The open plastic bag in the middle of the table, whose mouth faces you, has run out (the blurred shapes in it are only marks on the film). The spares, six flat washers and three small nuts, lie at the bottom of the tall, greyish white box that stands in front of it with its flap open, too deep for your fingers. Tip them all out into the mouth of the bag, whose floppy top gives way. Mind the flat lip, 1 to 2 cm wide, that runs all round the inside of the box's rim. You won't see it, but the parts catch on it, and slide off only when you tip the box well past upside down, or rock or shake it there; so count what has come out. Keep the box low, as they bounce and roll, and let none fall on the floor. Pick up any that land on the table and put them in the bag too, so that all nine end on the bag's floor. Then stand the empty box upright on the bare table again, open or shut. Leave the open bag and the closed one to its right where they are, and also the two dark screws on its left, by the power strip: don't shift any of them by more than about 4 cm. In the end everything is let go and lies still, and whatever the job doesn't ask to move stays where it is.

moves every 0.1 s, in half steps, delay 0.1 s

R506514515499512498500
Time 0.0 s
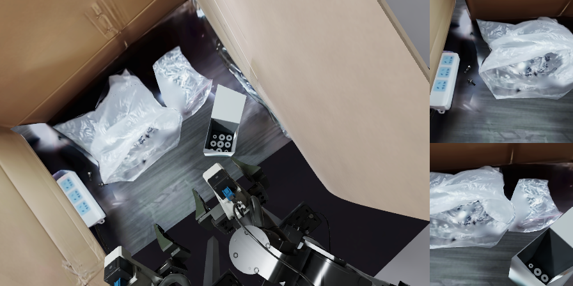C584 R498634248446554565576499565092 L464633217447556564577500564093

R512526531499524498500
R520542548499542498500
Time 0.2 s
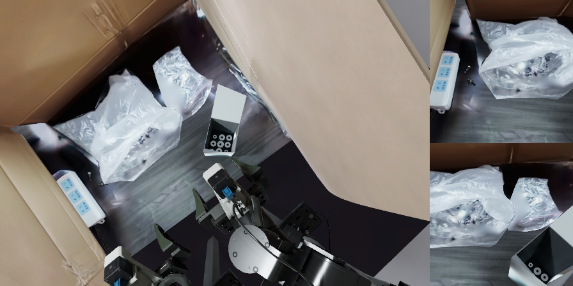C584 R499636248448555565577498563092 L464633217447556564577500564093

R525550566499558498500
R527556565500568500500
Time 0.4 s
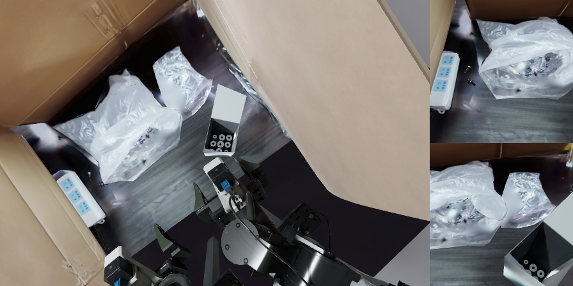C584 R499641252457557570584497554092 L464633217447556564577500564093

R526554560504574502500
R525550551509576506500
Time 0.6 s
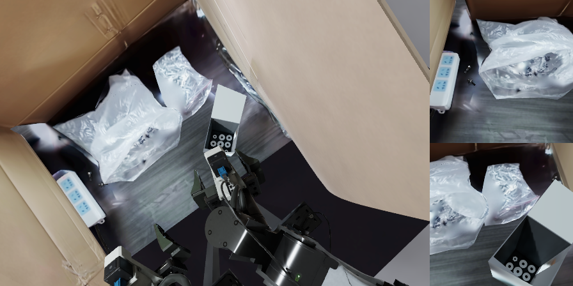C584 R500648257472560575592494539092 L464633217447556564577500564093

R520542545516576508500
R517538537521574509500
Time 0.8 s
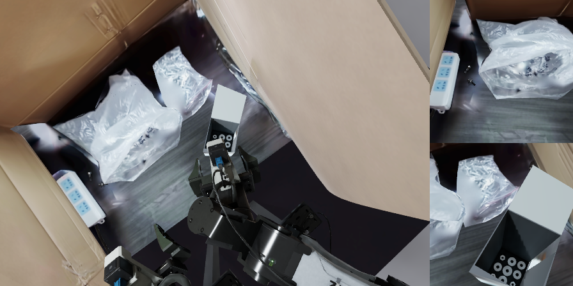C584 R500653261486560579597493523092 L464633217447556564577501564093

R515538531524574510500
R514526522526564508500
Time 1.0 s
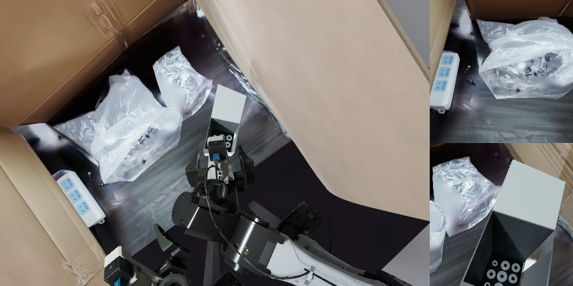C584 R501659263502558582599489506092 L464633217447556564577501564093

R507508520528554515500
R497478517527536520500
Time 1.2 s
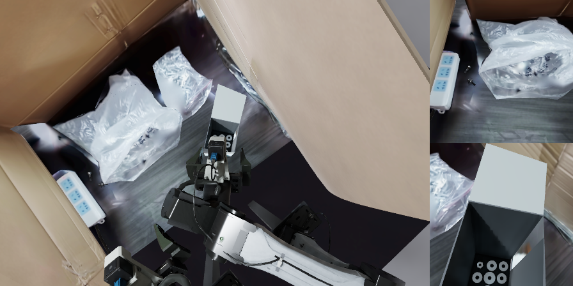C584 R502663264514554583599488492092 L464633217447556564577501564093

R497476512520522518500
R494474509517510513500
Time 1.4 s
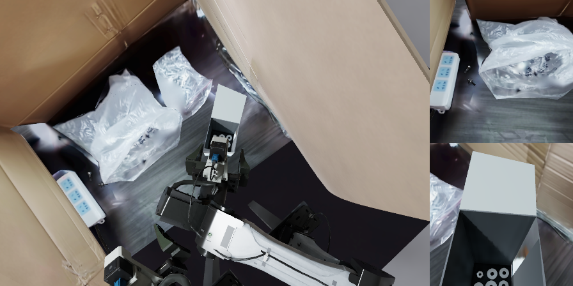C584 R503664265518552584598491484092 L464633217447556564577501564093

R493472507513506508500
R493474507512504506500
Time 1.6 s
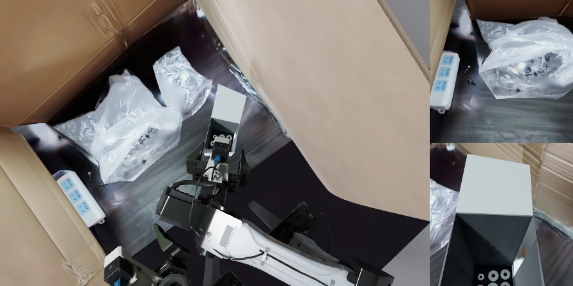C584 R503663265518551584598493483092 L464633217447556564577501564093

R492476506511502505500
R492480506508502504500
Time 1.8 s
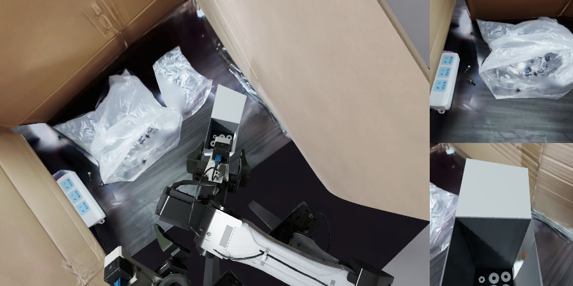C584 R503662266519550585598494482092 L464633217447556564577501564093

R492486503507500503500
R497492502
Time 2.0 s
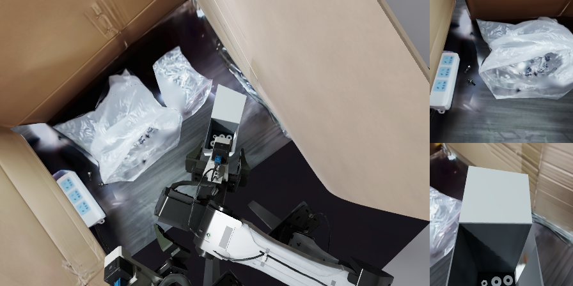C584 R502661266518548586598495481092 L464633217447556564577501564093

hold
hold
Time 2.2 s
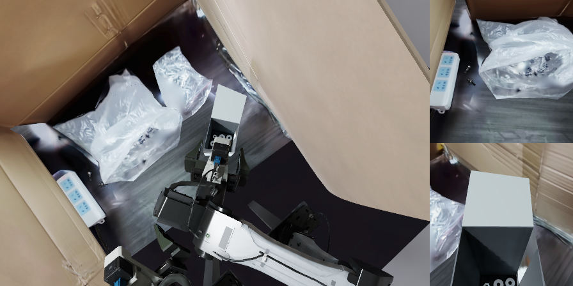C584 R502660266518547586598496481092 L464633217447556564577501564093

hold
hold
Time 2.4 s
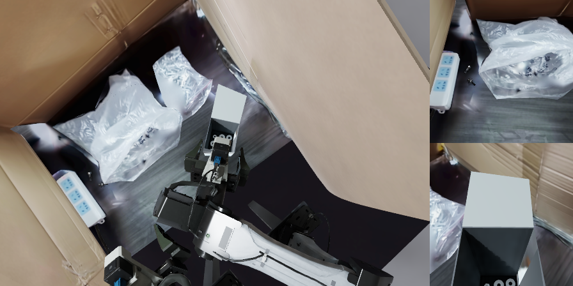C584 R502660266518547586598496481092 L464633217447556564577501564093

R500512503502500499500
R499524506503502498500
R506544505507502493500
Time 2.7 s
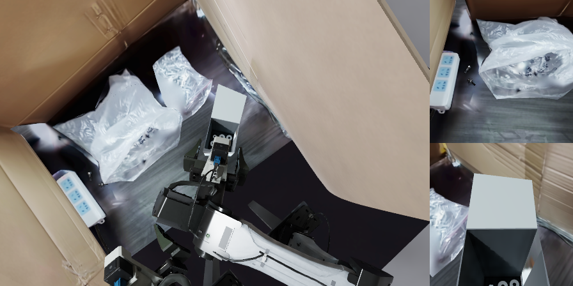C584 R500660267517546587598500481092 L464633217447556564577501564093

R512562503511502487500
R518572502516500484500
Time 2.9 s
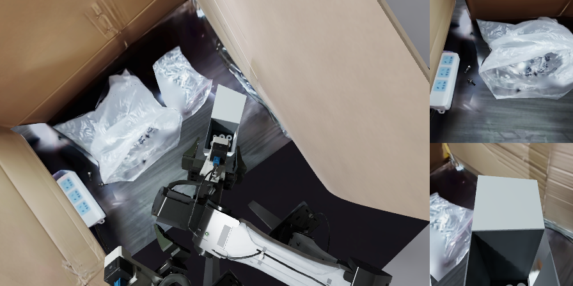C584 R500663268517543589598502480092 L464633217447556564577501564093

R520574500519500482500
R524576500520500476500
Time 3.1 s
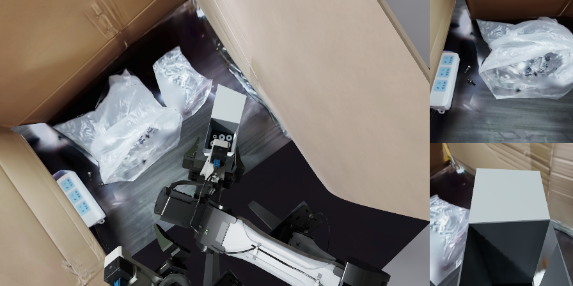C584 R500669269516537591598504481092 L464633217447556564577501564093

R524580502521502475500
R524576502520502473500
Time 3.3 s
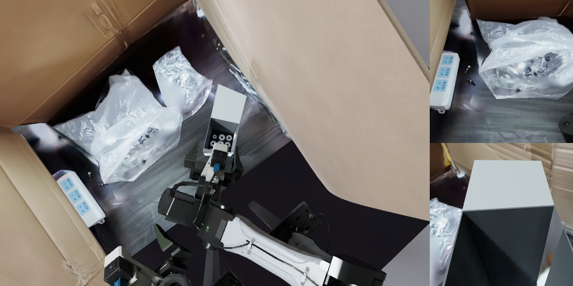C584 R500674270517530594598506480092 L464633217447556564577501564093

R526574501519502472500
R524564500513500471500
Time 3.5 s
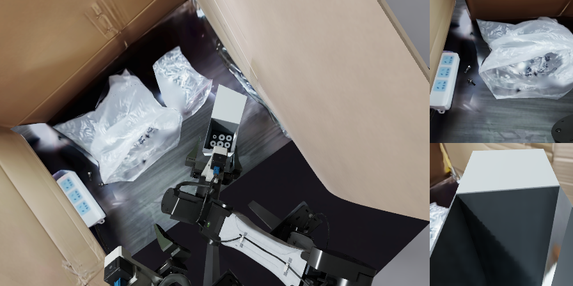C584 R499679271518523596598508480092 L464633217447556564577501564093

R524558500508500467500
R523546498502500469500
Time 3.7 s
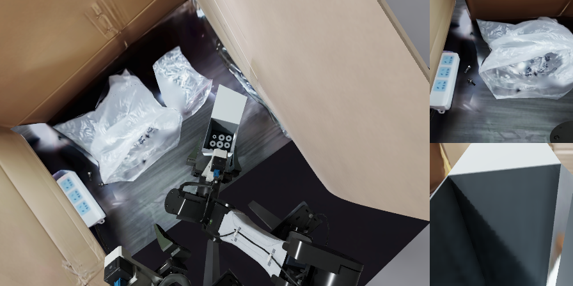C584 R500683271518517597598508480092 L464633217447556564577501564093

R520538498498500470500
R519526496498500477472
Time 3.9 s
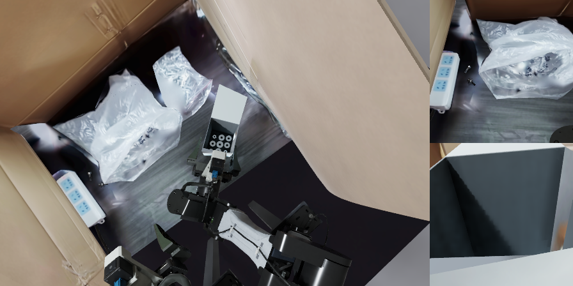C584 R500685272519515597598503480092 L464633217447556564577501564093

R518520497497500482472
R516518496496500484486
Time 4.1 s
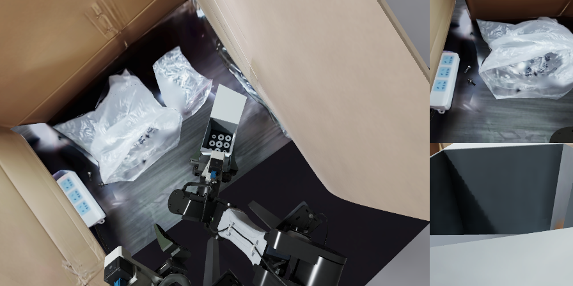C584 R501686272519514597598501480077 L464633217447556564577501564093

R516518496493500487489
R515518497495500489489
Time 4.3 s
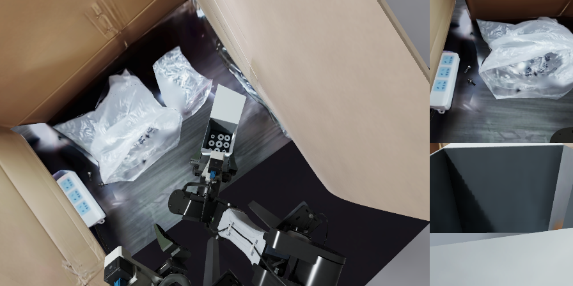C584 R501686272520514597598500480076 L464633217447556564577501564093

R515516497496500491489
R511506495496494491490
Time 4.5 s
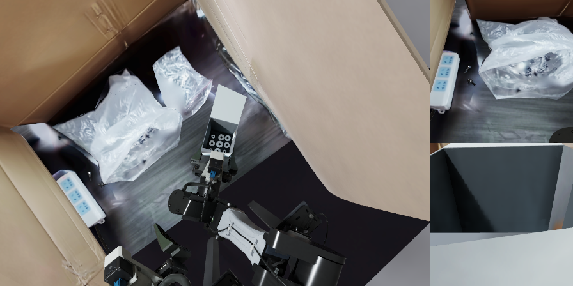C584 R501686272520514597598500480076 L464633217447556564577501564093

R509496491496490491490
R498488484495474489490
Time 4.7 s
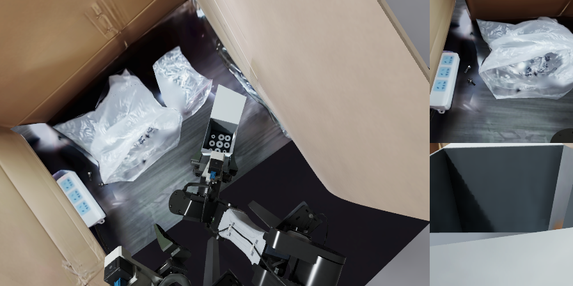C584 R502686271519514597598499481076 L464633217447556564577501564093

R481478477494460492490
R458476466490438490490
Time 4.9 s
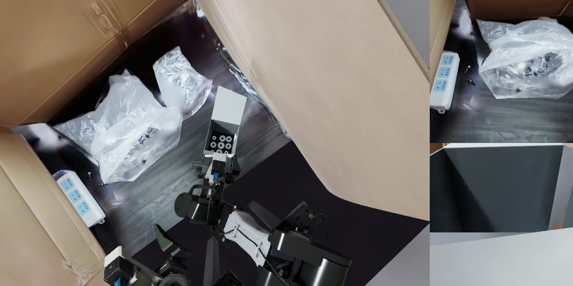C584 R502685269511515598599499489076 L464633217447556564577501564093

R444476459489422491490
R431482451485408489490
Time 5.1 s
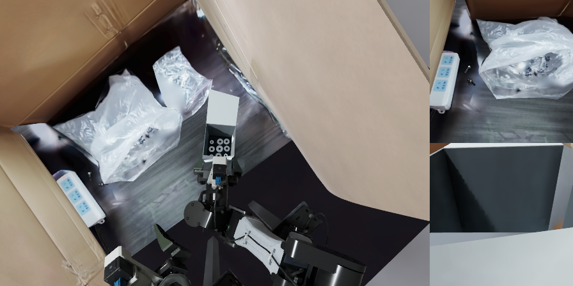C584 R500683266496518598600498505076 L464633217447556564577501564093

R421486446480398490490
R413488442473394487490
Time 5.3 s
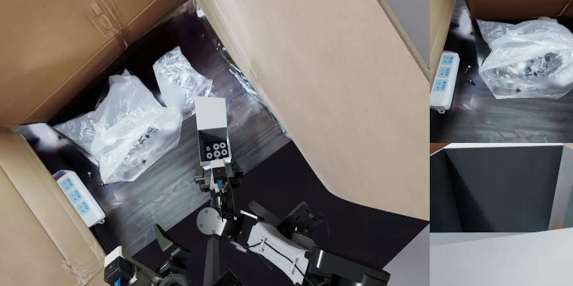C584 R496683262474524594596494528076 L464633217447556564577501564093

R414486439469394488490
R417482439462402485490
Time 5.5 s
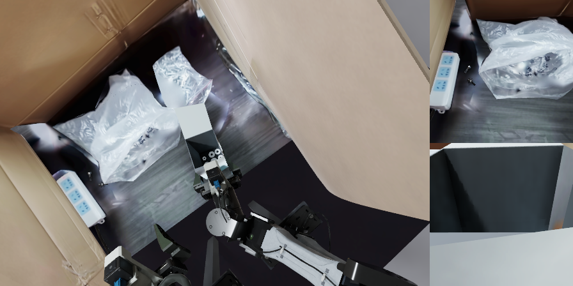C584 R495683259459535584588491547076 L464633217447556564577501564093

R410482434456404480490
R415488433450416475490
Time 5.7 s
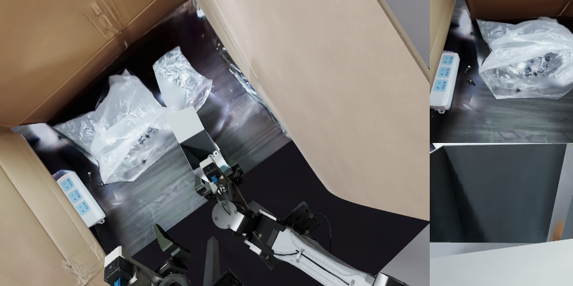C584 R492683257450548572578489562076 L464633217447556564577501564093

R426492435447428471490
R440502444449446470490
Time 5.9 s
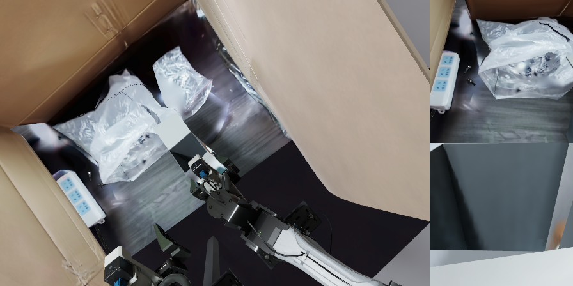C584 R489682253447564556566490574076 L464633217447556564577501564093

R454510457452460468490
R465516469460474472490
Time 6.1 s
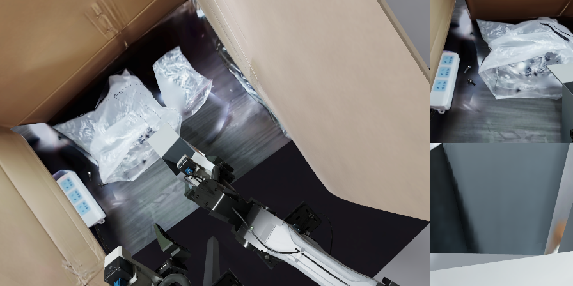C584 R487683250452577542558492581076 L464633217447556564577501564093

R474520477468482479490
R483526480476488490490
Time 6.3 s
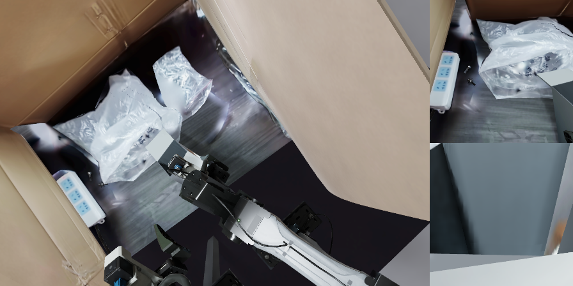C584 R485684250457583535555493583076 L464633217447556564577501564093

R488532479482492498490
R494532477484492502490
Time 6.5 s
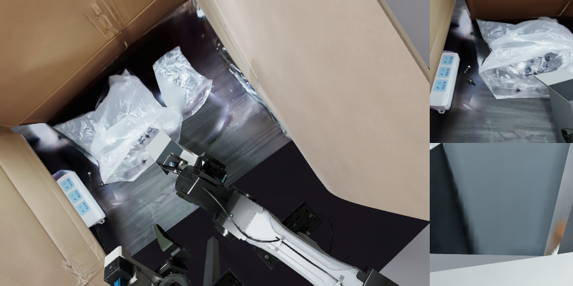C584 R485684250458584534554493584076 L464633217447556564577501564093

R495532479483492500490
R498530477483494500490
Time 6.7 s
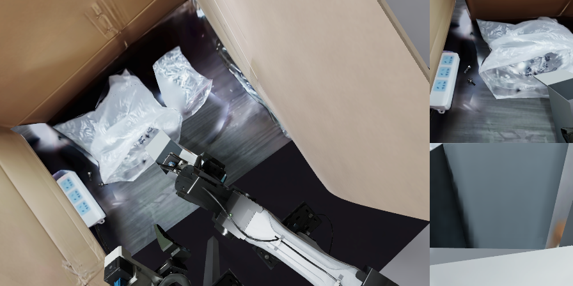C584 R485684250458584534554493584076 L464633217447556564577501564093

R498530474483494500490
R498530474483494500490
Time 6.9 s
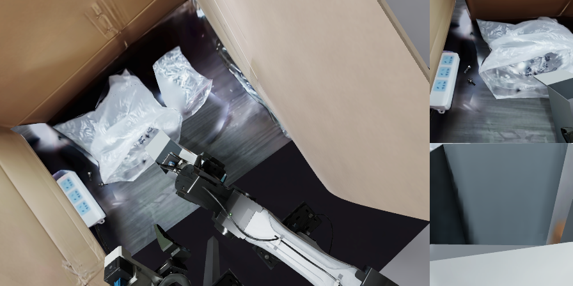C584 R485684250458584534554493584076 L464633217447556564577501564093

R500530476483494500490
R500530476483494500490
R498530474483494500490
R506530484483498500509
R510530493483500500500
R511532495491500511500
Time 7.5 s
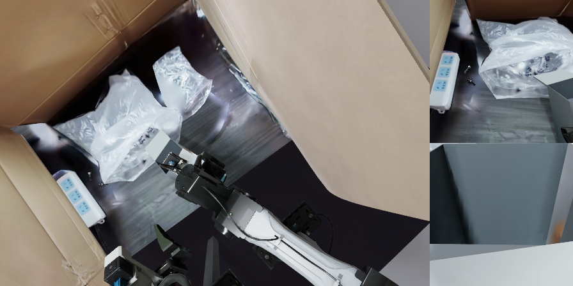C584 R485684251457584533554494584077 L464633217447556564577501564093

R509532496502498523500
R512528489514496537500
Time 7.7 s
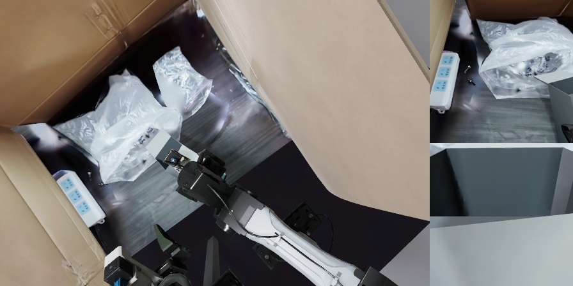C584 R484685253451579537556496583077 L464633217447556564577501564093

R513524483523494545500
R512518482525494548500
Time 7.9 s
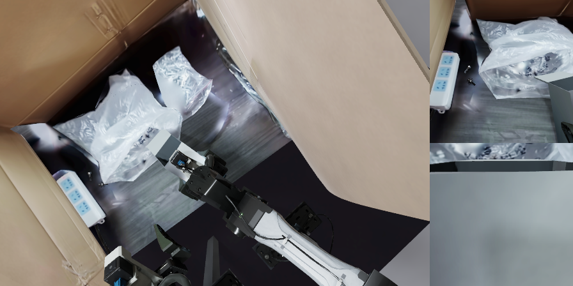C584 R483686254440566544556496583077 L464633217447556564577501564093

R510512480527492547500
R509506481522492541500
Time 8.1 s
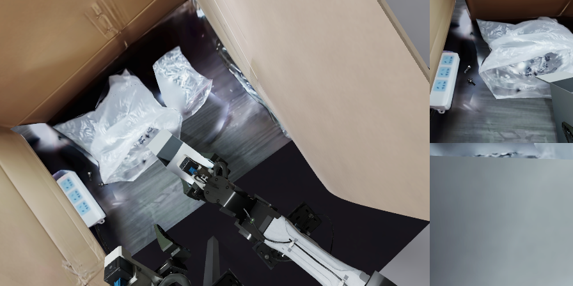C584 R483686254430550551557496582077 L464633217447556564577501564093

R506498481519492536500
R501502484510492520500
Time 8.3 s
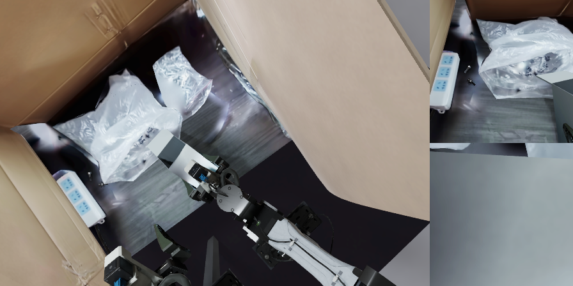C584 R484685254425537554557496582077 L464633217447556564577501564093

R499506488500492507500
R497506490497492502500
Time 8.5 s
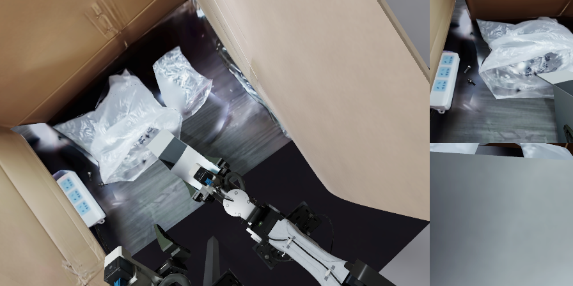C584 R484685254424534555557496582077 L464633217447556564577501564093

R499504488497492502500
R499504488497492502500
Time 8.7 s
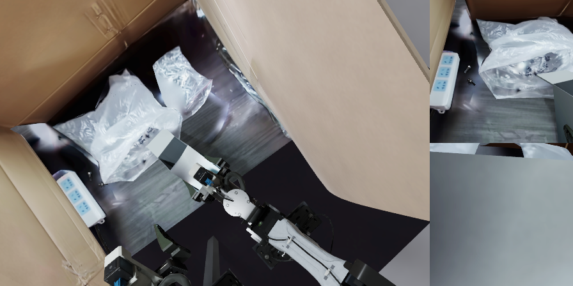C584 R483685254424534555557496582077 L464633217447556564577501564093

R499504488497492502500
R497504490497494502500
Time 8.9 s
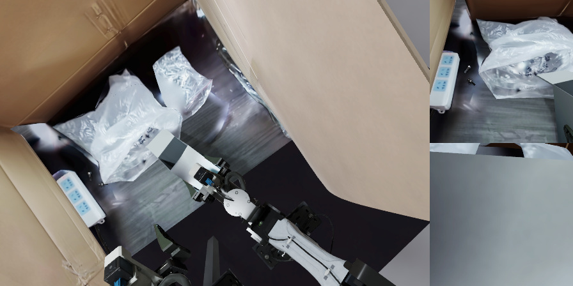C584 R484685253423534554557497582077 L464633217447556564577501564093

R497504490497494500500
R500504493
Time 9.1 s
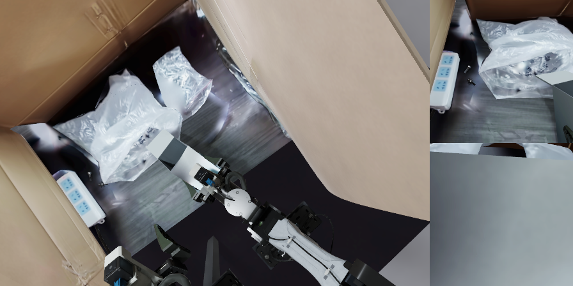C584 R483685253422533553555497583077 L464633217447556564577501564093

R499502496
hold
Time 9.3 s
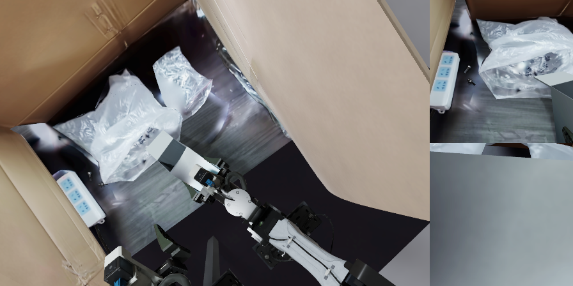C584 R483685252421534552554498584077 L464633217447556564577501564093

hold
hold
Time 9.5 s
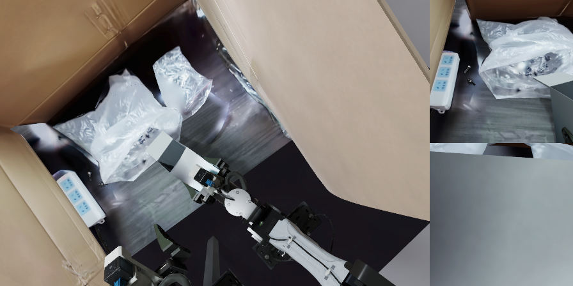C584 R483685252421534551554498584077 L464633217447556564577501564093

hold
R497486500490502500490
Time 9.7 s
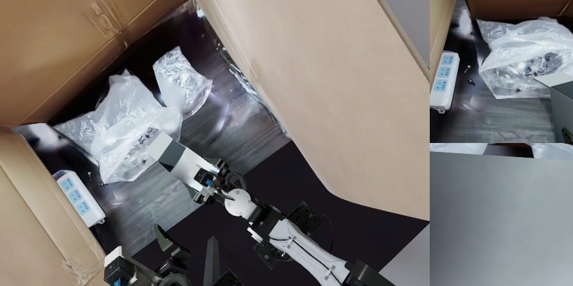C584 R483685252421534551554498584077 L464633217447556564577501564093

R495470496480500502490
R481448494460504506490
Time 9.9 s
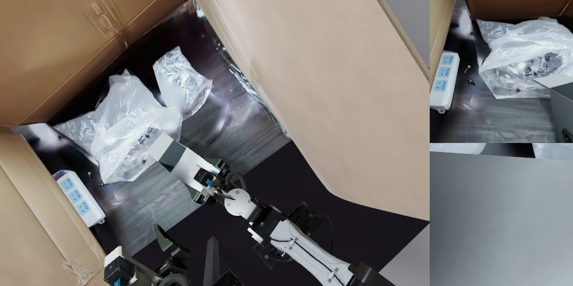C584 R484686251423540549553500585076 L464633217447556564577501564093

R468428493442510512490
R453398497430518519490
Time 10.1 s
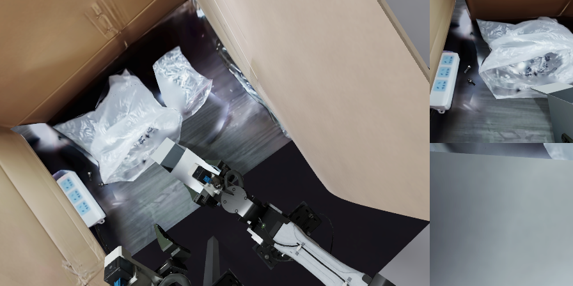C584 R485687248427554542555511583076 L464633217447556564577501564093

R440368502425524527490
R427358511428530527490
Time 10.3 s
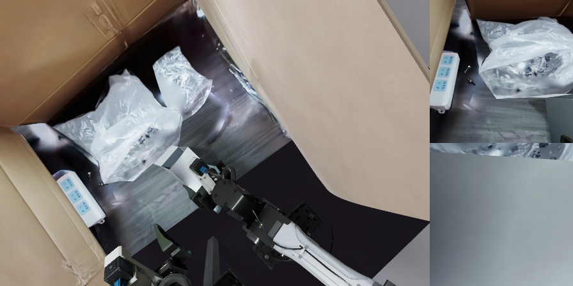C584 R483682246430563534561528574076 L464633217447556564577501564093

R422376512428532523490
R414408518423536513490
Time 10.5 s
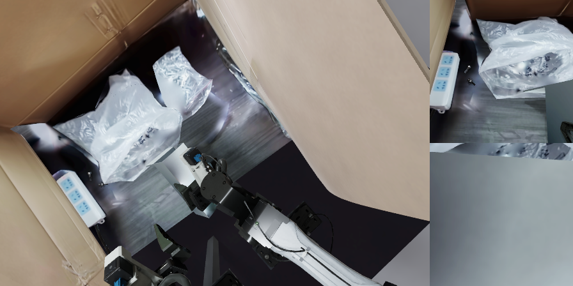C584 R479674246432569526566542562076 L464633217447556564577501564093

R406424523421540510490
R395436532422544505490
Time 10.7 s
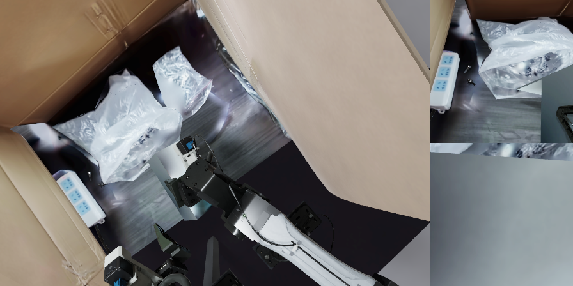C584 R473670247437576516573552544076 L464633217447556564577501564093

R390444535422548502490
R390454542425552502490
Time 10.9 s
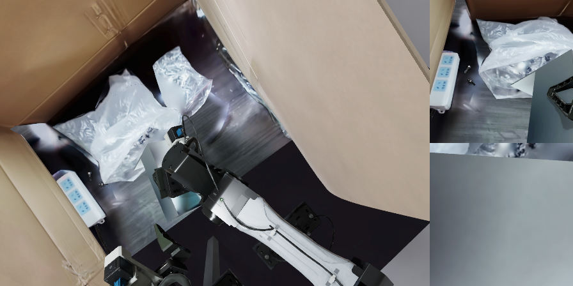C584 R466669249443582505580555523076 L464633217447556564577501564093

R394462544428554503490
R406474543433558506490
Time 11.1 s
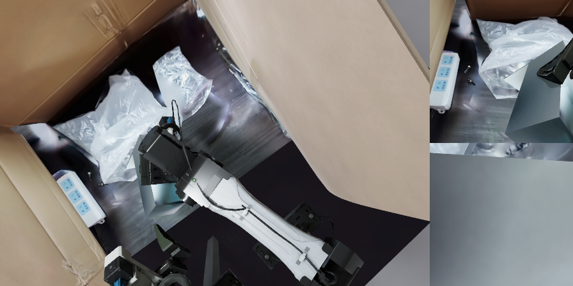C584 R458668252447584495584554501076 L464633217447556564577501564093

R413480548436560507490
R427490550437562506490
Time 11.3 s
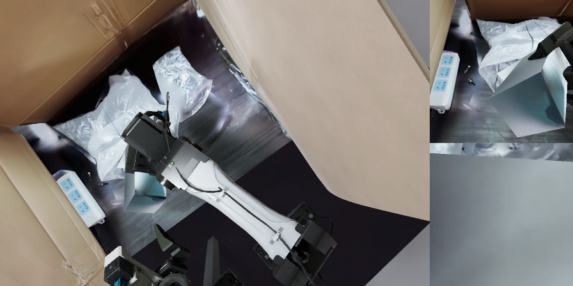C584 R451669255447584489584550479076 L464633217447556564577501564093

R431496555437562506490
R443504551440556506490
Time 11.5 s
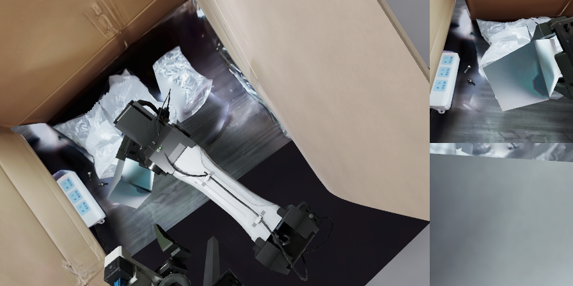C584 R447670259446583484580544459076 L464633217447556564577501564093

R451506545441548508490
R467508543434532518490
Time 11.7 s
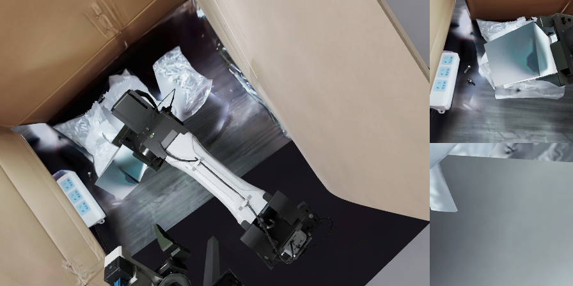C584 R444674263444580479573535442076 L464633217447556564577501564093

R476508542427522528490
R487508547416514544490
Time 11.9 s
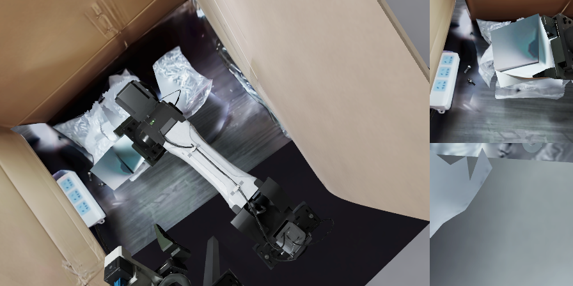C584 R443677267440574469567526430076 L464633217447556564577501564093

R492506547407510555490
R487488544410510553490
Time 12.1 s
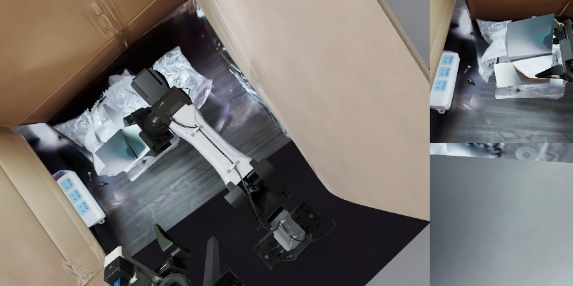C584 R445682272432560458560513421076 L464633217447556564577501564093

R485468541414510545490
R478440541414512528490
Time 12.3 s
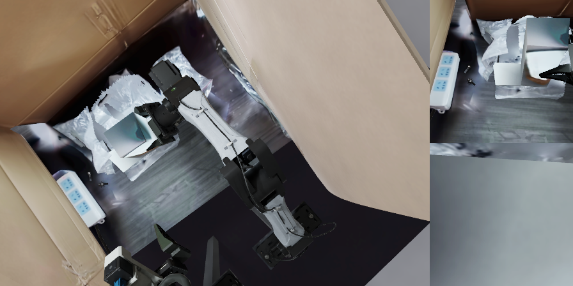C584 R446686277425543449555498417076 L464633217447556564577501564093

R474426546413516516490
R473432544427514511490
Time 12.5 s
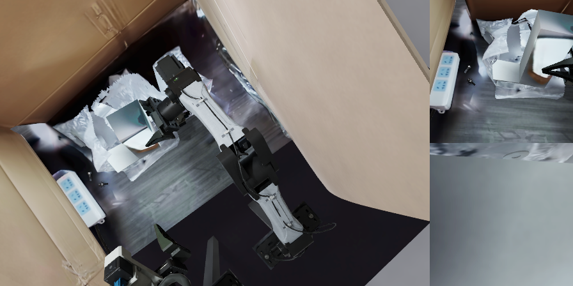C584 R444683280423530444552478417076 L464633217447556564577501564093

R481444538436514504490
R484458526465508503490
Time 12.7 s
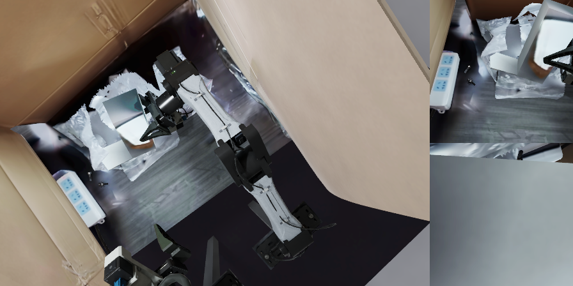C584 R443680283421521443548463421076 L464633217447556564577501564093

R488466514487504502490
R478470486534494485490
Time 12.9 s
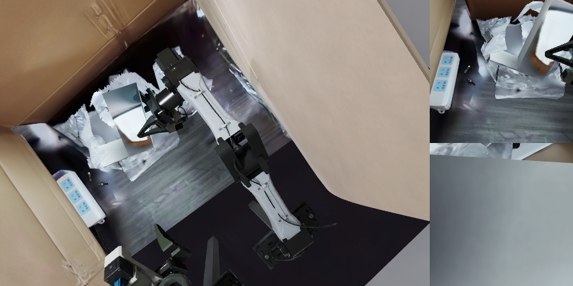C584 R443679284420519443546457422076 L464633217447556564577501564093

R469476463571484466490
R466474453599482463490
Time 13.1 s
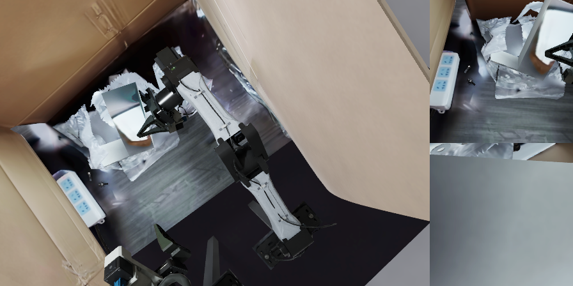C584 R442683282424530443543458420076 L464633217447556564577501564093

R461456449615480474490
R488444457608478506490
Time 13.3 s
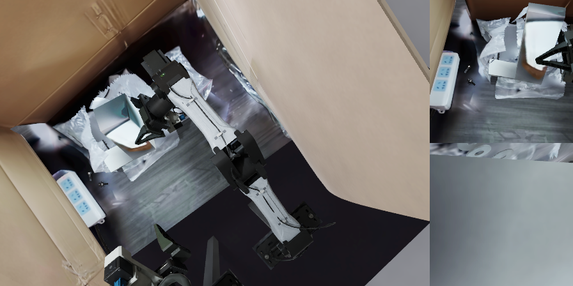C584 R438681276432552448548479415076 L464633217447556564577501564093

R521454470593474527490
R546472474594456545490
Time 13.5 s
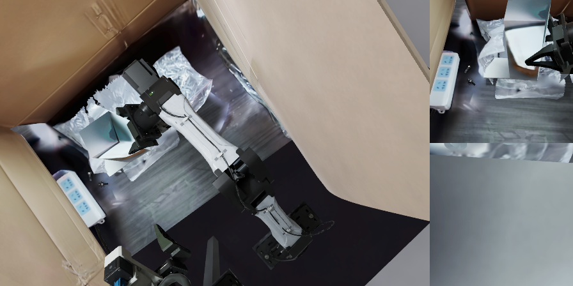C584 R438677270432559457555503416076 L464633217447556564577501564093

R557478476605442560490
R550474481606438562490
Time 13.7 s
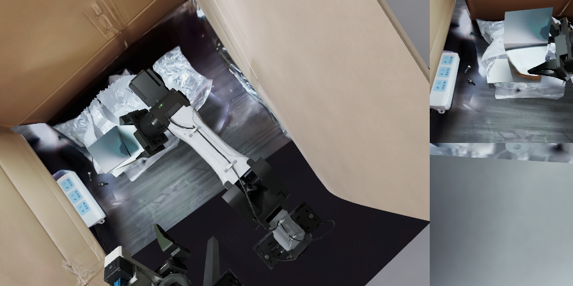C584 R443679266430560461563526427076 L464633217447556564577501564093

R542464487602442560490
R520460500572460545490
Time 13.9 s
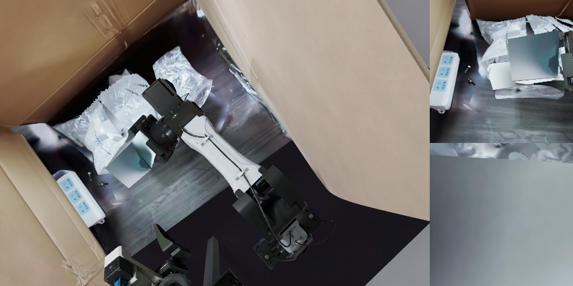C584 R448679263427558464567551446076 L464633217447556564577501564093

R506462505540474528490
R490468524487492517490
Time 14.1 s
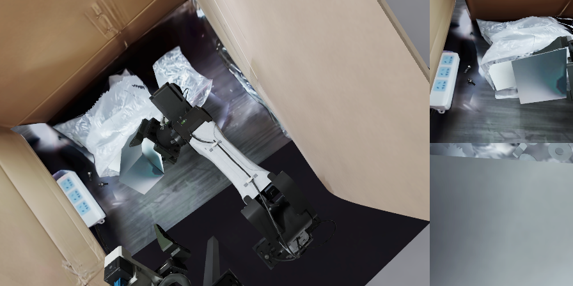C584 R450679262426558465567560457076 L464633217447556564577501564093

R483474534447502511490
R469482559410514508490
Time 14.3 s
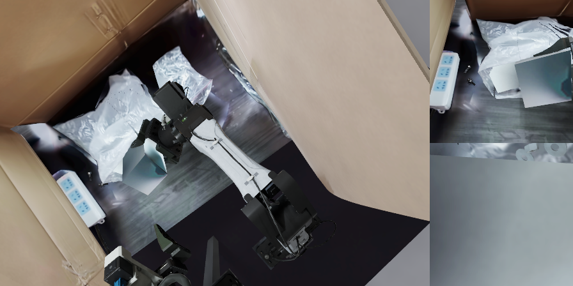C584 R450678264427554459568554451076 L464633217447556564577501564093

R466496566386520503490
R466484562385526494490
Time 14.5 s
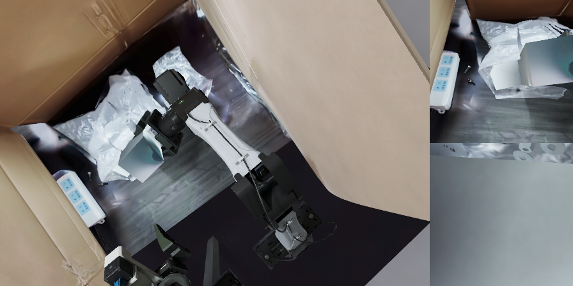C584 R449681270426544449566534433076 L464633217447556564577501564093

R465466555390526488490
R469446549396526479490
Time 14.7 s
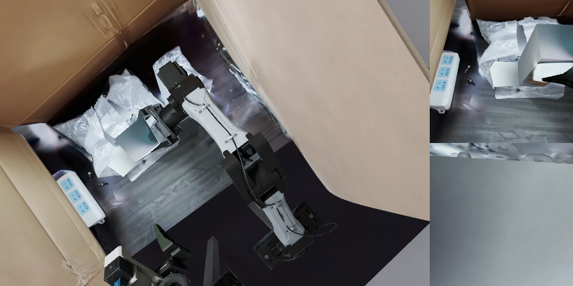C584 R447684274424533444561505421076 L464633217447556564577500564093

R470444551397526473490
R480458544412522474490
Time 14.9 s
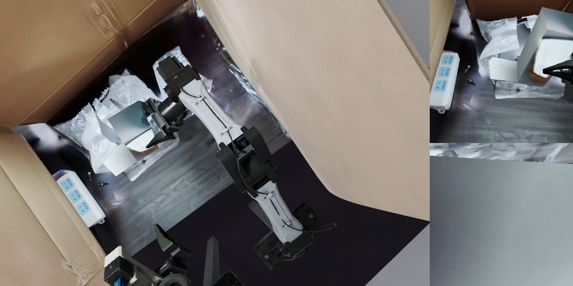C584 R445680278423525441555478419076 L464633217447556564577500564093

R487472537428520475490
R490480524456512487490
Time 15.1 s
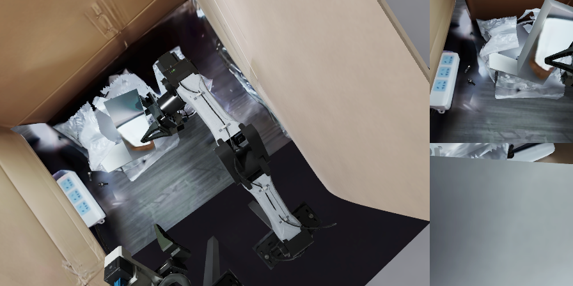C584 R445680281422520441547457423076 L464633217447556564577500564093

R490478517475508496490
R492478513489504505490
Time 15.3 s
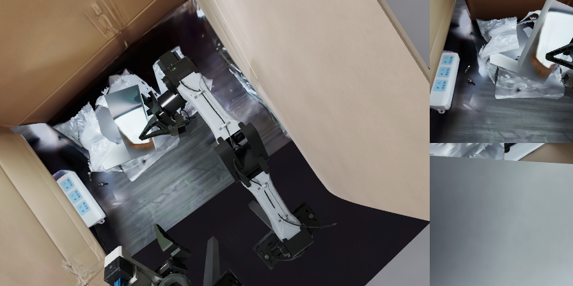C584 R444680282421518441543449426076 L464633217447556564577500564093

R494484512495504506490
R492484513499502508490
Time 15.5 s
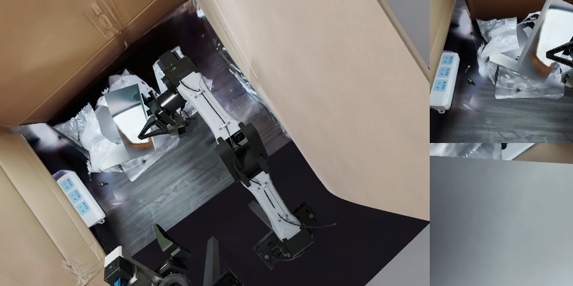C584 R444680282421518441543447427076 L464633217447556564577500564093

R494486509497502507490
R496488508499502508490
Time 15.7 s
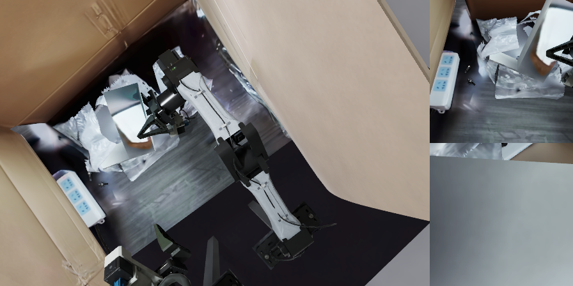C584 R444679283420516442543448427076 L464633217447556564577501564093

R497494507
R499498506
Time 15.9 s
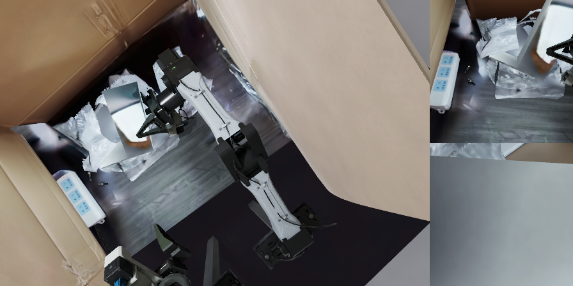C584 R443678283420515442544448427076 L464633217447556564577501564093

R501500502
hold
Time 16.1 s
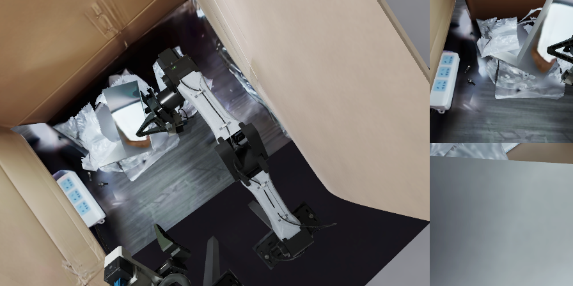C584 R443678284420514442544448427076 L464633217447556564577501564093

hold
R489502488526494488490
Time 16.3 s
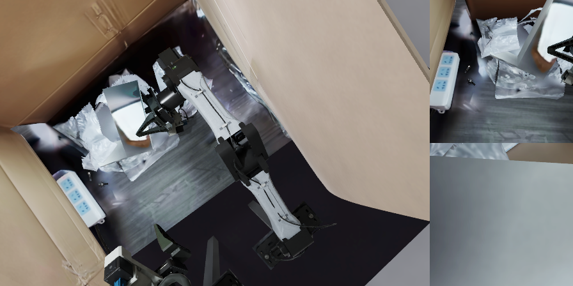C584 R443678284420514442544448427076 L464633217447556564577501564093

R480502480549488479490
R471504469579484465490
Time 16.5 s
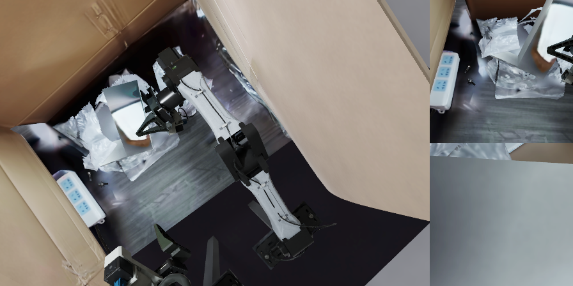C584 R443680284421520443543451424076 L464633217447556564577501564093

R457488457604480462490
R468462449616478476490
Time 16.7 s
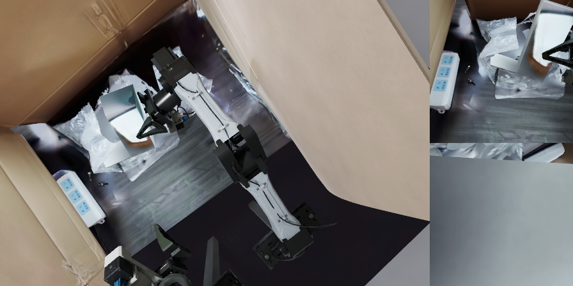C584 R439683281426539445544465417076 L464633217447556564577501564093

R492446444614478487490
R521446450614470501490
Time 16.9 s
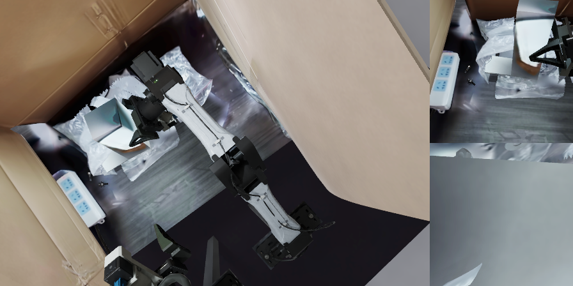C584 R436679274431555453550489414076 L464633217447556564577501564093

R538454458617460509490
R545466467613456513490
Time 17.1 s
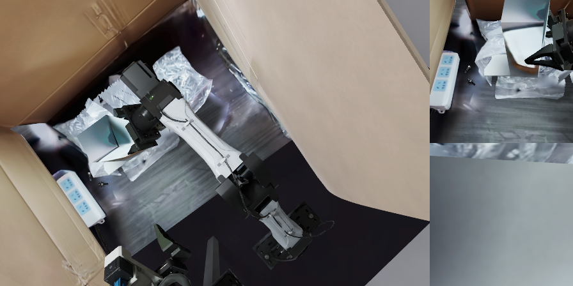C584 R438675270432564463557513419076 L464633217447556564577500564093

R544472468605452513490
R543474471595452513490
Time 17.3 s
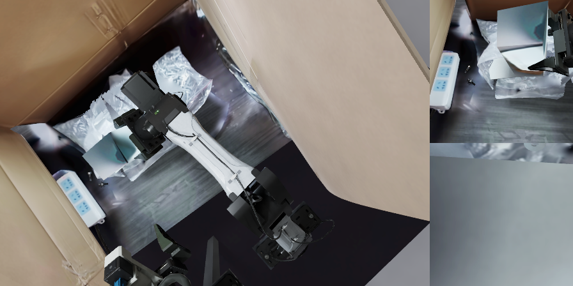C584 R441673266433568471564534432076 L464633217447556564577500564093

R546476474590452512490
R547476476585452512490
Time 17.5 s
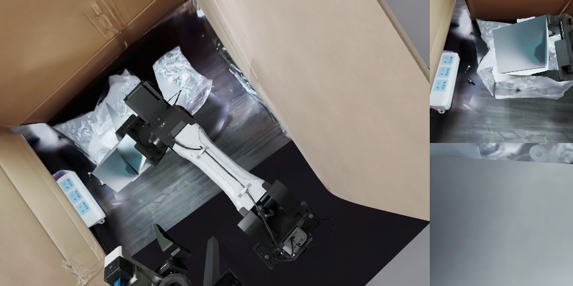C584 R444673263433571477570549448076 L464633217447556564577500564093

R548476478584454511490
R548476480590456512490
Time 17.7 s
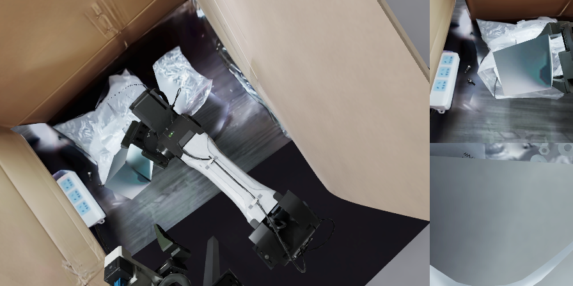C584 R448673260433572481573559465076 L464633217447556564577500564093

R547478483595460513490
R549482489602464515490
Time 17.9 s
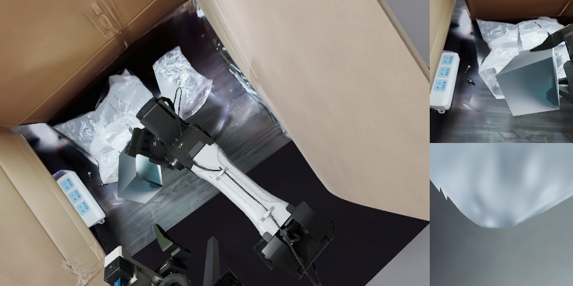C584 R452672258430571489571569486076 L464633217447556564577500564093

R551486495607470514490
R551492503608476513490
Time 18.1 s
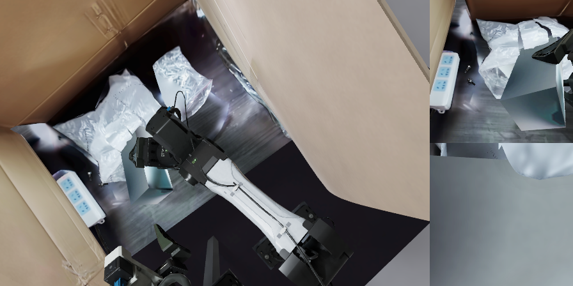C584 R455672257425566500566575510076 L464633217447556564577500564093

R550498508609482510490
R546504516605490506490
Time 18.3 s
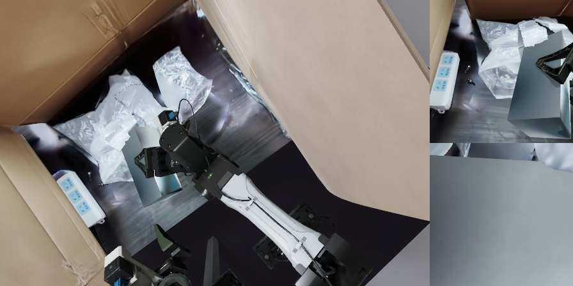C584 R458672257420558512558574534076 L464633217447556564577500564093

R542508521601496504490
R540510528602502501490
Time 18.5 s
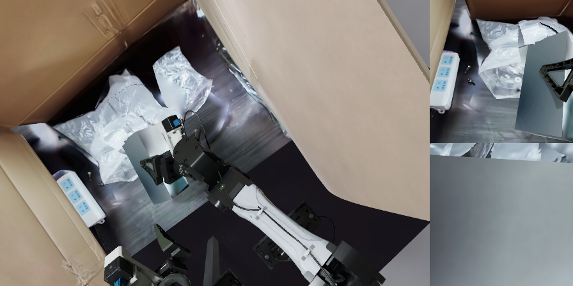C584 R460674258416549522553566554076 L464633217447556564577500564093

R539512531599508497490
R539512534600514495490
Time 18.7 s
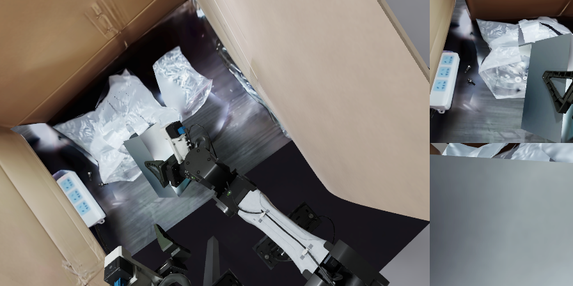C584 R462675260413538532549553569076 L464633217447556564577500564093

R540512538599520493490
R538524539587526487490
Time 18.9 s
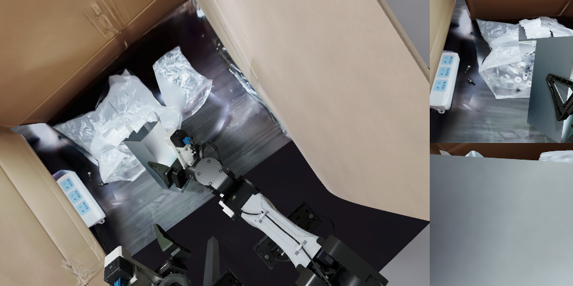C584 R463673262412522542547535581076 L464633217447556564577500564093

R538534539576530482490
R533526533560528484490
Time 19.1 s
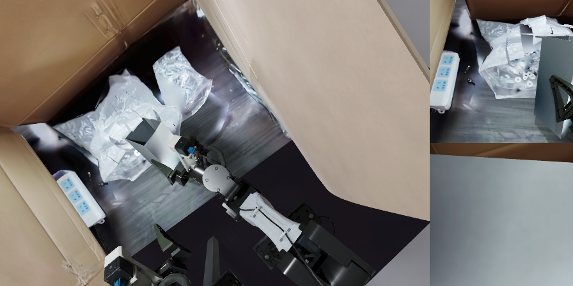C584 R465676265414513549551518584076 L464633217447556564577500564093

R529518526545526487490
R523524518526520488490
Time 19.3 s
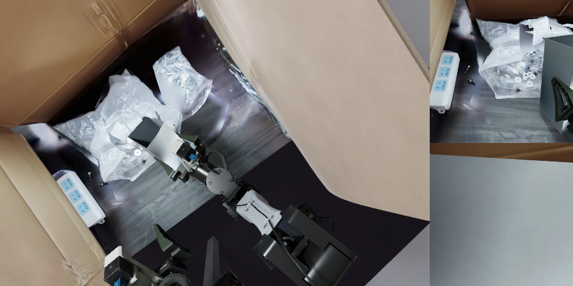C584 R466678267416508553554506584076 L464633217447556564577500564093

R519532513516518491490
R517536510510516493490
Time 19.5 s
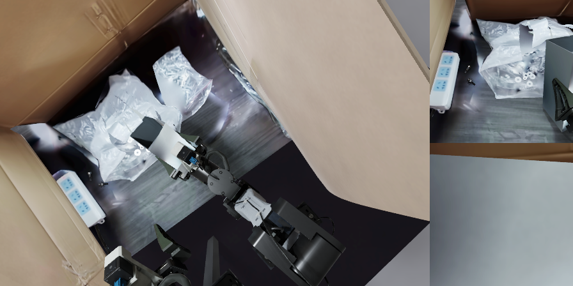C584 R466680268417507555555501583076 L464633217447556564577500564093

R517534507505514494490
R516520506504514495490
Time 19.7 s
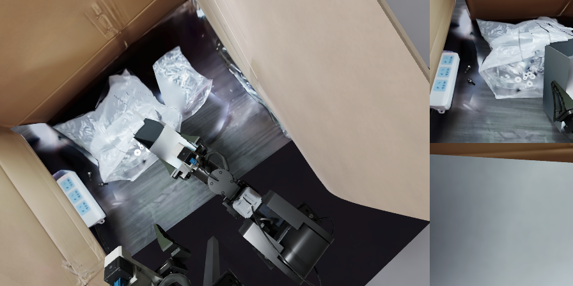C584 R466682268417506555555500583076 L464633217447556564577500564093

R516512506502514496490
R516512506501514494490
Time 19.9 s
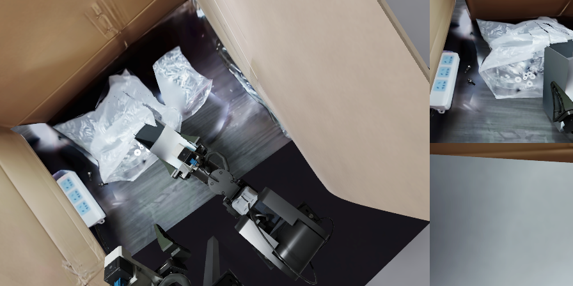C584 R466682269417506555556499583076 L464633217447556564577500564093

R516512506501512494490
R516512506501512494490
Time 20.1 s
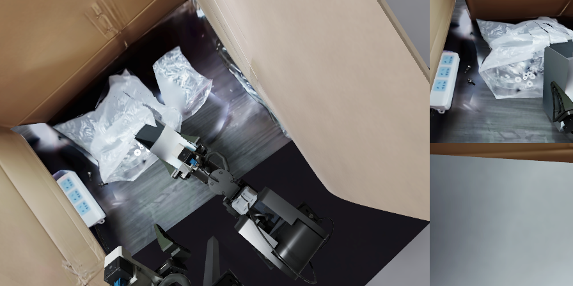C584 R466682269417506555556499583076 L464633217447556564577500564093

R516512506501512494490
R516512506499512496490
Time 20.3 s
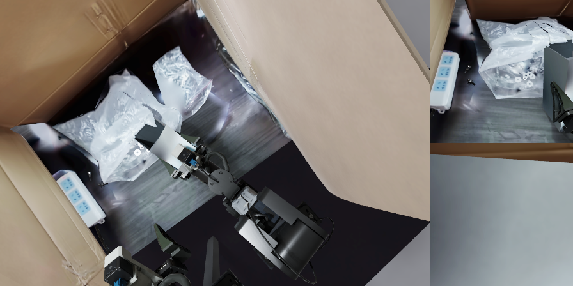C584 R466683268417506556556498583076 L464633217447556564577500564093

R515510507499512496490
R513510508498510497490
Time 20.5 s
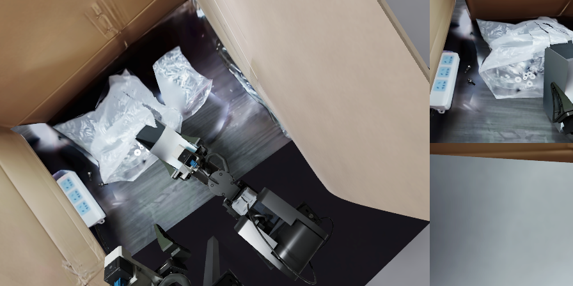C584 R467683268418505557557498582076 L464633217447556564577500564093

R512510506498508497490
R510510507498506497490
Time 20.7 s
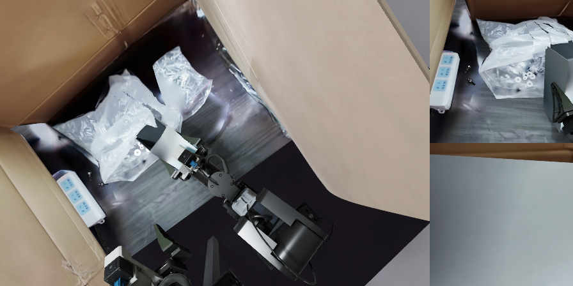C584 R467683268419505558558498581076 L464633217447556564577500564093

R509510506
R508508504
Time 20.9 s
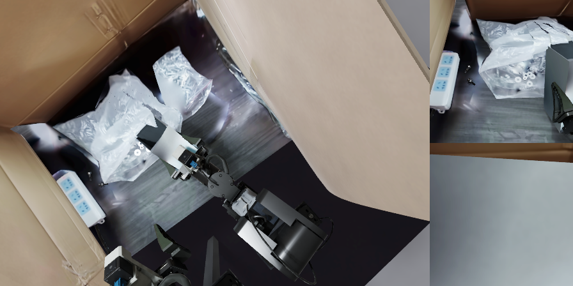C584 R467683268419505558558498581076 L464633217447556564577500564093

R507510503
R503510500499502498509
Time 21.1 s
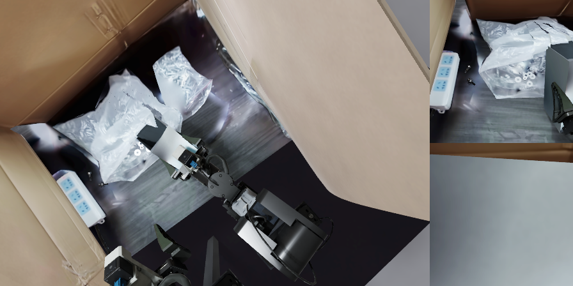C584 R467683268419505559559498581076 L464633217447556564577500564093

R500512500
R503518498496500495500
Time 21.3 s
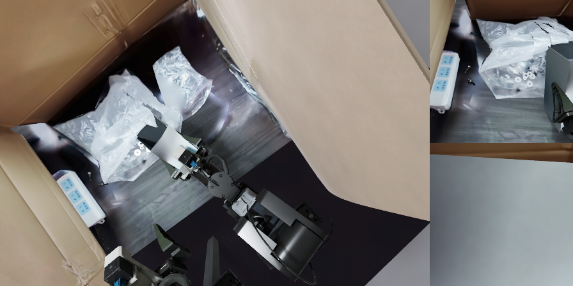C584 R467683268419505559559498581076 L464633217447556564577500564093

R508524497495500494500
R521528488493500490500
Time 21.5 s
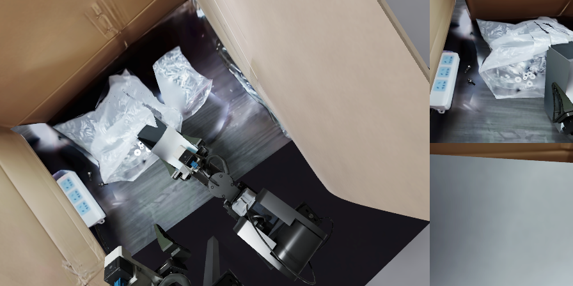C584 R467683268419505559559498581077 L464633217447556564577500564093

R532532477491500487500
R539528469491500487500
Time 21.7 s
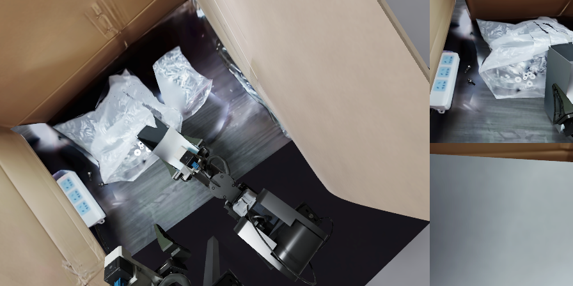C584 R469683267420506559559497581077 L464633217447556564577500564093

R541530468491498487509
R541532471492500489500
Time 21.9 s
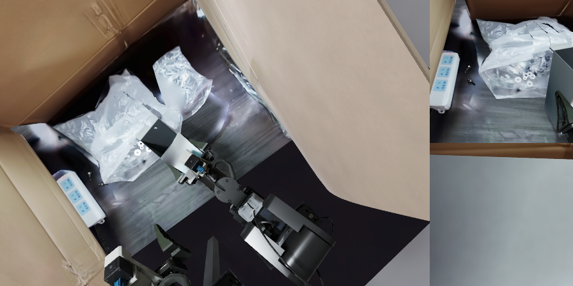C584 R473683264420508559559497581077 L464633217447556564577500564093

R539532469490498490500
R538534470489498488500
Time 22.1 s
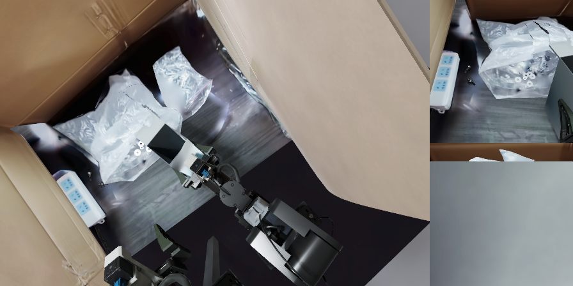C584 R477685262420511559559497580077 L464633217447556564577500564093

R535530470489498488500
R522498479
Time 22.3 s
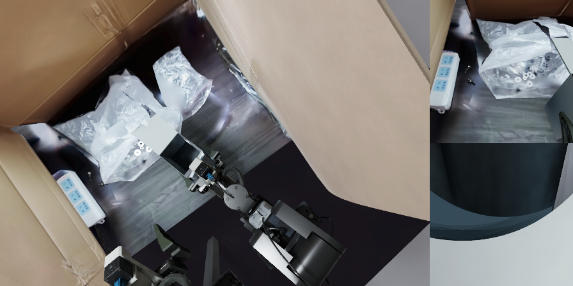C584 R480689259421518559560497580077 L464633217447556564577500564093

R519498482
R508498487
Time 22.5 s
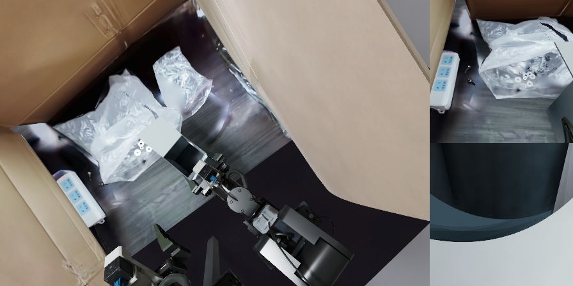C584 R482689258422518559560497580077 L464633217447556564577500564093

R501498492
R498498494
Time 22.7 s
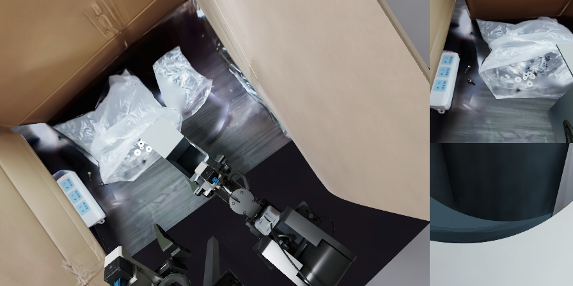C584 R483689257422518559560497580077 L464633217447556564577500564093

R498498494
R496498495
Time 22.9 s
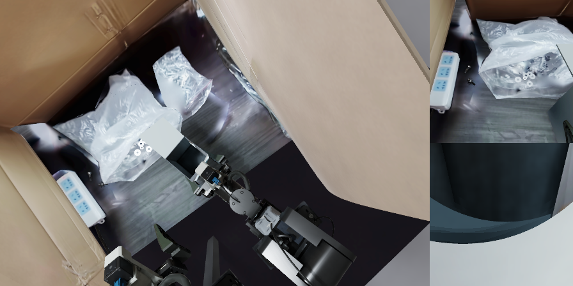C584 R483689257422518559560497580077 L464633217447556564577500564093

R496496495
R496496495
R496496495
R496496498
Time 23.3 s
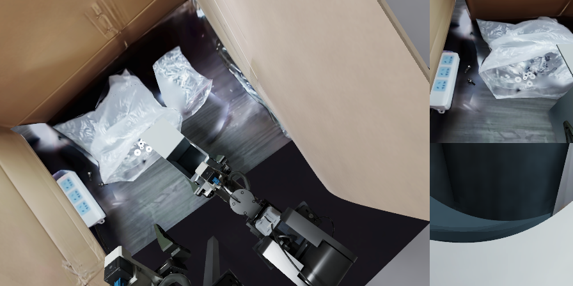C584 R483689257422519559560497580077 L464633217447556564577500564093

R496496498
R496496498
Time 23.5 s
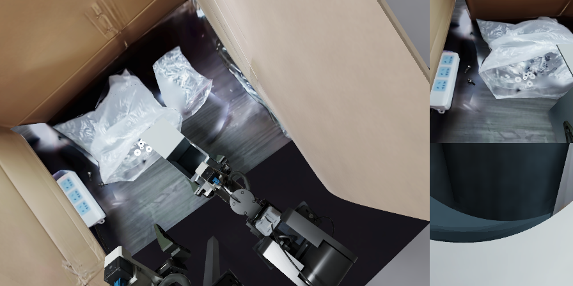C584 R483689257422519559560497580077 L464633217447556564577500564093

R496496498
R496498498
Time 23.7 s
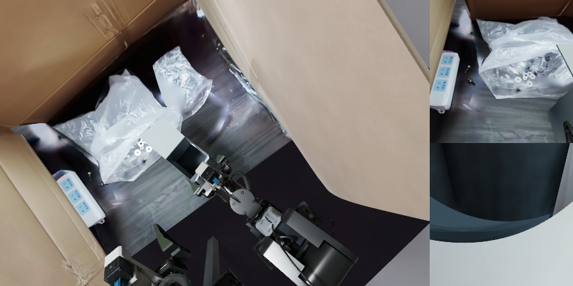C584 R483689257422519559560497580077 L464633217447556564577500564093

R496498498
R496498498
R496498498
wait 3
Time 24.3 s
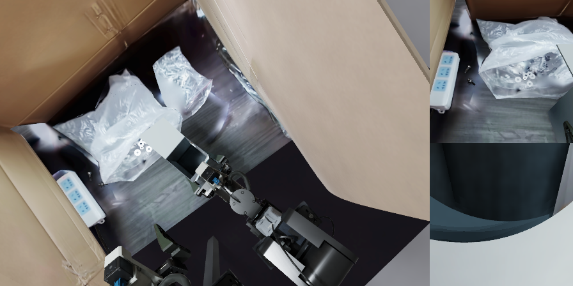C584 R483689257421519559559497580077 L464633217447556564577500564093

hold
hold
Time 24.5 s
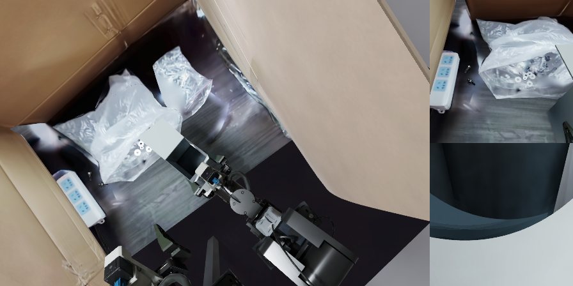C584 R483689257421519558559498581077 L464633217447556564577500564093

hold
R500498503501500502515
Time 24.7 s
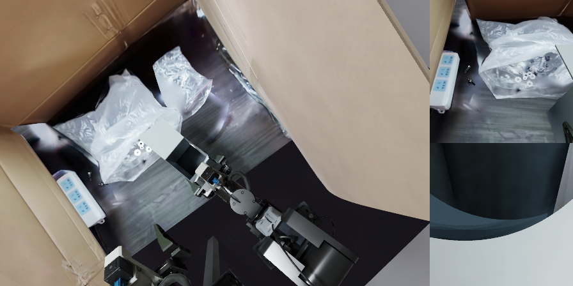C584 R483689257421519558559498581077 L464633217447556564577500564093

R500498503501500502515
R501498502501502502509
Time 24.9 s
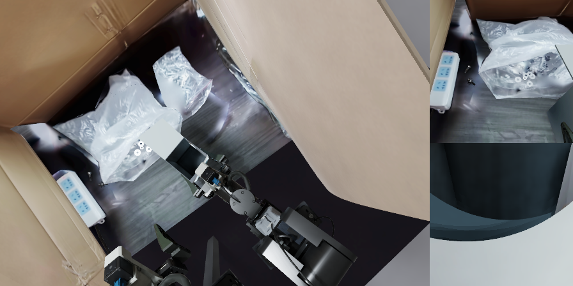C584 R483689256420518557558498581091 L464633217447556564577500564093

R504498505
R504498505
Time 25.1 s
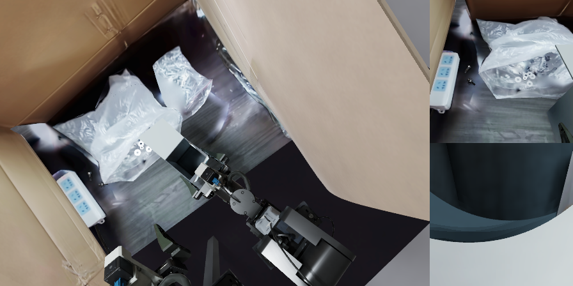C584 R483689256420518557558498581092 L464633217447556564577500564093

R504498505
R514496495499502496500
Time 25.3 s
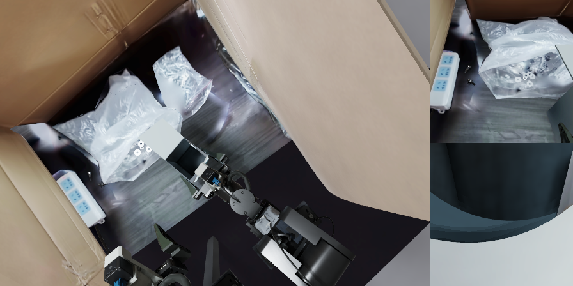C584 R483689256420518557558498581092 L464633217447556564577500564093

R523494488495502494500
R532484479494502492500
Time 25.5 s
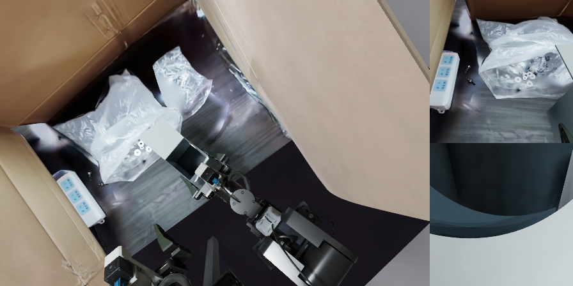C584 R484691255421523557558498582092 L464633217447556564577500564093

R534470478498502494500
R530458481500502497500
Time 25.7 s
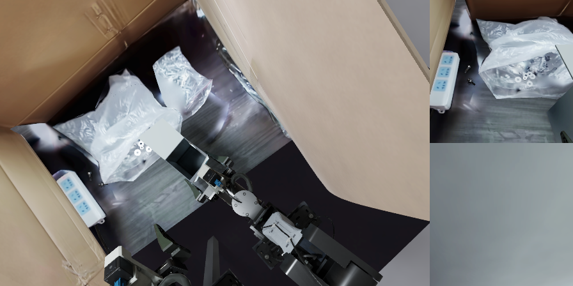C584 R487690253422528556558498582092 L464633217447556564577500564093

R527454483502502499500
R525450487502502499500
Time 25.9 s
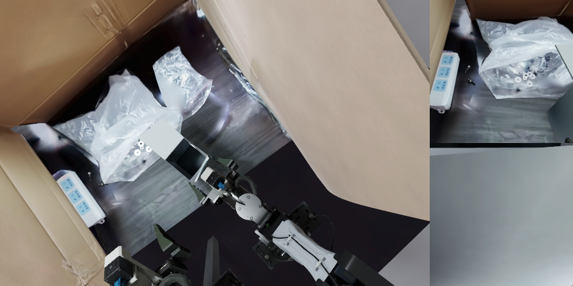C584 R490688250423531555558499582092 L464633217447556564577500564093

R520442490503502500500
R514426495504502502500
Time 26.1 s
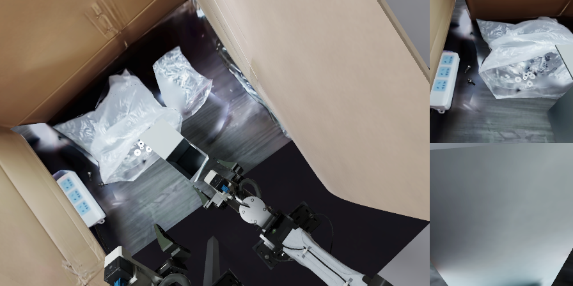C584 R493688248424536554558499582092 L464633217447556564577500564093

R509408499504500502500
R509400499502500499500
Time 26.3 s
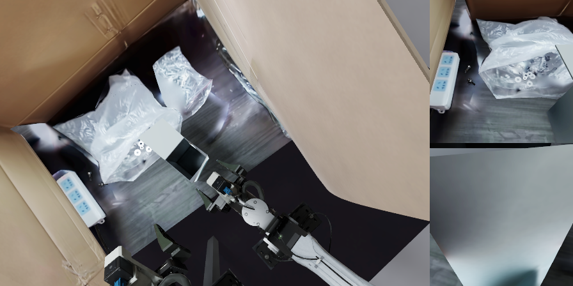C584 R495684247425539553558499582092 L464633217447556564577500564093

R510398497499500496500
R507404500499500496500
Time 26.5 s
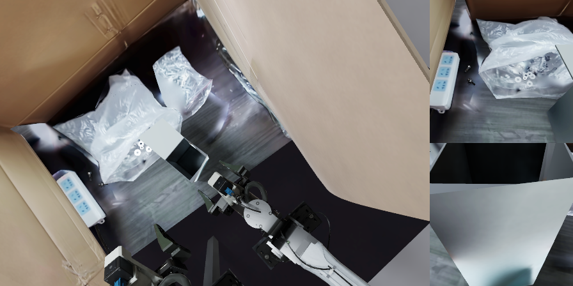C584 R497678246427543553558499581092 L464633217447556564577500564093

R503418500499500496500
R500438503
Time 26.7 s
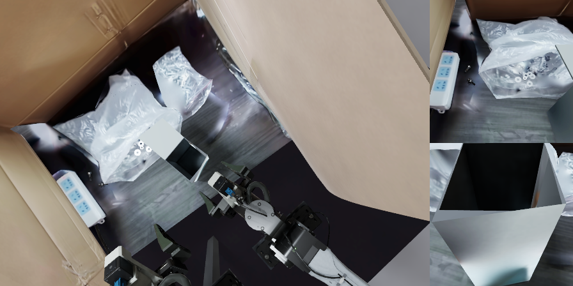C584 R498674246429547552558499581092 L464633217447556564577500564093

R498456504
R498472504
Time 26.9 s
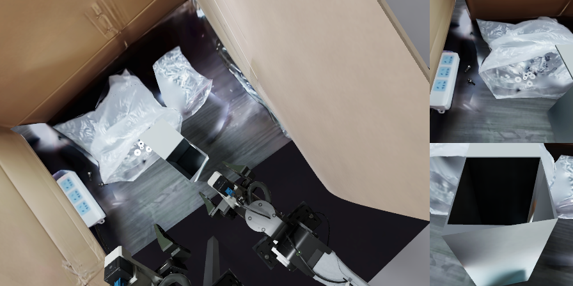C584 R497671246428547552558499581092 L464633217447556564577500564093

R500476503
R498476504
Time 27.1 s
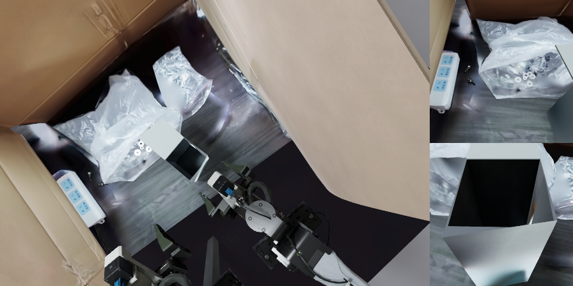C584 R498671246428547552558499581092 L464633217447556564577500564093

R498474504
R497478502
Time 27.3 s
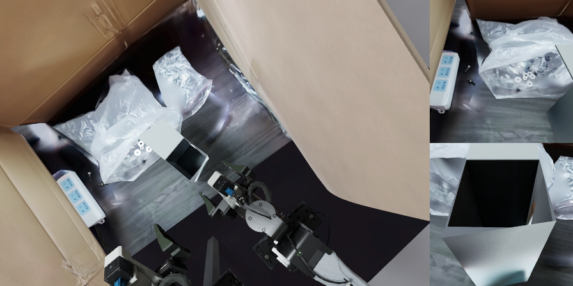C584 R497670246428546552559499581092 L464633217447556564577500564093

R498486501
R500494500
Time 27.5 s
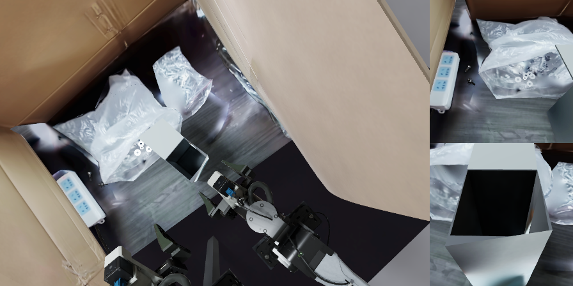C584 R497669246428545553558499581092 L464633217447556564577500564093

R499496498
hold
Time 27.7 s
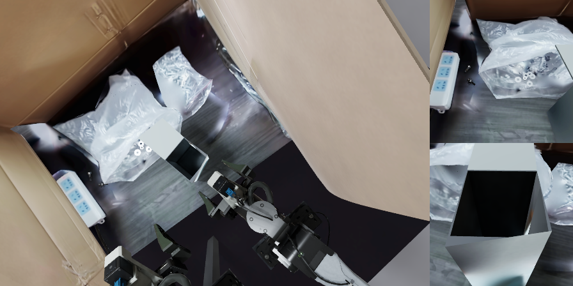C584 R497668246428545553558498581092 L464633217447556564577500564093

hold
hold
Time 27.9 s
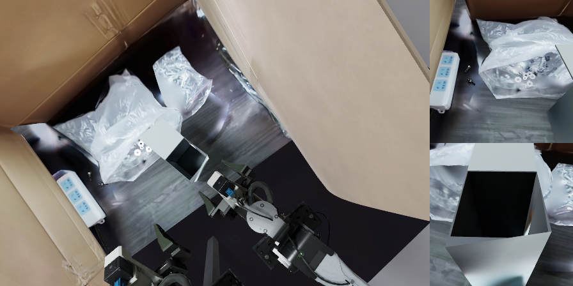C584 R497668246428545553558498581092 L464633217447556564577500564093

hold
hold
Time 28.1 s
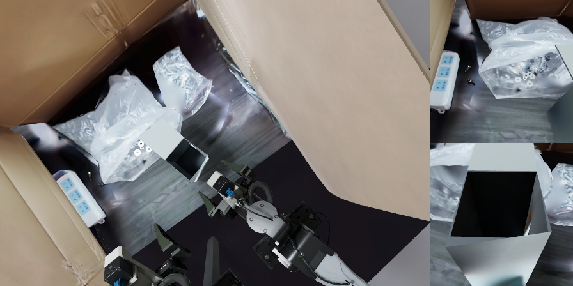C584 R497668246428545553558498581092 L464633217447556564577500564093

hold
hold
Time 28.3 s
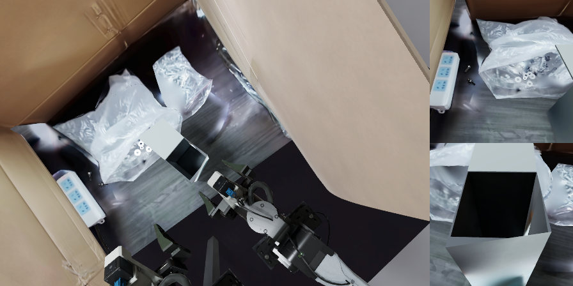C584 R497668246428545553558498581092 L464633217447556564577500564093

hold
hold
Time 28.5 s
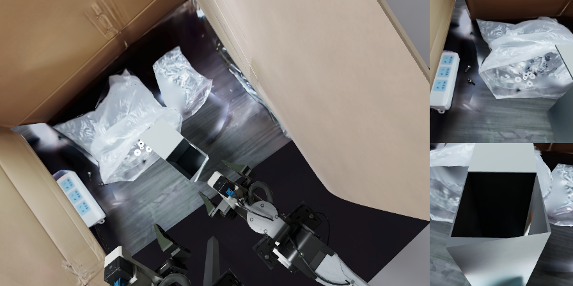C584 R497668246428545553558498581092 L464633217447556564577500564093

hold
hold
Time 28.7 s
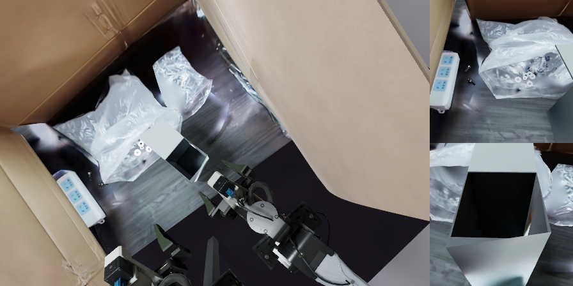C584 R497668246428545553558498581092 L464633217447556564577500564093

hold
hold
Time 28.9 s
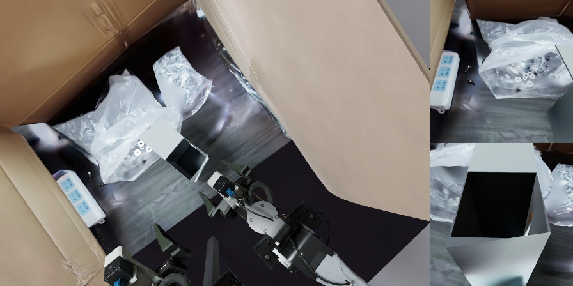C584 R497668246428545553558498581092 L464633217447556564577500564093

done
